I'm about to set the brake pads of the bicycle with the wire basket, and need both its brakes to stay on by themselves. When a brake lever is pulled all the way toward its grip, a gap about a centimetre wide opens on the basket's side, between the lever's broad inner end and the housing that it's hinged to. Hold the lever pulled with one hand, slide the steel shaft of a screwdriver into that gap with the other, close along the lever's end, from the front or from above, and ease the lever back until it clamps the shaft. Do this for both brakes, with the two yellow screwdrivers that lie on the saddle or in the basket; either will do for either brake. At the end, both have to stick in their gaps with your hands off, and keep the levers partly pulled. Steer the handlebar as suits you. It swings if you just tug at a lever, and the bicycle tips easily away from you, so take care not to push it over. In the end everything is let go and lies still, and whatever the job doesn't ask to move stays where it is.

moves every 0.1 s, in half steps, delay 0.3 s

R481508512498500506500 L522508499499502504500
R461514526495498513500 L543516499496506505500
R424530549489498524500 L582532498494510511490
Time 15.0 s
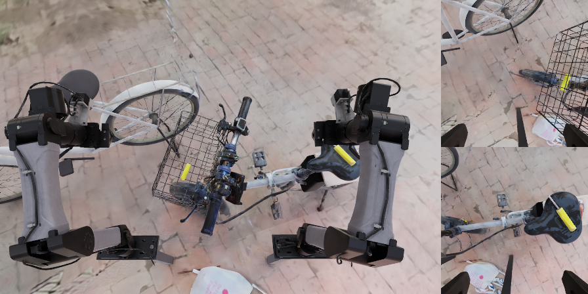C561 R579657348498587548600500503092 L403658349501588547600499499092

R400538569486500533500 L602536495494508515490
R376540586485502541500 L620540493495508519486
R366534596487504546500 L622538494499504521491
R361526600490506550500 L620542498498500523488
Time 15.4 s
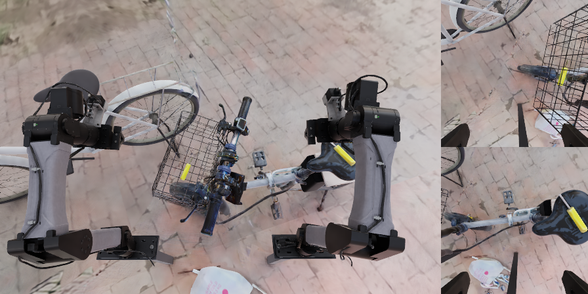C561 R570662353490591541599508506092 L416664349503591541599503488083

R356522600491506552500 L620552504495498524492
R354522601491506554500 L621560507493496525488
R351522603488504555500 L623558507495498526491
R357518598489504553500 L620554510498500523492
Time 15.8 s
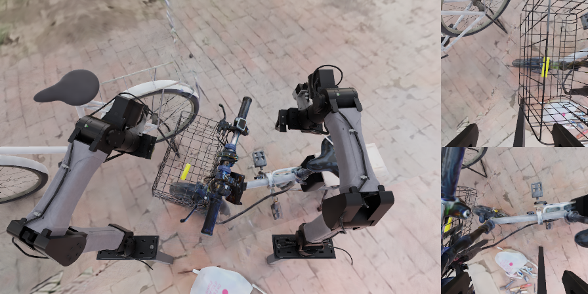C561 R547673368469591528595531504092 L444673346496593536595514473066

R363516592488502551500 L617552511499500519500
R389506570490502543500 L570576513501498515500
R410496554495502537500 L530598517505496510500
R444486530499502525500 L489612519506492507500
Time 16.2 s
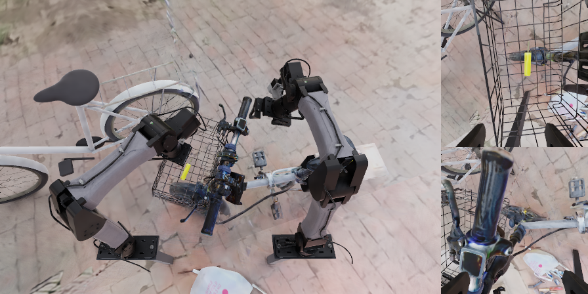C561 R527681383450584521586551499092 L466686347487594531591524465056

R465478521502502518500 L475620521505494504500
R477478515502500511500 L474614529509494499500
R481482512503500510500 L477608534510496497500
R484488509502500507500 L481604534510498497500
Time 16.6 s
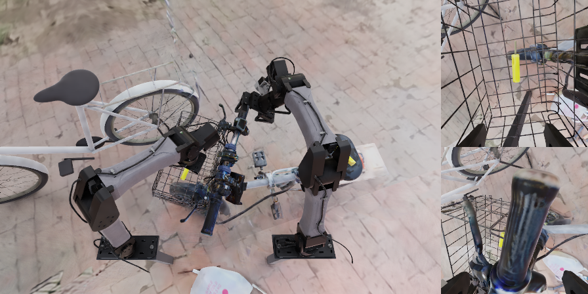C561 R520682387443580519581559497092 L465705347483594529590527465056

R485492505500498506500 L484604532509502499500
R487494506 L488590527506502500500
R490494505 L489572524506502500500
R496496500 L496538522506502500500
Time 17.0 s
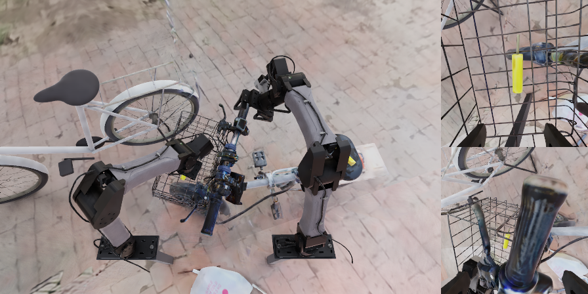C561 R519681388441578520579561496092 L461721349483594530591527468056

L496516516
L495506509
L490506503
L485508499500500506500
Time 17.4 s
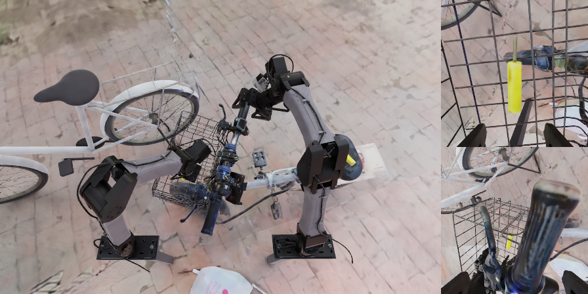C561 R517680388440577520578562498092 L461729351485593532591526468056

L485508499497500508500
R501502498 L484508496497500508500
R501504498 L488506498498500506500
R501504496 L492502497
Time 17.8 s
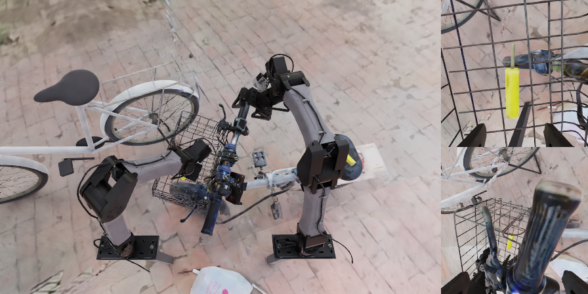C561 R517680389439577520578562498092 L461729352485593533591526468056

R501504496 L495500496
R501504496 L497500497
R501504498
R501504496
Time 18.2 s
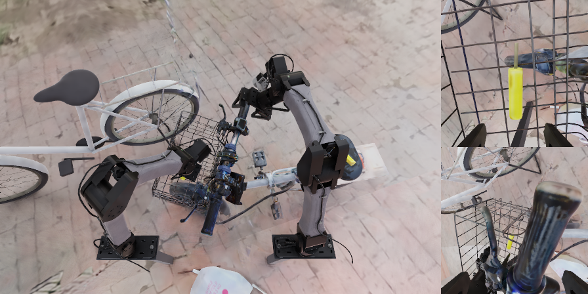C561 R517680389439577520578562498092 L460730352484593533591527468056

R501504496 L494524500502500501484
R501504498 L489542502504500500484
R501504498 L490542505505500498492
R501504496 L496538511506500496500
R501504498 L505530521509502493500
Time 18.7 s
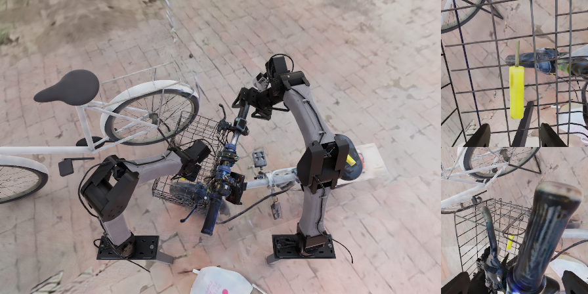C561 R517680389439577520578562498092 L458733351482593532590529467041

R501504498 L508530520509502493500
R501504498 L505528517508502495500
R501504498 L509516516507500494500
L509510516507500494500
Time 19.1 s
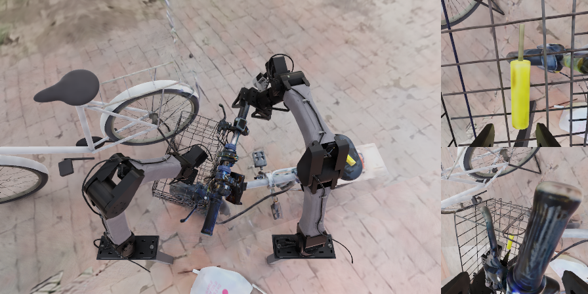C561 R517680388439577520578562498092 L456740350482593533590529467041

L509510516506500496500
L506516513
L503520510
L501520509
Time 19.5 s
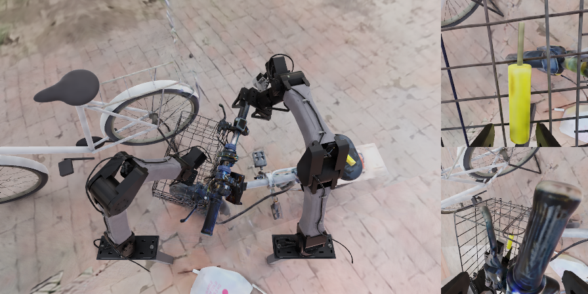C561 R517680388439577520578562498092 L456742352483592534590528468041

L503512510
L507506509504500495490
L509500510504500495490
L508500507503500497495
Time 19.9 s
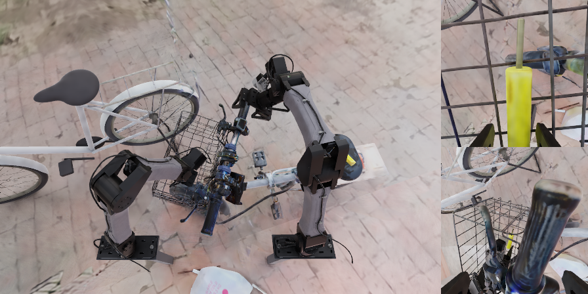C561 R517680388440577520578562497092 L455745352483593534590529468041

L506500507
L506500507
L506500507
L505500504501500498469
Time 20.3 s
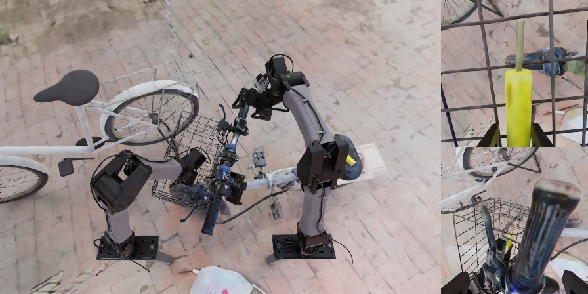C561 R517680388440577520578562497092 L455745352483592534590528468032

L503500503501500498469
L502500501500500500481
L501500503500500500481
L501500503500500500481
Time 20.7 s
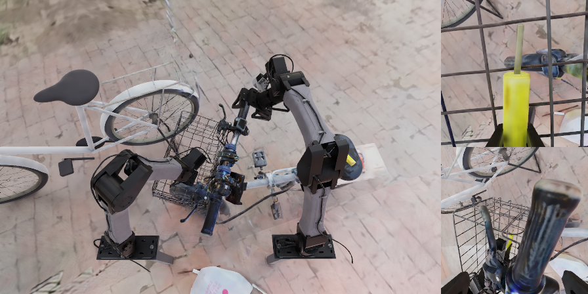C561 R517680388440577520578562497092 L456745352484592535591528468020

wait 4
L507476498
L512454496
L522418493
L525386490
L533352485
L533336480506498496490
L528328470
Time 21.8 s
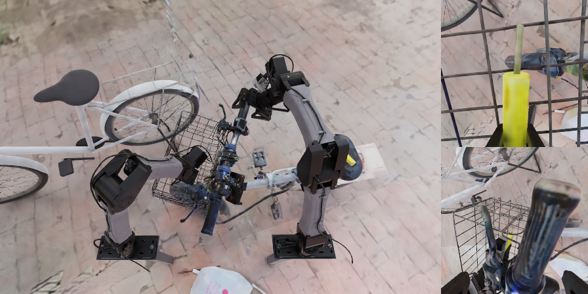C561 R517680388440577520578562497092 L457740353483593534590529467020

L519328460
L514324456496496505490
L511320453496496505490
L504324467499510508490
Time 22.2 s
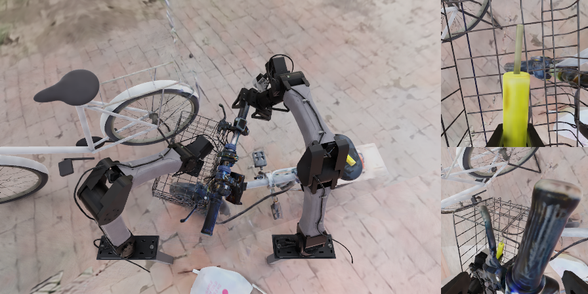C561 R517680388440577520578562497092 L467713354487592538591526467020

L499332480503526514490
L486378510509554521490
L480422535515578529490
L480456554518594532490
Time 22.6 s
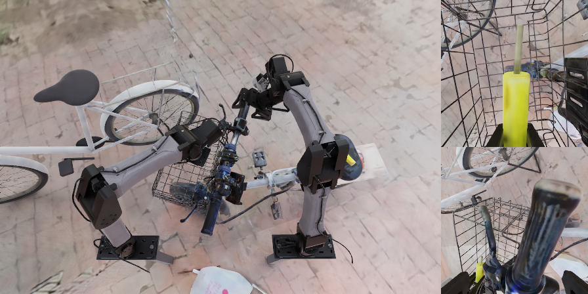C561 R517680388440577520578562497092 L473687355491590542589526462020

L486452574524600526490
L501446584530606517490
L520442584532614512490
L531452584533618510490
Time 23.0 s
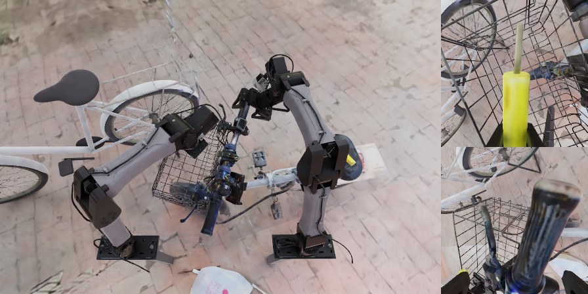C561 R517680388440577520578562497092 L470684362493588547566540436020

L537460584533620508490
L540482577534616506490
L545504574532612505490
L548520556526594505490
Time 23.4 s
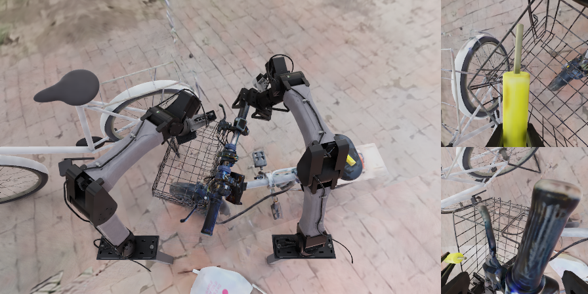C561 R517680388440577520578562497092 L467682377510584554524550417020

L550522542521578501490
L546500519517556495490
L543482505514538490490
L535476498510524489490
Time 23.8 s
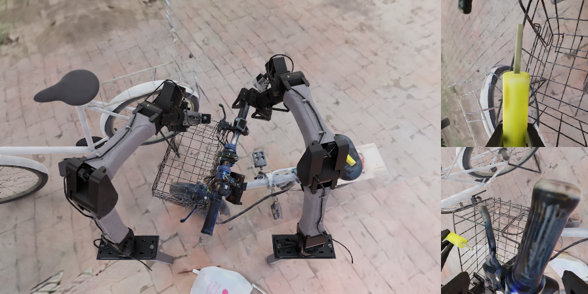C561 R517680388440577520578562497092 L468688388528581552483558420020

L529478496507516488490
L525480495504514489490
L525482495504512489490
L521482495504508489490
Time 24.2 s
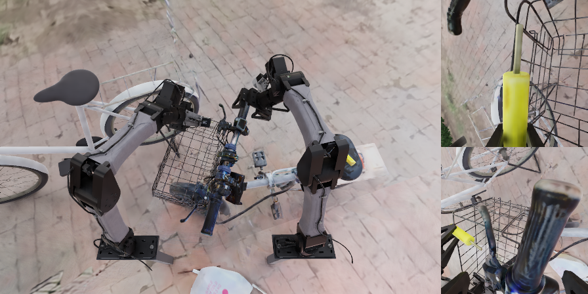C561 R517680388440577520578562497092 L470688389533579552476560424020

L514486497503506492490
L508488496502502494490
L503488497
L501488496
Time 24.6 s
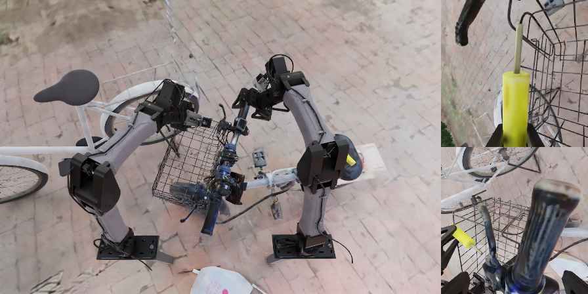C561 R517680388440577520578562497092 L473687389537578551475561425020

L499490497
L496490499
L496490499
L496490499
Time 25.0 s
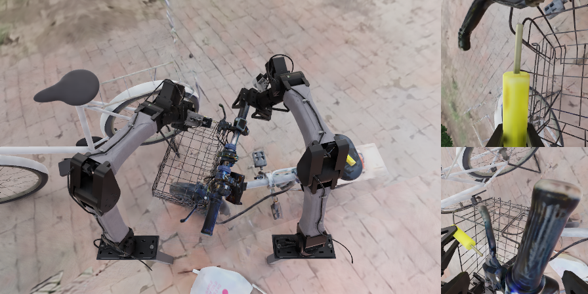C561 R517680388440577520578562497092 L473687389539577551475562425020

L499490497
L498494499
hold
hold
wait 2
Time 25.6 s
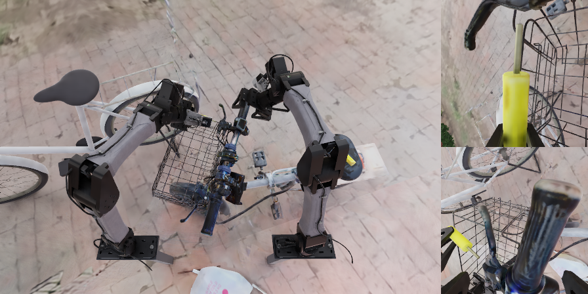C561 R517680388440577520578562497092 L473685389539576552476563426020

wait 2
R485510501
R470520500
R459534506
R456536520506502502500
R461536530509504503500
R467536537509504503500
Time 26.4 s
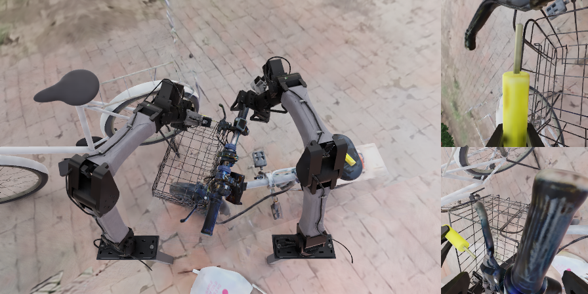C561 R513685386440579516579561496092 L473685389539576552476563426020

R472530535508504503500
R477524532507504492500
R484520526504502484500
R489510524504502482500
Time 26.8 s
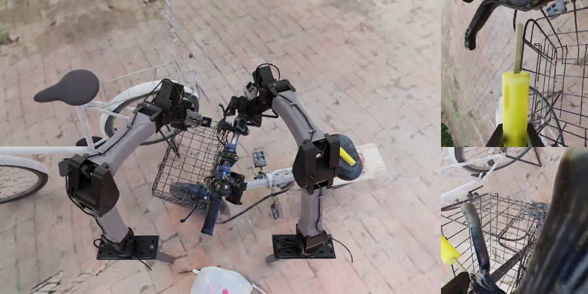C561 R509691387440579516579561496092 L473685389539576552476563426020

R497502520501502479500
R498508512497502473500
R500508504496500477500
R505506498495502485500
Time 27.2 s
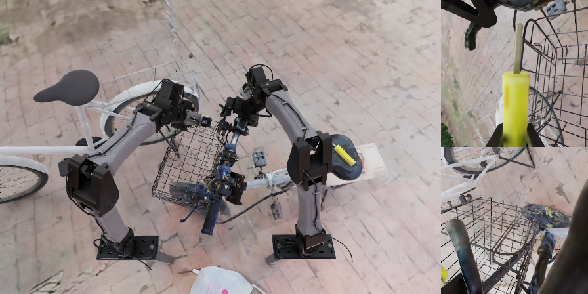C561 R507694390447583517584555496092 L473685389539576552476563426020

R506502496498500493491
R503498497500500496491
R503498499500502500484
R503498499501504503487
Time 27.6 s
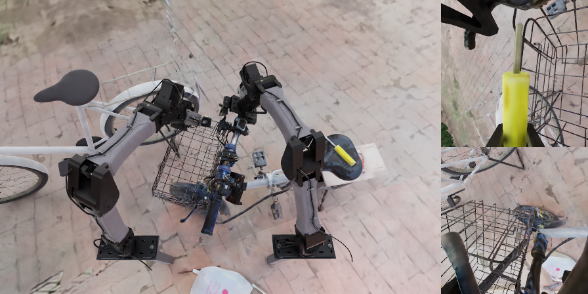C561 R507694391453587516587548495090 L473685389539576552476562426020

R503498499502506505480
R503500499504508508484
R503500499503510514477
R503498499505512517481
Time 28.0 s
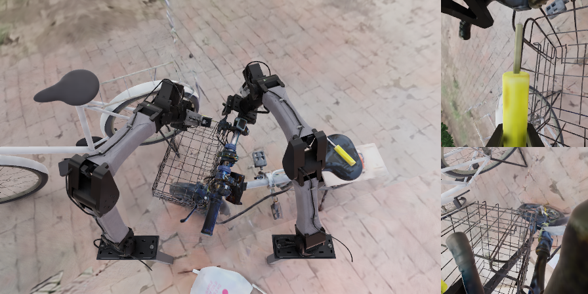C561 R508694392447584516583555488075 L473685388539576552476562426020

R500498500503512527472
R499496497499512532476
R497496497498510529471
R495498496499506519478
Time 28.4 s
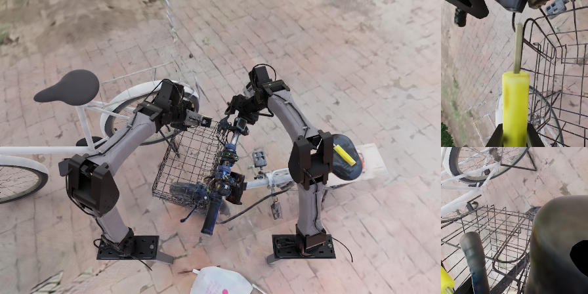C561 R508694392440578521577563487063 L473685388539576552476562426020

R493502495500504506482
R494504493497502501483
R494504493498502499484
R494504493498502499484
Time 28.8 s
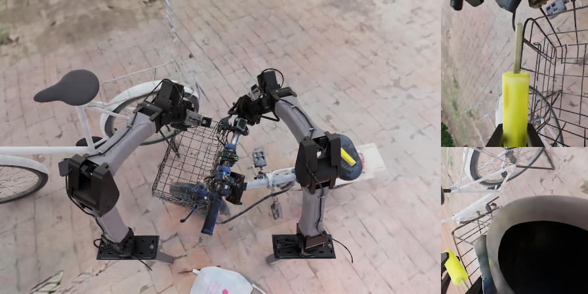C561 R509693392431568522566573483050 L473685388539576552476562426020

R494504493
R494504493
R494504493
R494504493
R494504493
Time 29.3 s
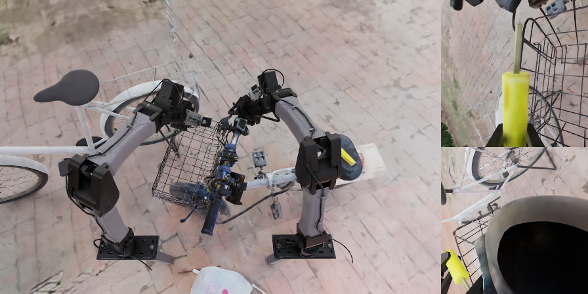C561 R509693392430568523566573483050 L473685389538577552476562426020

R494506493
R494504493
R494504493
R494506493
R494506493 L503506503
R494504493 L507510505
R494504493 L508516507
R494506493 L510518508
R494504493 L510520508
R494504493 L510518508
R494504493 L510516508
R494504493 L510514508
R494504493 L510514508
R494506493 L510514508
R494504493 L509512505
R494506493 L508508503
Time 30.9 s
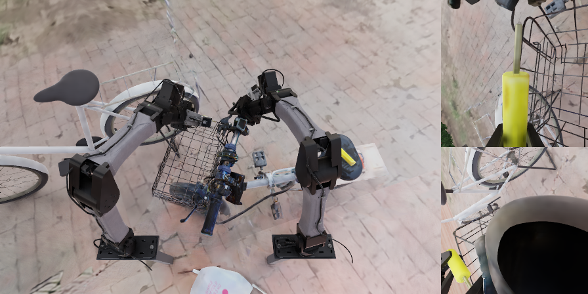C561 R509693392430568523566573483050 L473686389538577552476562425020

R494506493 L504504500
R494504493 L501506498
R494506493 L499508497
R494506493 L497508497
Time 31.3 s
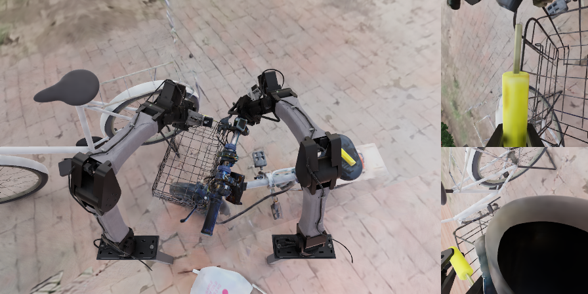C561 R509693392430568523566573483050 L474687390539576552476563426020

R494506493 L497508497
R494506493 L497508497
R494504493 L497508497
R494504493 L497506497
R494504493
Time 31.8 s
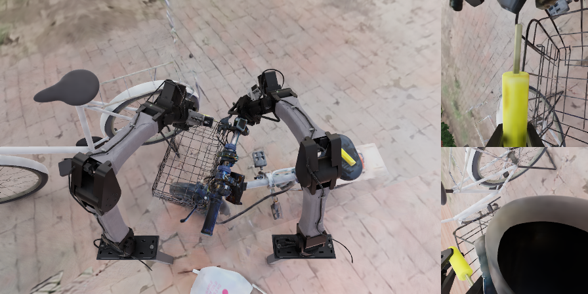C561 R509693392430568523566573483050 L474687390539576552476563426020

R494504493
R494506493
R494506493
R494506493 L508498496
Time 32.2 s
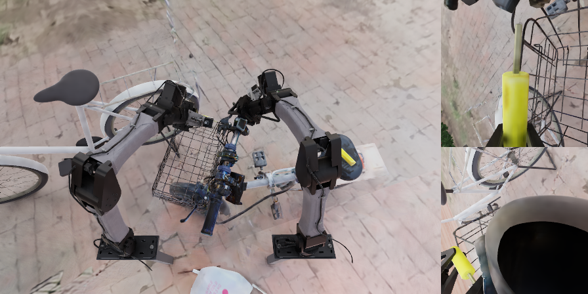C561 R509693392430568523566573483050 L474688390538576552476563426020

R494504493 L515498495
R494504493 L521498491
R494504493 L523496489
R494504493 L521496491
R494504493 L517496494
R494504493 L515496493
R494506493 L517496494
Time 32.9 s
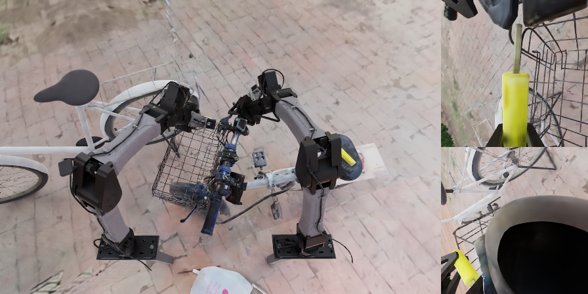C561 R509693392430568523566573483050 L477688388539577551475562426020

R494506493 L512496496
R494504493 L509496499
R494506493 L506496500
R494504493 L504496500
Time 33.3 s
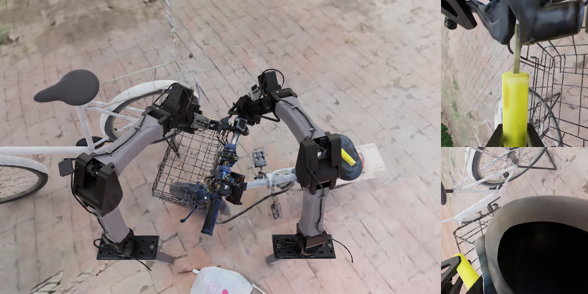C561 R509693392430568523566573483050 L479688387538577552476562426020

R494504493 L504494500
R494504493 L504494500
R494504493 L504494501
R494504493 L504494501
R494504493 L502494501
R494504493 L502494501
R494504493 L502494501
R494506493 L502494501
R494504493 L501494503
R494506493 L501494503
R494506493 L501494503
R494504493
R494506493
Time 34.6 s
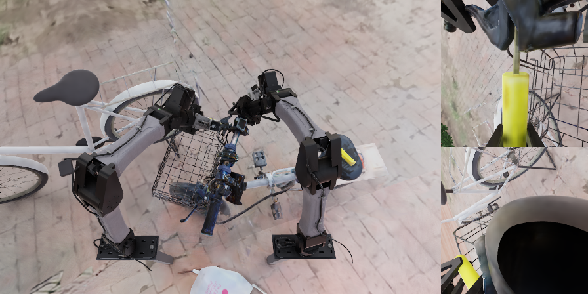C561 R509693392430568523566573483050 L480688387538577552476562426020

R494506493
R494504493
R494506493
R494504493
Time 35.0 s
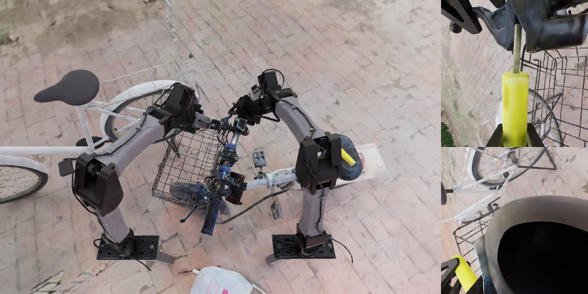C561 R509693392430568523566573483050 L480687387538576552476563426020

R494506493
R494506493497500490514
R494506493497500484500
R495510492497498473508
R503512492495496468500
R501512492494494466507
R499512491498490461507
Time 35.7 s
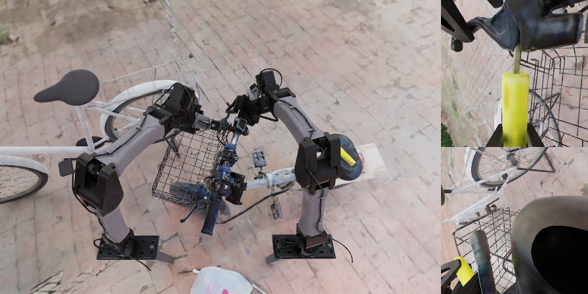C561 R508692393434571523570570485064 L480688387538577551476562425020

R500514489501488464513
R500508489499488474509
R502504490499488480512
R503502492499490487508
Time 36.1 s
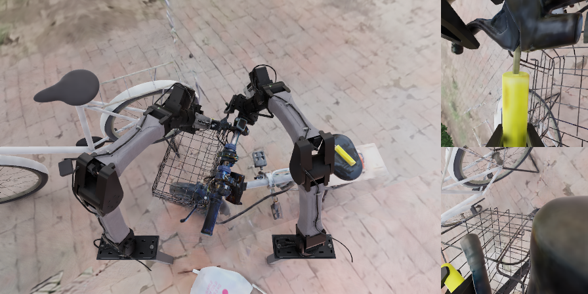C561 R507694392445581521580558486077 L480688387538577551476562425020

R505502493499492491505
R506502496500494494500
R503502497500494496500
R503502497500496496500
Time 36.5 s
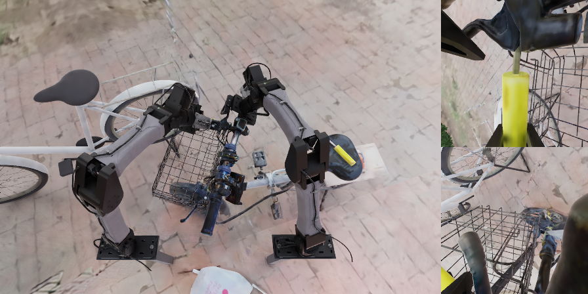C561 R507694392449584519584554489086 L480688387538577551476562425020

hold
hold
hold
hold
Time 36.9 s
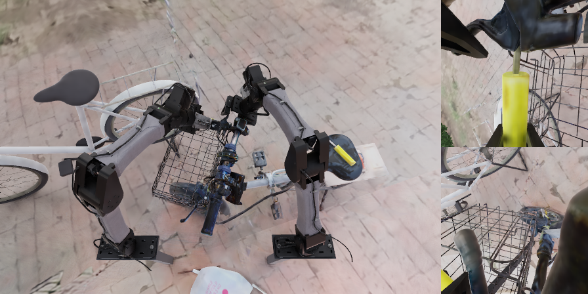C561 R507694391450585518585552489086 L480688387538577551476562425020

hold
hold
hold
hold
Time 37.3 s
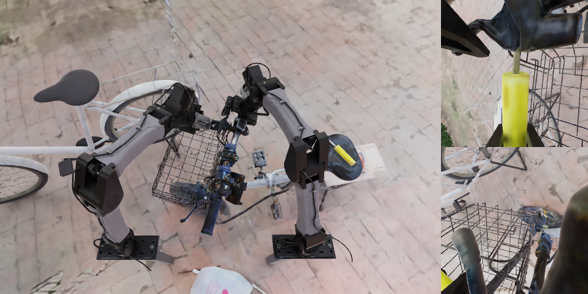C561 R507694391451585518585552490086 L480688387538577551476562425024

L502498501500500500536
L502498501500500500536
L500500500500500500528
L498506495
L496508492
L496508492
L495508492
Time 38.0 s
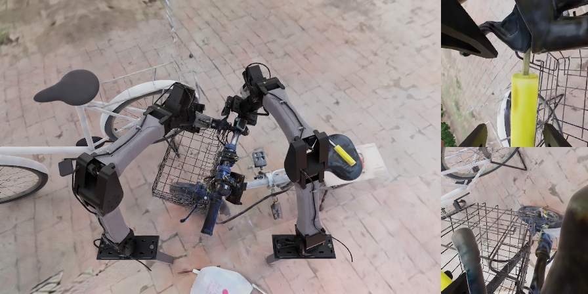C561 R507694391451585518585552490086 L480686388539575553477564427055

R512480496 L496508492
R522460491 L496508492
R543434486 L488490481
R559416484502498501500 L479472471
R606428478507490494493 L472440454495500496500
R645442473510480489493 L468404437495500490500
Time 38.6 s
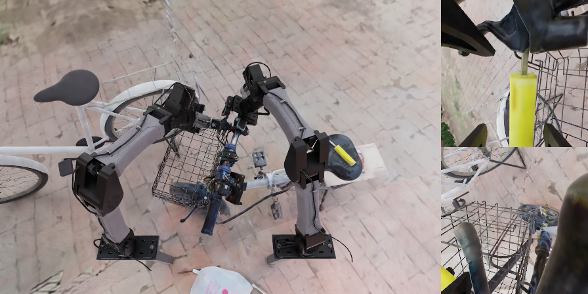C561 R509690389451586516586551490086 L480688387538577551476562425055

R671466463513472483494 L495376426478498466500
R679476455518466481500 L529368421461496445500
R672494451520460480500 L551384421442494432500
R665508452521458478500 L561412412427494426500
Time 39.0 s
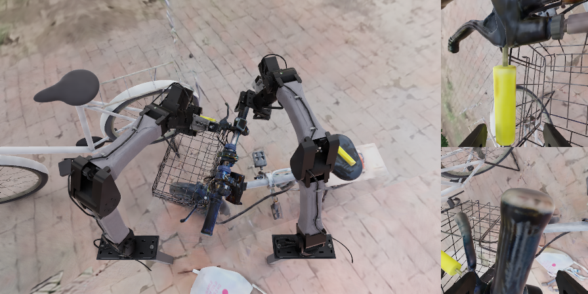C561 R527686390455588516589546494080 L478681381539579548477559422055

R662522460523456479500 L566432409413494429500
R661530462524456477500 L569440412404494432500
R660534465525456477500 L568442419396492440500
R660534472528456476500 L567440418392492447500
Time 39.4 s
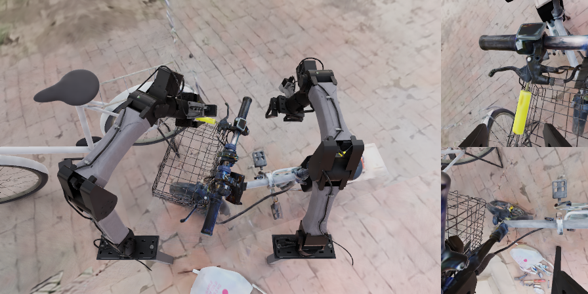C561 R558692384462591514592537512079 L488660371567569529500539408055

R657534479531456475493 L565436417386492456500
R658538482533458474493 L560436418384494461500
R657546484531458473489 L559438415381496469500
R659554484529458474492 L557440415378498472500
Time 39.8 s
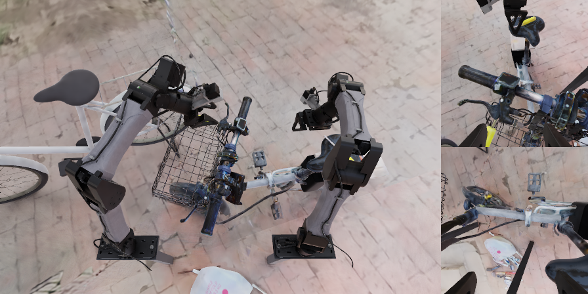C561 R581700379467593513592529527076 L496652365581559508510499401055

R652556488524458475490 L553440421383500476500
R643568487522460476493 L548442428389500478500
R612558490516466480494 L538448444409502481500
R585538495514472484500 L530456458430502482500
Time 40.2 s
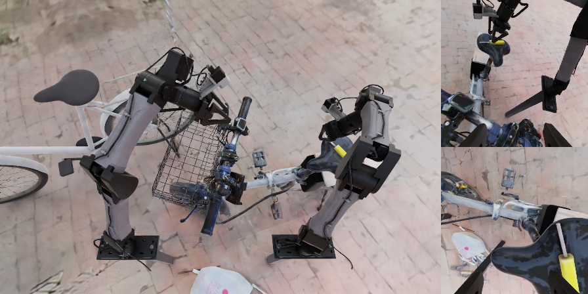C561 R609709375475595520588513546061 L507643355589542483511443419055

R549518499512480490500 L516458470458504487500
R528502504512488492500 L504452472480504486500
R516492508510494495500 L496446471497506486500
R513492505508498496500 L495452473501506485500
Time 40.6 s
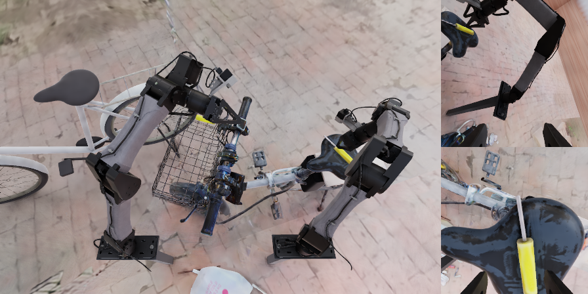C561 R621717373478595521582506557057 L512643353591531472512417445055

R512492502507500498500 L493456472504508489500
R512492502507500498500 L491458471504508489500
R510492502505500498500 L493464474506506489500
R506492500 L494472481505504493500
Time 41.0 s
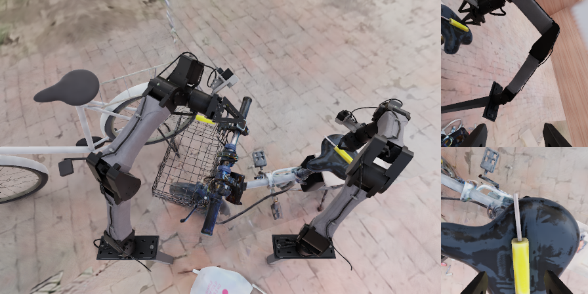C561 R621717374479595522581504559057 L512641352591529472510415448055

R502492501 L497486490504502495500
R499494502 L502504501
R498494499 L503514510
R498494499 L504516508
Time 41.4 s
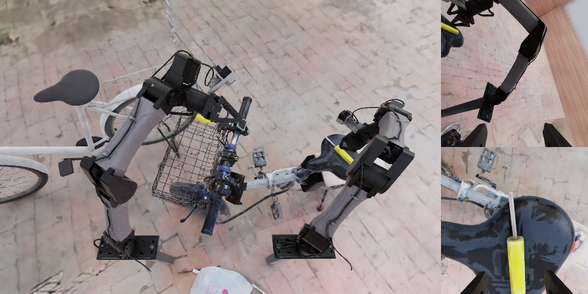C561 R623717374480595523580502559057 L511635348592525470504417444055

R498494499 L502512507
R498494499 L502512507
R498494499 L502510507
R498494499 L502510507
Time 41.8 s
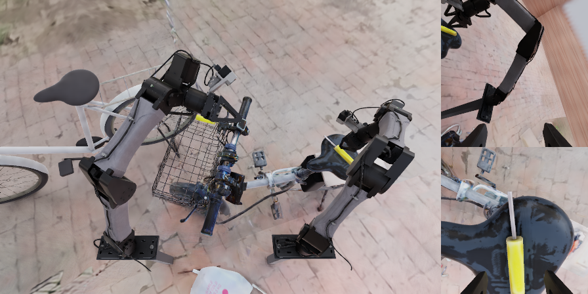C561 R623717374480595523581502559057 L511635348592525470504417444055

R498494499 L502510505
R498494499 L502510505
R497494501 L502508505
R498496499 L500504504
L500504504
L500504504
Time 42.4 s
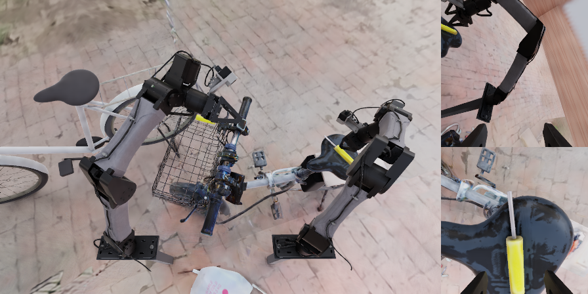C561 R623716374480595524581502559057 L511636348592525470504416445055

L500504504
L500504504
L500504504
L500504504
L500504504
L500504504
L500502504
L500502504
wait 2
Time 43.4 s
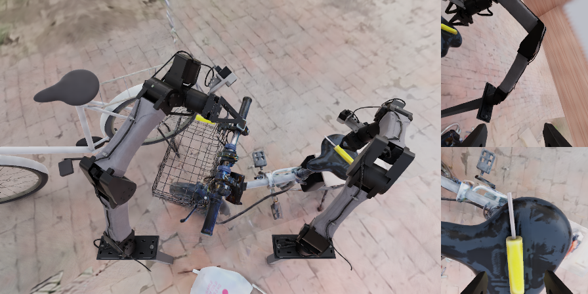C561 R623716374480595524581502559057 L511637349592525470505416445055

L499494497
L499494497
R498524499511498510484 L499496497
R500544500522494517484 L499494497
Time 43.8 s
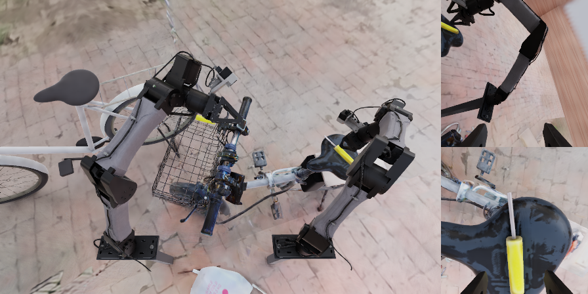C561 R623716374480595524581502559057 L512637349592525470505416446055

R503540503520494514492 L499494497
R506536517523494508500 L499494497
R503530531523494506500 L499496497
R497540526519494507500 L498496499
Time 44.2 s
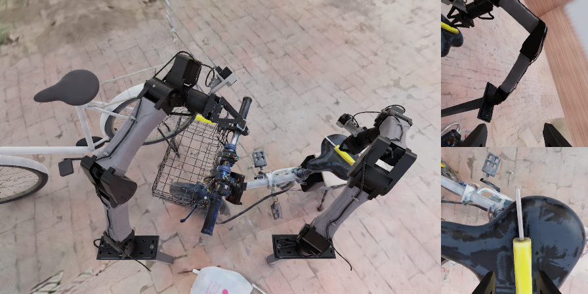C561 R622721371472592528580506560042 L512637349592525470505416446055

R501540522515494506500 L498496499
R504536518511496504500 L499496497
R503538516505498504500 L499496497
R500542513 L499496497
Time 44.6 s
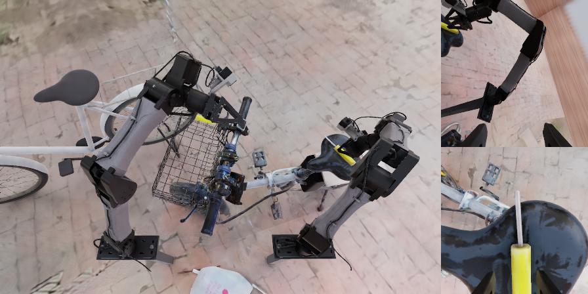C561 R622724373470588535578502562042 L512637349592525470505416446055

R496548511 L498496499
R495554509 L499496497
R492556510 L499496497
R492550510
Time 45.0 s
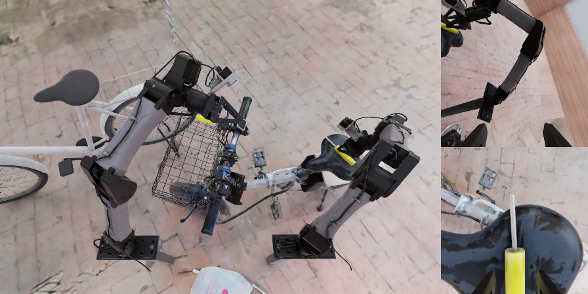C561 R623724374470588538578500562042 L512637349592525470505416445055

R495544509499500504489
R495538507499500504489
R495536507499500504494
R493532508
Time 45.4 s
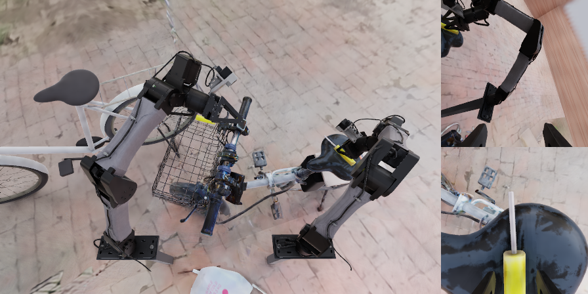C561 R623727375470588538578500562037 L512637349592525470505416445055

R493532508
R494528504
R495520502496500505469
R495508502497500503469
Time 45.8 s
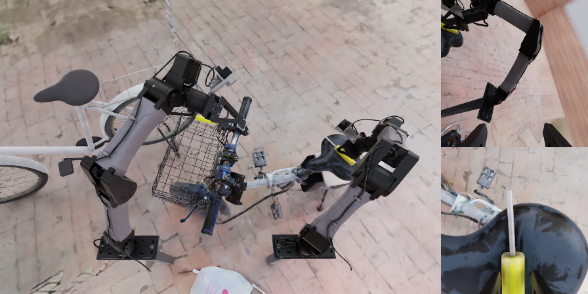C561 R623730375470587538578500562032 L512637349592525470505416445055

R497502503499500502477
R497502503499500502477
R497502503499500502477
hold
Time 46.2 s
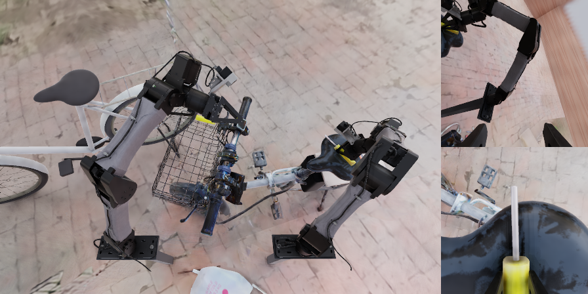C561 R622731375469587537578501562024 L512637349592525470505416445055

hold
hold
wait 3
R503478497
R507454492
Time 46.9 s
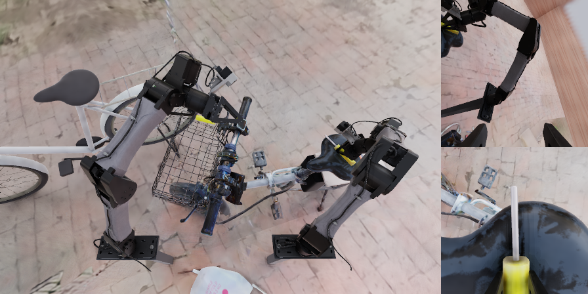C561 R622731375468587537579502562024 L512637349592525470505416445055

R506416489503504499490
R506380485505508498490
R482344497517526495490
R461310513529542491490
R430294521544556495490
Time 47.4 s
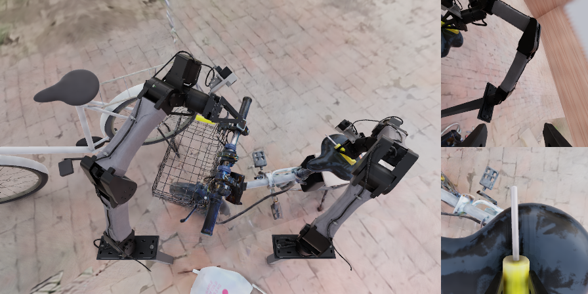C561 R622729375467587536579505561024 L512637349592525470505416445055

R413302528554564503490
R410322518562566517490
R415328511569566528490
R414334490575556545490
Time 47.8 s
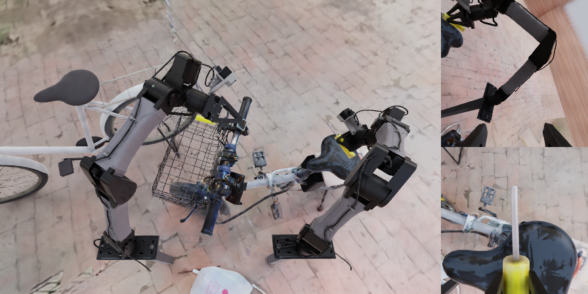C561 R607702376477580555591499541024 L512637349592525470505417445055

R410332473578544559490
R404330466581532568490
R393326467582524573490
R383322471583516576490
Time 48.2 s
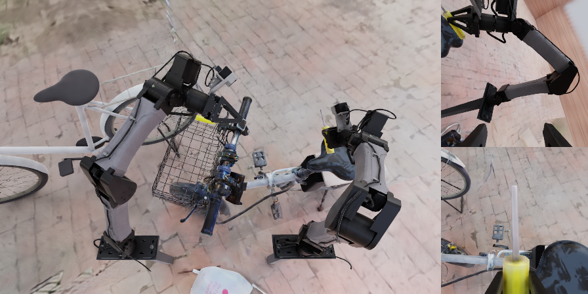C561 R588687371477558578597516517024 L512637349592525470505417445055

R381318471582514579490
R384314478580514583490
R393310484577516586490
R407310487573516591490
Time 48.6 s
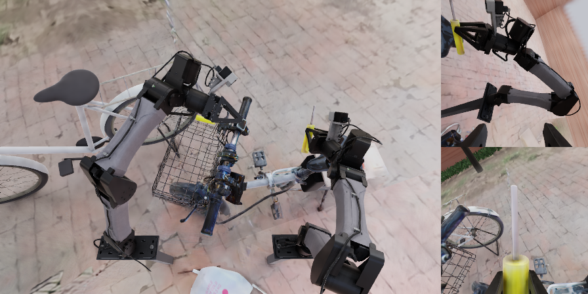C561 R563673365463524590585548522024 L512637349592525470505417445055

R422310486568516598490
R444320473557514604490
R462330454549508610490
R486342435543504610490
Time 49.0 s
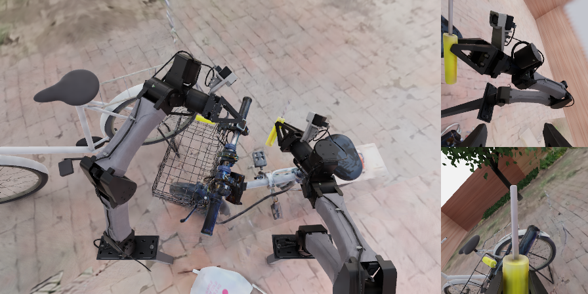C561 R536659365453493588558572537024 L511637349592525470505417445055

R501354428536502609490
R526376435529504594490
R542394445524506579490
R561412461521514559490
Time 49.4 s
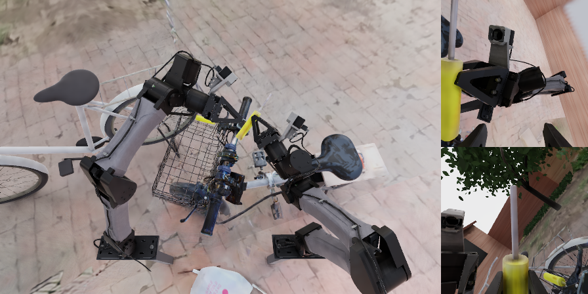C561 R519647358453468582520587546024 L511637349592525470505417445055

R565428473518518543490
R561442478516518532490
R558450481516518525490
R554454482516516521490
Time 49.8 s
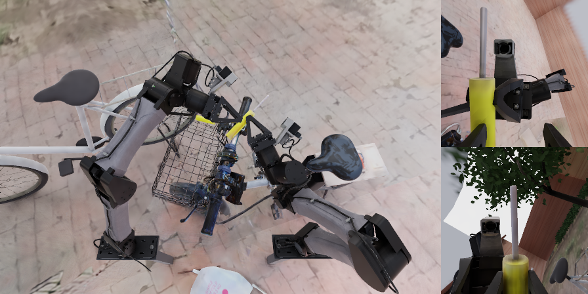C561 R518641354459457580502588548024 L511637349592525470505417445055

R551456483515516518490
R545458482513514516490
R536462483512510513490
R524472487509506510490
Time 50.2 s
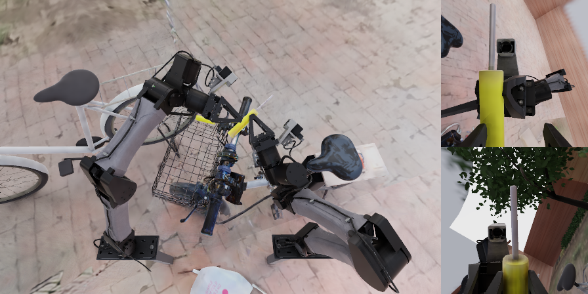C561 R521638354465453581499587550024 L511637349592525470505417445055

R510490495505502504490
hold
R497506503
R497506503
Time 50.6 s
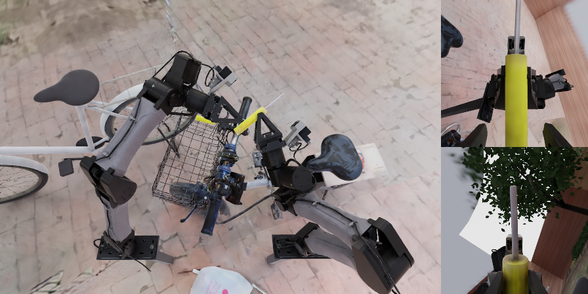C561 R525633352470447579495584554024 L511637349592525470505417445055

R496506505
R496506505
R497506503
R497506503
R497506503
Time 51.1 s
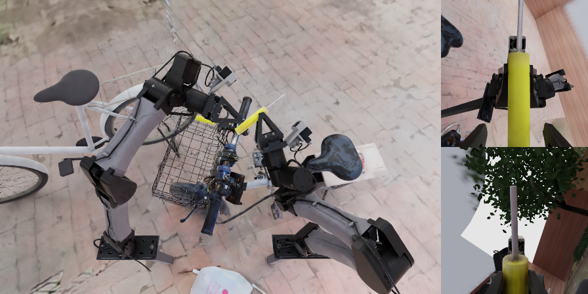C561 R526633352471446579495584555024 L511637349592525470505417445055

R495506502
R495506502
R495506502
R495506502 L516502497500500500495
R495506502 L529502496500500500495
R495504502 L536504494
R496504500 L536504496
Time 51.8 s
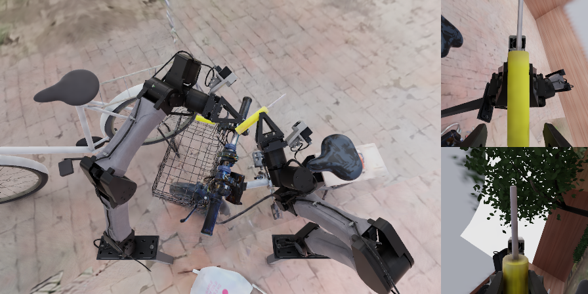C561 R526633352471447579495584555024 L512637349592525470505416445052

R497502501 L533508502502498501494
L530510507502498501494
L530512507
L531512507
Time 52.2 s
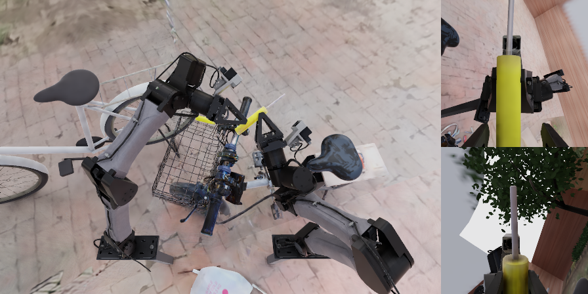C561 R525634352470447580496584554024 L515636347592525469504416445048

L533514508
L536514507
L533514508
L529514509501500498486
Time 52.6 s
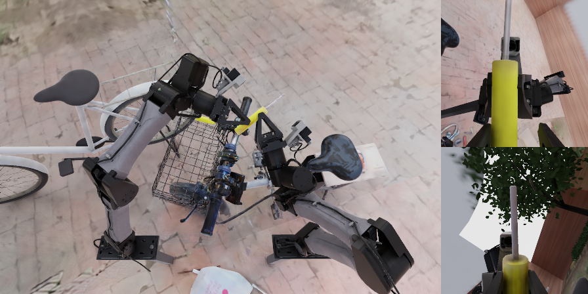C561 R525634352470447580496584554024 L517636346592526470505416445045

L527514508501502498486
R497504501 L525512507501504498492
R497506503 L524510505501504496500
R497506503 L525508503500504496500
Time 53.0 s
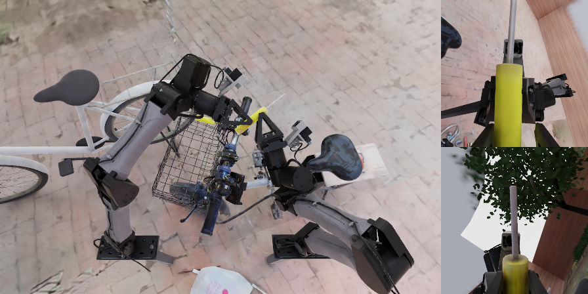C561 R526633352470446579495583555024 L518636347592527472508417446032

R497506503 L520508503
R497506503 L516508502499504497469
R497506503 L511508500499504497469
R495506502 L506504496498504499477
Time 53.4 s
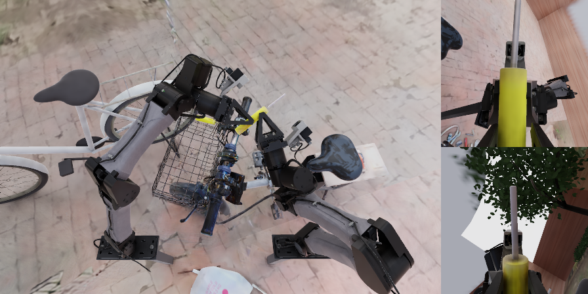C561 R526633352470446579495583555024 L520636347592526472507417445032

R497506503 L504504495498504499477
R497506503 L504504495500504500477
R497504503 L502504494
R496504500 L502504494
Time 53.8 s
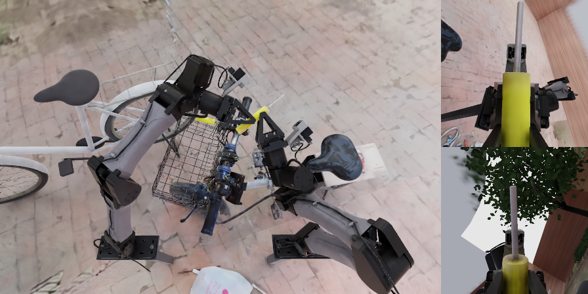C561 R526633352471446579495583555024 L521637348592526472506417445025

R496504500 L502502494
R496502500 L502502494
R496502500 L501502492
R494502500 L501502492
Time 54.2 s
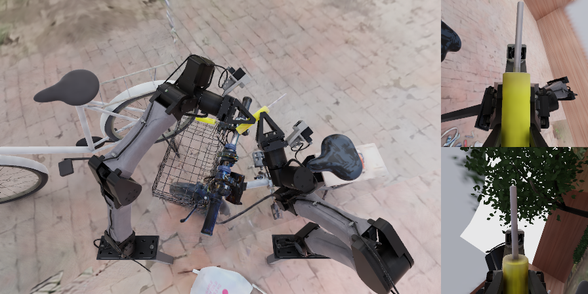C561 R527633352472446580496584555024 L521637348592525471506417445025

R494502500 L500502494
R494502500 L500502494
R496502500 L500502494
R494502498 L500502494
R494502498 L500502494
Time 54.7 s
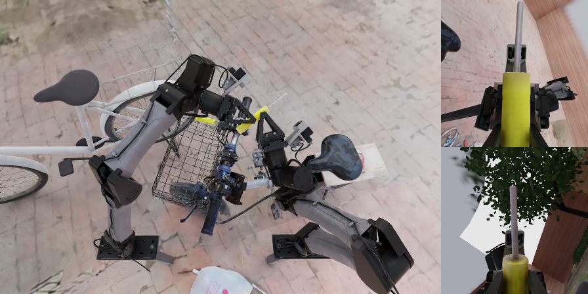C561 R527633352472446580496584555024 L521637348592525471505417445025

R496502500 L500502494
R496502500 L500502494
R496502499499498497528 L500502494
R496500499501498498528 L500502494
R496500499500498500523 L500502494
R502490494 L492498510
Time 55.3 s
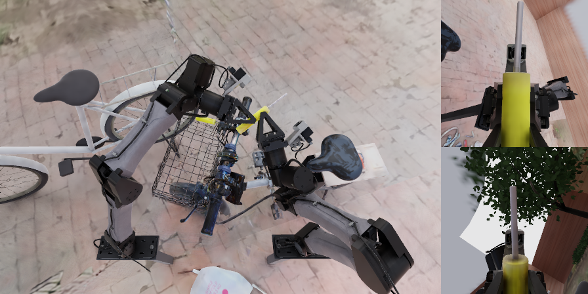C561 R526634352472447580496584555028 L521637348592525470505417445025

R502490494 L493498512
R502490494 L493496512
R502490494 L493496512
R502490494 L493496512
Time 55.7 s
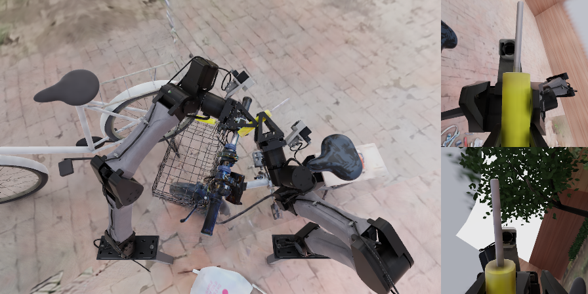C561 R526635353470449581497585553051 L522638346591526468504417445025

R509502476503500503509 L494496511
R516514457504500501509 L494496511
R506530444503504486507 L493498512
R498534442502508471500 L495498513
R475534457503514446508 L475506504514498503490
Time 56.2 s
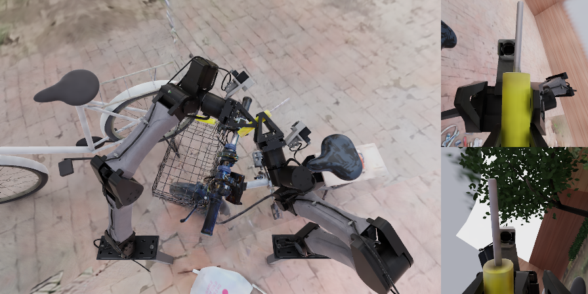C561 R525638350468450581498585552059 L522638345591526467504416445025

R463542473502520426507 L456516497528502506490
R459550485505522412509 L415534481552512511490
R458556487508522405506 L380544466574518514490
R465548480516520404508 L350546449592526517490
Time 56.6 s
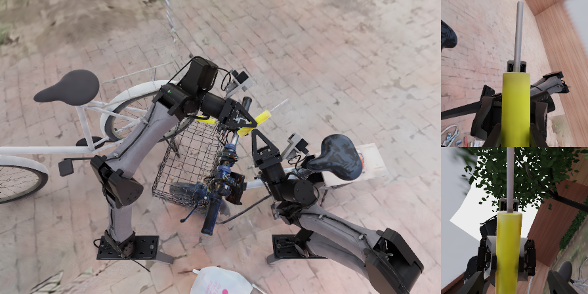C561 R517644341454458578518582555069 L520640346590529468505420441025

R469538474523514404506 L333546432604532519490
R480536469528510406508 L327552425607538523490
R485536467533506406506 L328564428607542527490
R499536461540498408500 L334580436599544532490
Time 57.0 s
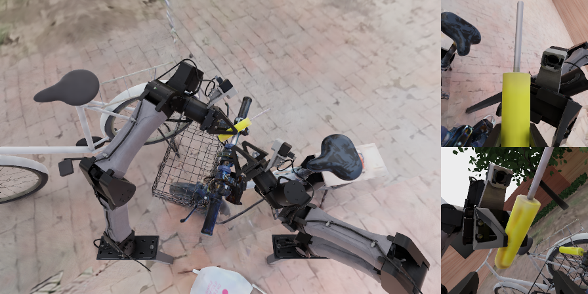C561 R508654335438480576553560560079 L499648343585548477505450414025

R510536457548492411500 L338590442592544538490
R515534452552484412500 L346600445576546547490
R511532448553476413500 L350608444565544554490
R506534449552472411500 L364612447546542560490
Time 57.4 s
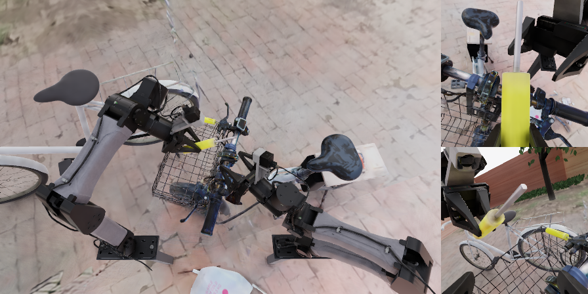C561 R505662328428496570567524570083 L477657336576564491495492400025

R506530449552470412500 L372616448531538565490
R504526450551468414500 L398592458520530556490
R505528453551468414500 L415574464512522547490
R502526460551466414500 L442542472508516531490
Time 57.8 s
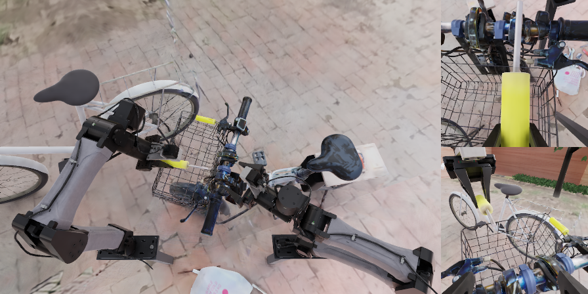C561 R505669318419515557553479582083 L457673330556583501477516404025

R499526468549466414500 L462520477504510518490
R498522478547468413500 L477508483503506510490
R497516484546468415500 L482506480500504506490
R494508493546468417500 L484504479498504506490
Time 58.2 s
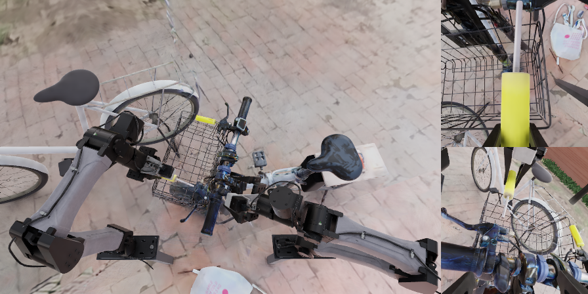C561 R502674308418540541514445582083 L449682328541591502466517408025

R493502502546466417500 L486504480496502505490
R489500507542464422500 L488504481496502505490
R488504508536462426500 L490506481494502504490
R492506510528458429506 L494504483493500502490
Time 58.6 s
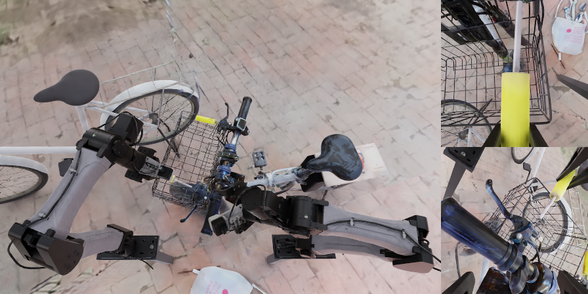C561 R497678301433568530466436569083 L448682328539592504464519408025

R491510507523456432506 L496502488
R492514504520454435506 L498500493
R497518497514454439500 L500500496
R506516500510462450500
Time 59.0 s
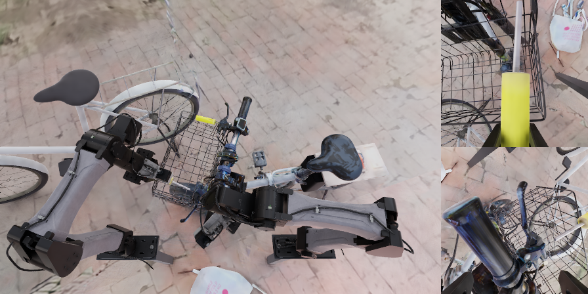C561 R490680300455586524429449549088 L447682326538592502464517408025

R514510503508472460500
R521500508507484475500
R520494510507492486500
R519490511507498492500
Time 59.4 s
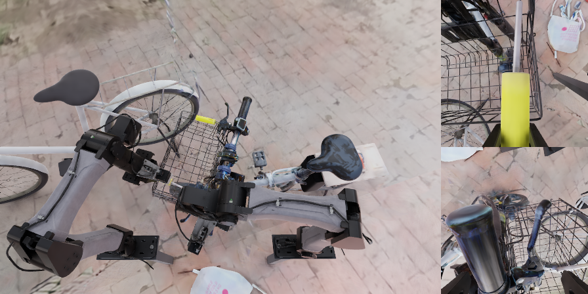C561 R485684298473594519410468530091 L446682326538593501464516408025

R514490514507500494500
R512488515506502496500
R512488515507504498500
R509490516507504498500
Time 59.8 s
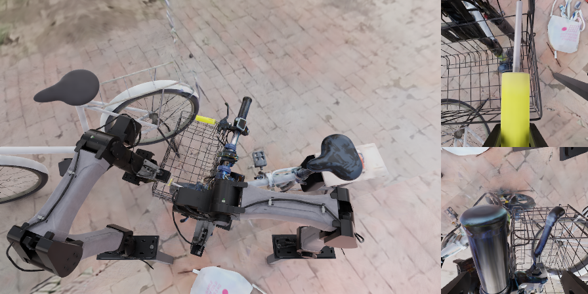C561 R487684297477596517407473525091 L446682326538593501464516408025

R508496514505504498500
R506494513504504500500
R503494510
R502496507
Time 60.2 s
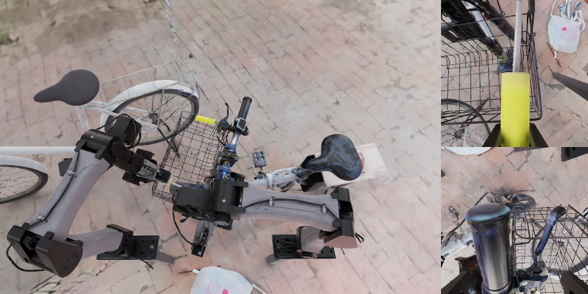C561 R487683297478596518407474525091 L446682326538593501464516408025

R500496506
R500498504
hold
hold
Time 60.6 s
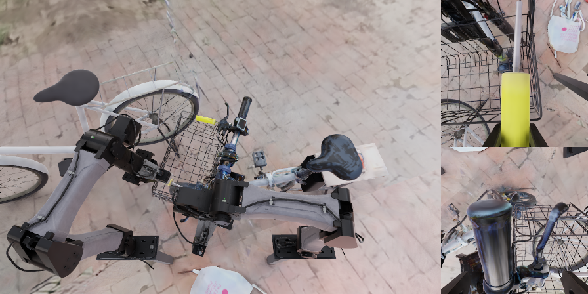C561 R488683298479596519407474525091 L447682326538592501464516408025

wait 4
R496504500
R494510500
R490522503
R488532504500502500500
R485548507
R479560509
R482550508
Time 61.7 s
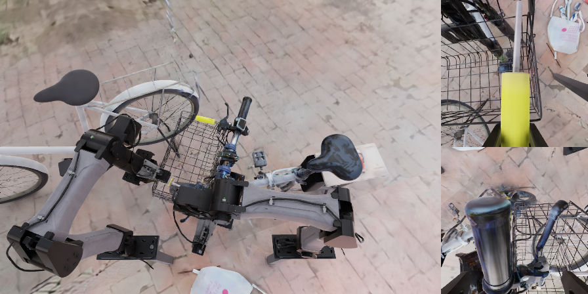C561 R488685299479596520407474525091 L447682326538592501464516408025

R480550508499500497500
R478548507
R481554506498500493500
R488552504495498485500
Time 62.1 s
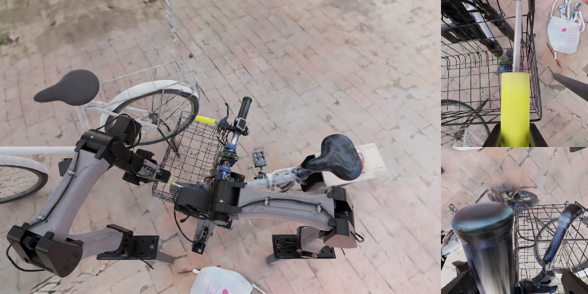C561 R486689300479596520407474527091 L447682326538592501464516408025

R491542501493498478500
R492532499494498483500
R495516496493498489500
R502510494495498492488
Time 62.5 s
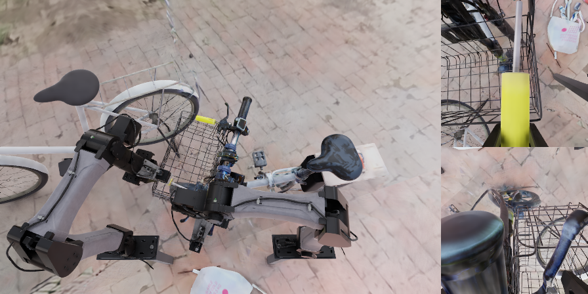C561 R485695301484597519406479528091 L447682326538592501464516408025

R501508492496498494488
R499508491495492496487
R500508489494488498488
R502508488494484500481
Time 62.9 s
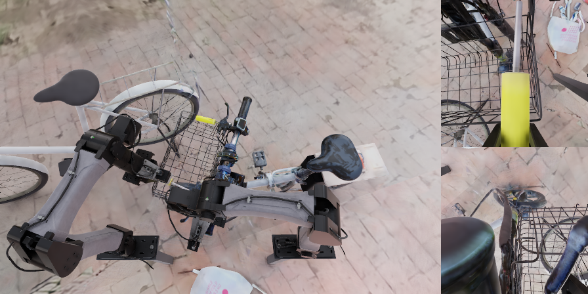C561 R485695301487597519406482528086 L447682326538592501464516408025

R506508485493482502482
R509508482490482503475
R510508480487486506476
R513508483487490506470
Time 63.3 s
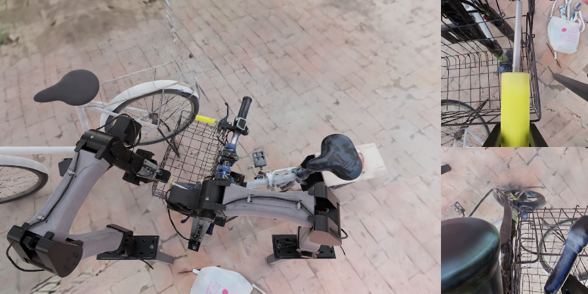C561 R485695301486597518405482525084 L447682326538592501464516408025

R514508486485492507471
R513508488487496506464
R513510488487500506466
R512510490490502503466
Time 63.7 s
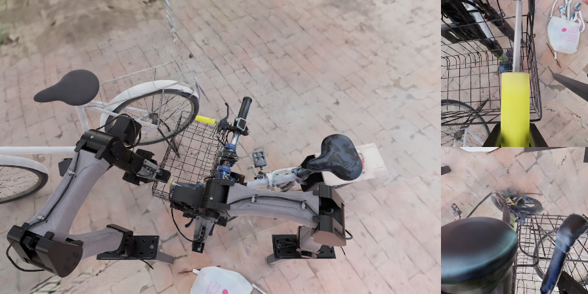C561 R486695300482598513404480518079 L447682326538592501464516408025

R512510492490504503467
R512510492491506501490
R514510492491506501490
R512510492492506499490
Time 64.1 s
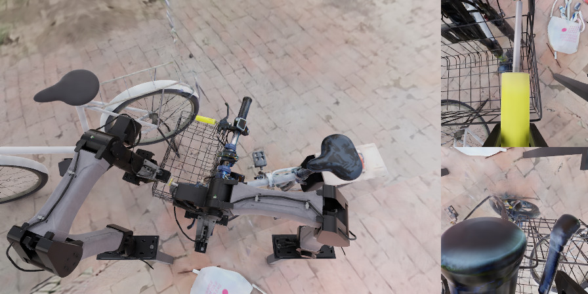C561 R486695299480597511404479516078 L447682326538592501464516408025

R514510492492506499490
R513508494492506499490
R513510494492506499490
R513510494492506499490
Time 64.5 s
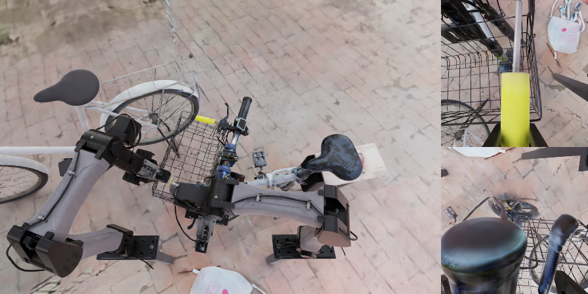C561 R486695299480597510404478516077 L447682326538592501464516408025

R513510494494506498490
R511510493494506498490
R513510494494506498490
R513510494494506498490
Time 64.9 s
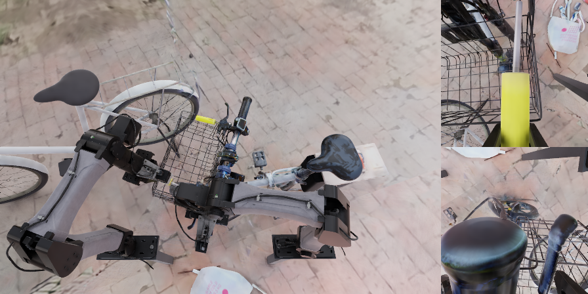C561 R486695299479597510404478516077 L447682326538592501464516408025

R513510494494506498490
R513508494494506498490
R513508494495506496490
R513508494493506495490
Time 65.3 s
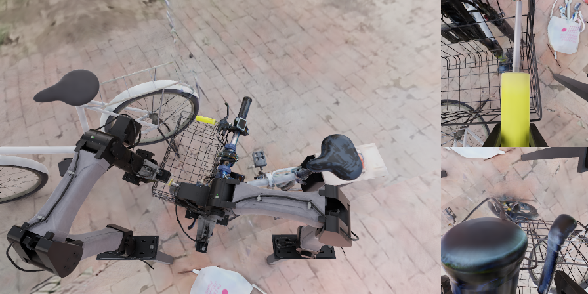C561 R486695299479597510404477516077 L447682326538592501464516408025

R513508494493506495490
R504508501502516490514
R495508509507524486514
R489512507512524490514
R492518499513514494500
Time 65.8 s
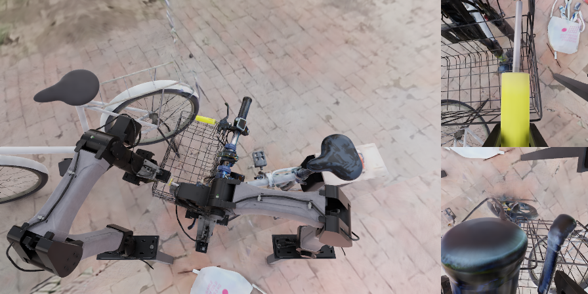C561 R485695300478597511405476519084 L447682326538592501464516408025

R482520491517506511500
R475524487517500523500
R471518487518496532500
R470508484515494533500
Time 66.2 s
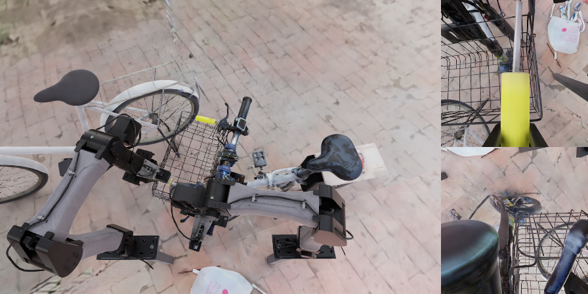C561 R484698300480596517407476527092 L447682326538592501464516408025

R474504484511494523486
R477500483506492513486
R484500479504486508484
R495502475500480504490
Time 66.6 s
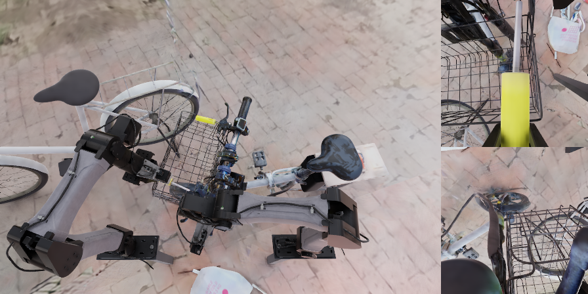C561 R482700301467591524411461526086 L447682326538592501464516408025

R497502469497478509483
R499502468488478515484
R501502464482478519476
R501500462473480520479
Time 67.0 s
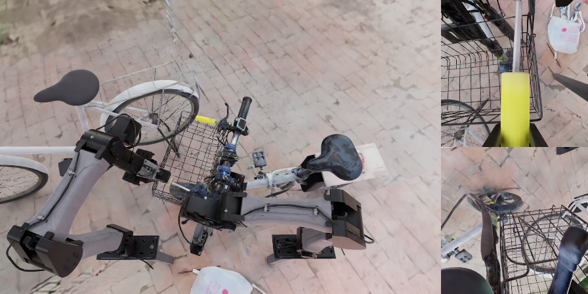C561 R482700300462590523412457520075 L447682326538592501464516408025

R504502461470482519471
R506502462468482518474
R506502466472484513468
R505504470478486509470
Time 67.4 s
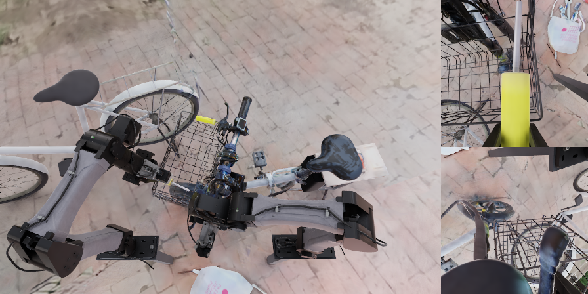C561 R482699297452587514414450515066 L447682326538592501464516408025

R505506474484490503472
R506510477487492500473
R506510477491494497473
R506512477491494497490
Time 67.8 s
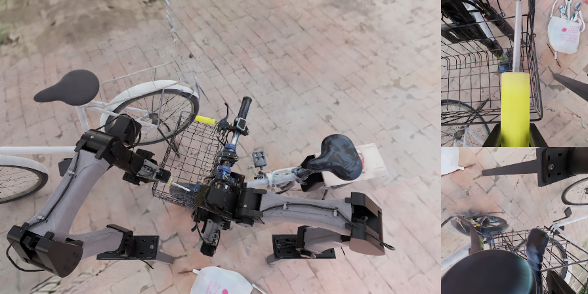C561 R482698296445584503418445516061 L447682326538592501464516408025

R506512479492494497490
R508512479492496497490
R507510481492496497490
R506510485493498495490
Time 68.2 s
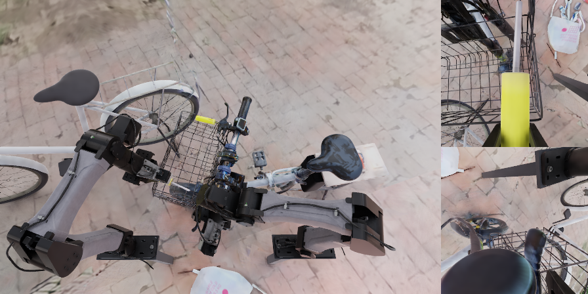C561 R482698296445583503418445515060 L447682326538592501464516408025

R506510485493498495490
R506508485493498495490
R506510485493498495490
R506508485493498495490
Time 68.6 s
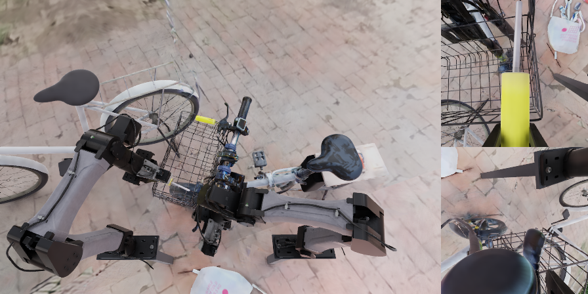C561 R482698296444583503418444515060 L447682326538592501464516408025

R505508487493498495490
R505508487493498495490
R505508487493498495490
R505508487493498495490
R505508487493498495490
R505508487493498495490 L503508497
R505508487493498495490 L504512495
R505508487493498495490 L503516492
R505508487493498495490 L502510494
R505508487493498495490 L504510495
R505508487493498495490 L506512496
R505508487493498495490 L507516492
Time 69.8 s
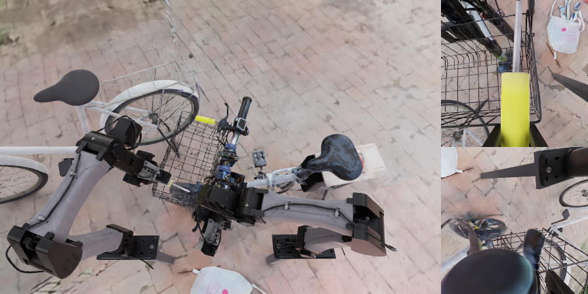C561 R482698296444583503418444515060 L446685325538592501464516408025

R505508487493498495490 L507512494
R505508487493498495490 L506506496
R505510487493498495490 L504502500
R505508487493498495490 L504502500
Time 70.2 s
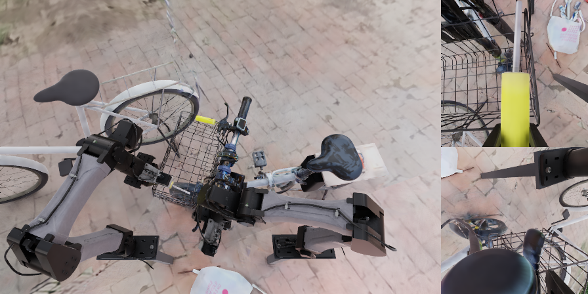C561 R482698296444583503418444515060 L447687324538592501464516408025

R505508487493498495490 L503502497
R505508487493498495490 L503502497
R505508487493498495490
R505508487493498495490
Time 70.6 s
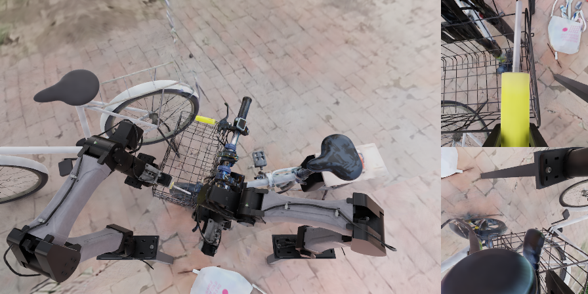C561 R482698296444583503418444515060 L447687324539592501464516408025

R505508487493498495490
R505510487493498495490
R505508487493498495490
R505508487495498496490
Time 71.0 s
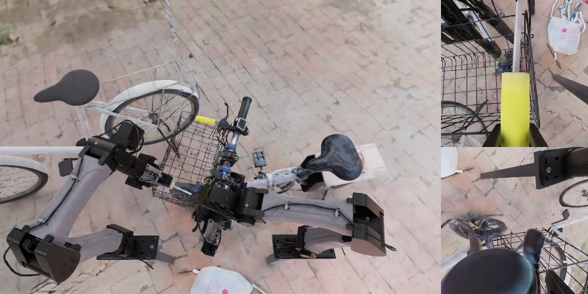C561 R482698296444583502418444515060 L447687324539592501465516408025

R505508487495498496490
R505510487493498495490
R505510487493498495490 L508500496
R505508487493498495490 L515500493
R505510487493498495490 L519500494
R505508487495498496490 L518502498
R505508487493498495490 L515502501
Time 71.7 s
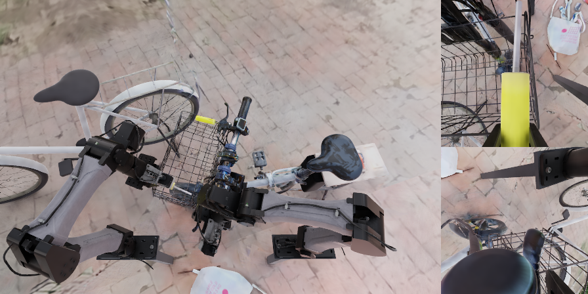C561 R482698296444583502418444516060 L449687323539592501464516408025

R505508487493498495490 L515502501
R505508487495498496490 L515500501
R505508487495498496490 L515500501
R505508487495498496490 L508500503
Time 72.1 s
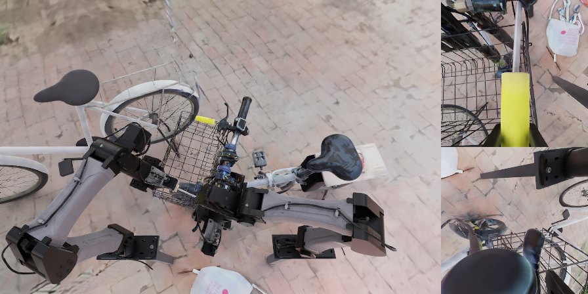C561 R482698296444583502418444516060 L452687322539592500463516408025

R505508487493498495490 L502500505
R505510487493498495490 L500500506
R505508487495498496490 L500500506
R505508487495498496490 L498502506
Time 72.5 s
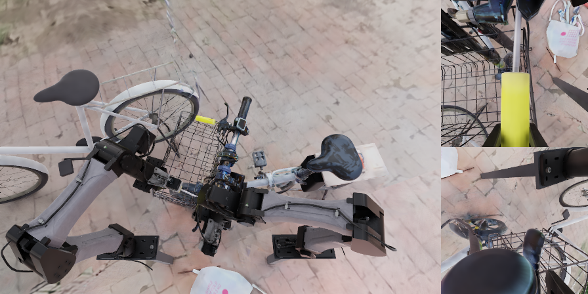C561 R482698296444583502418444516060 L454687321539592500464516408025

R505508487493498495490 L499502504
R505508487495498496490 L499500504
R505508487495498496490
R505508487495498496490
R505510487495498496490
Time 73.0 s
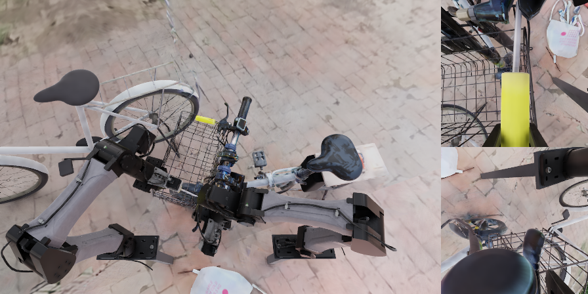C561 R482698296444583502418444516060 L454687321538592501464515408025

R505508487495498496490
R505508487495498496490
R505508487495498496490
R504510489498500493490
R503510491502502490490
R500510494507508486514
R498510499513512481500
R497512501517514478506
R497506526525516477500
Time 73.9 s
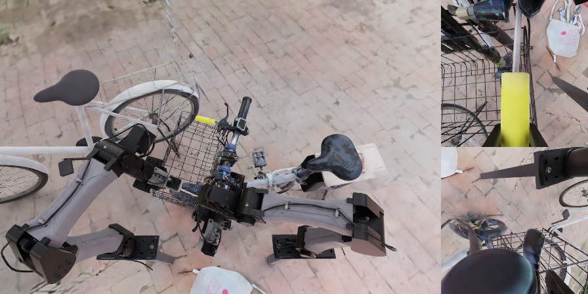C561 R482698296444583503418444516062 L453687322538592501464515408025

R500506534527514478505
R503506537529512479507
R504504542530512483511
R501498543529510485507
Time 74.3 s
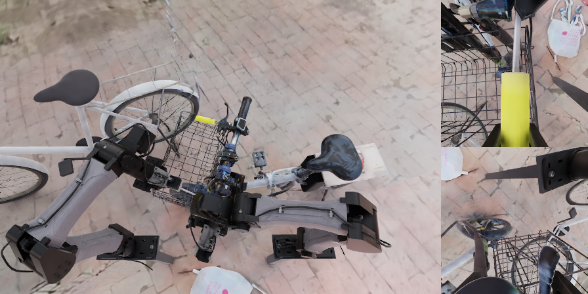C561 R480700292451587505415451519074 L453687322538592501465516408025

R499496542526508488500
R497494542524508492500
R497492542525506495500
R497492542525506495500
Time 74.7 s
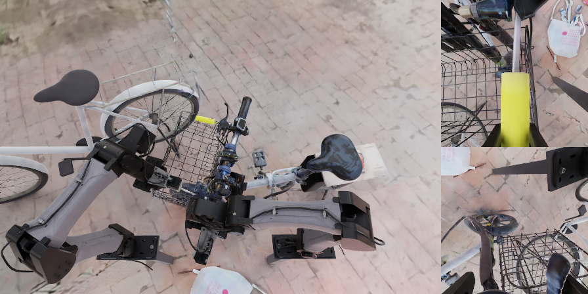C561 R481701291456589508413455520082 L453687322538592501465516407025

R497492542525506495500
R498492540523506496500
R498490535522506499500
R497488531517504500500
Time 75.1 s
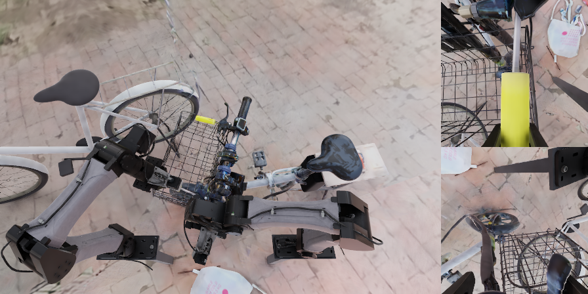C561 R481701292458590510412457520082 L453687322538592501465516408025

R495488526514504503500
R493490519509504503500
R490490511506502507500
R490490505502500507500
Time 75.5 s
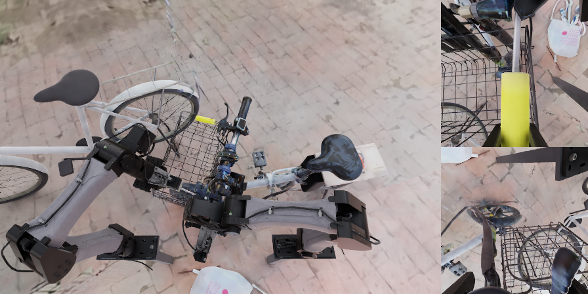C561 R482701295461591516411458518082 L453687322538593501465516408025

R489490502500500506500
R488492498500500506500
R488492498500500506500
R490492498498500506500
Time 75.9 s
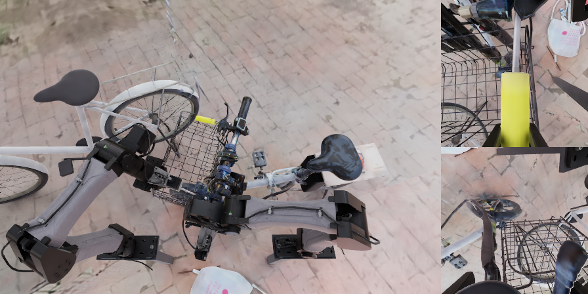C561 R482701296462590519411459517082 L453687322538593501465516408025

R489492500498500506500
R490492498498500506500
R491494497
R494498498
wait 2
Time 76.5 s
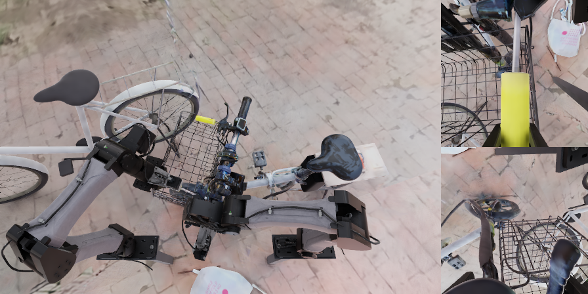C561 R481700297460590519411457517082 L453687322538593501465516408025

hold
hold
R501500498500500500510
R501500498500500500510
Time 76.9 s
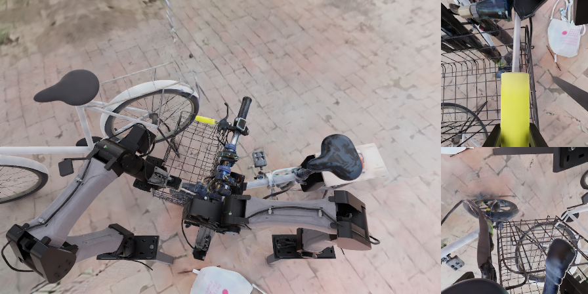C561 R481700297459589519412456517085 L453687322538593501465516408025

R501500498500500500506
hold
hold
hold
hold
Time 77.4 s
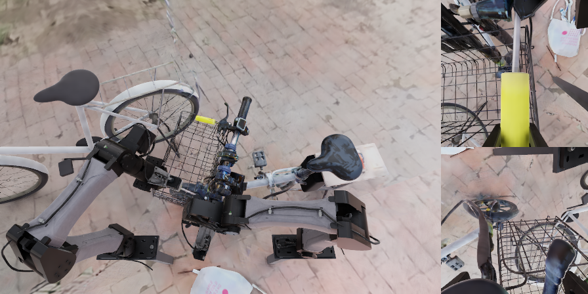C561 R481700297459589519412456517092 L453687322538593501465516408025

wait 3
L500500500500500500532
L500500500500500500532
L500500500500500500525
hold
hold
L497502501
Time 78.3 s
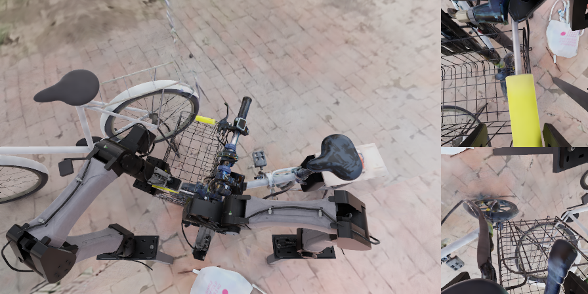C561 R481700297459589519412456517092 L454687322539592501463516409055

L497502501
hold
R510484497 L487480500502494501500
R517466494 L478458501506494500500
R530440488 L467428498509492499500
R542418484 L456410492511494498500
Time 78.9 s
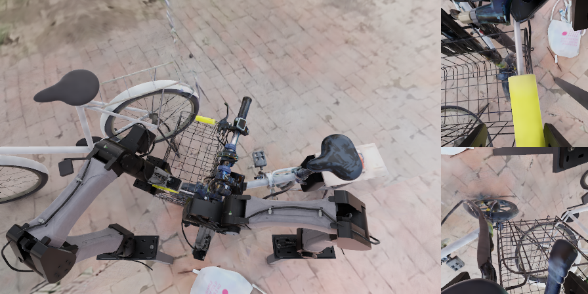C561 R481700297459589519412456517092 L454686322539592501463517409055

R553412479 L455416483510496497500
R560418477498500493500 L457434471504500500500
R549440484500500494500 L472466466
R540460489500500494500 L485488467495506502500
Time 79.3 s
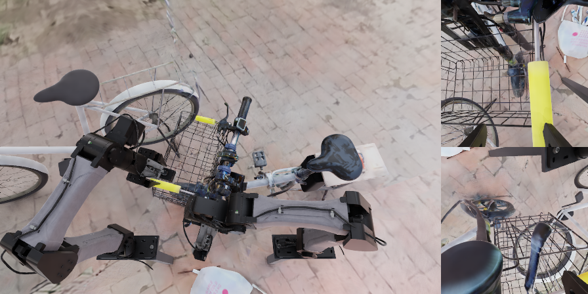C561 R484688294457588518413454518092 L449671326542590513470527409055

R537484492502500490500 L492500469493506502500
R533492493502500488500 L495500475496506500500
R528486493501500492500 L495500479496504499500
R525486496502500494500 L497500480
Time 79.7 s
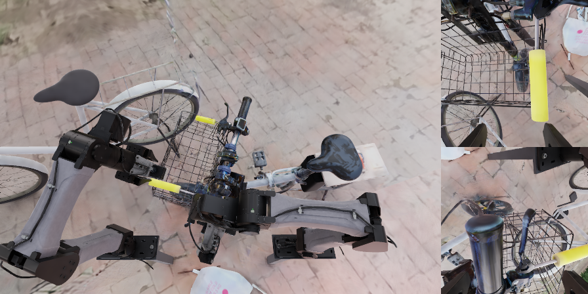C561 R488681293456588518413453518092 L447668325541590513470527409055

R522490499502500494500 L496500482
R520494499502500494500 L499500487
R517494500 L498504493
R515494499 L499506497
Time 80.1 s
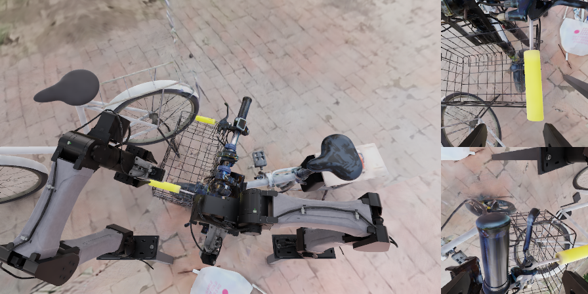C561 R489680292457589517413455518092 L447668323542590512468527409055

R515494499 L500506500
R513496500 L500506500
R510498502 L500506500
R506498502
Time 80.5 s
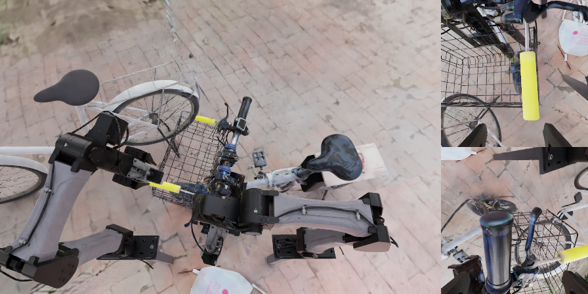C561 R490679292458589517412456518092 L446668322542590511468527409055

hold
hold
hold
hold
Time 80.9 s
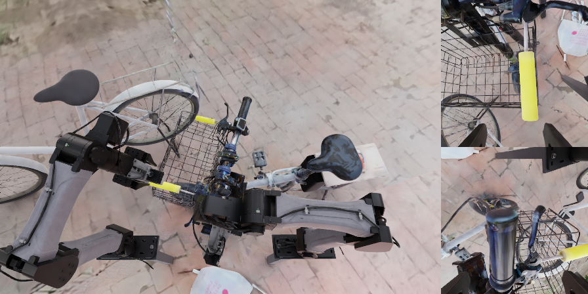C561 R491679292459590518412456518092 L446668322542590511468526409055

hold
hold
hold
hold
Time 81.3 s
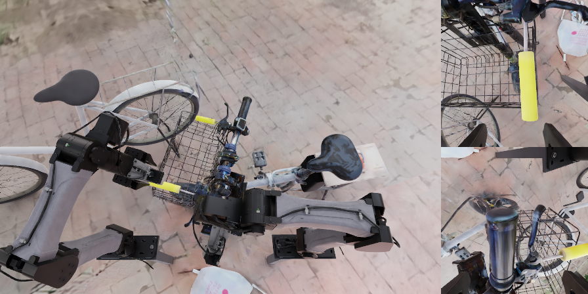C561 R491679292459590518412456518092 L446668322542590511468526409055

hold
hold
hold
hold
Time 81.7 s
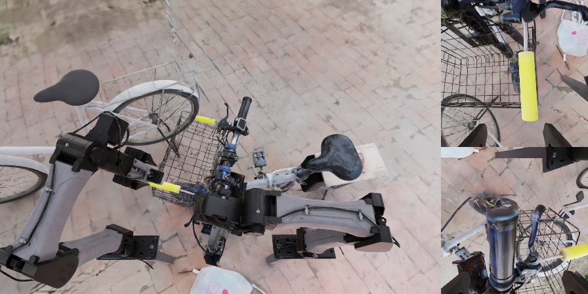C561 R491679292459590518412456518092 L446668322542590511468526409055

hold
hold
hold
hold
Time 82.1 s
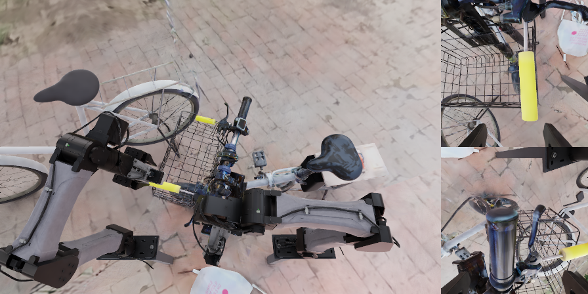C561 R491679292459590518412456518092 L446668322542590511468526409055

done
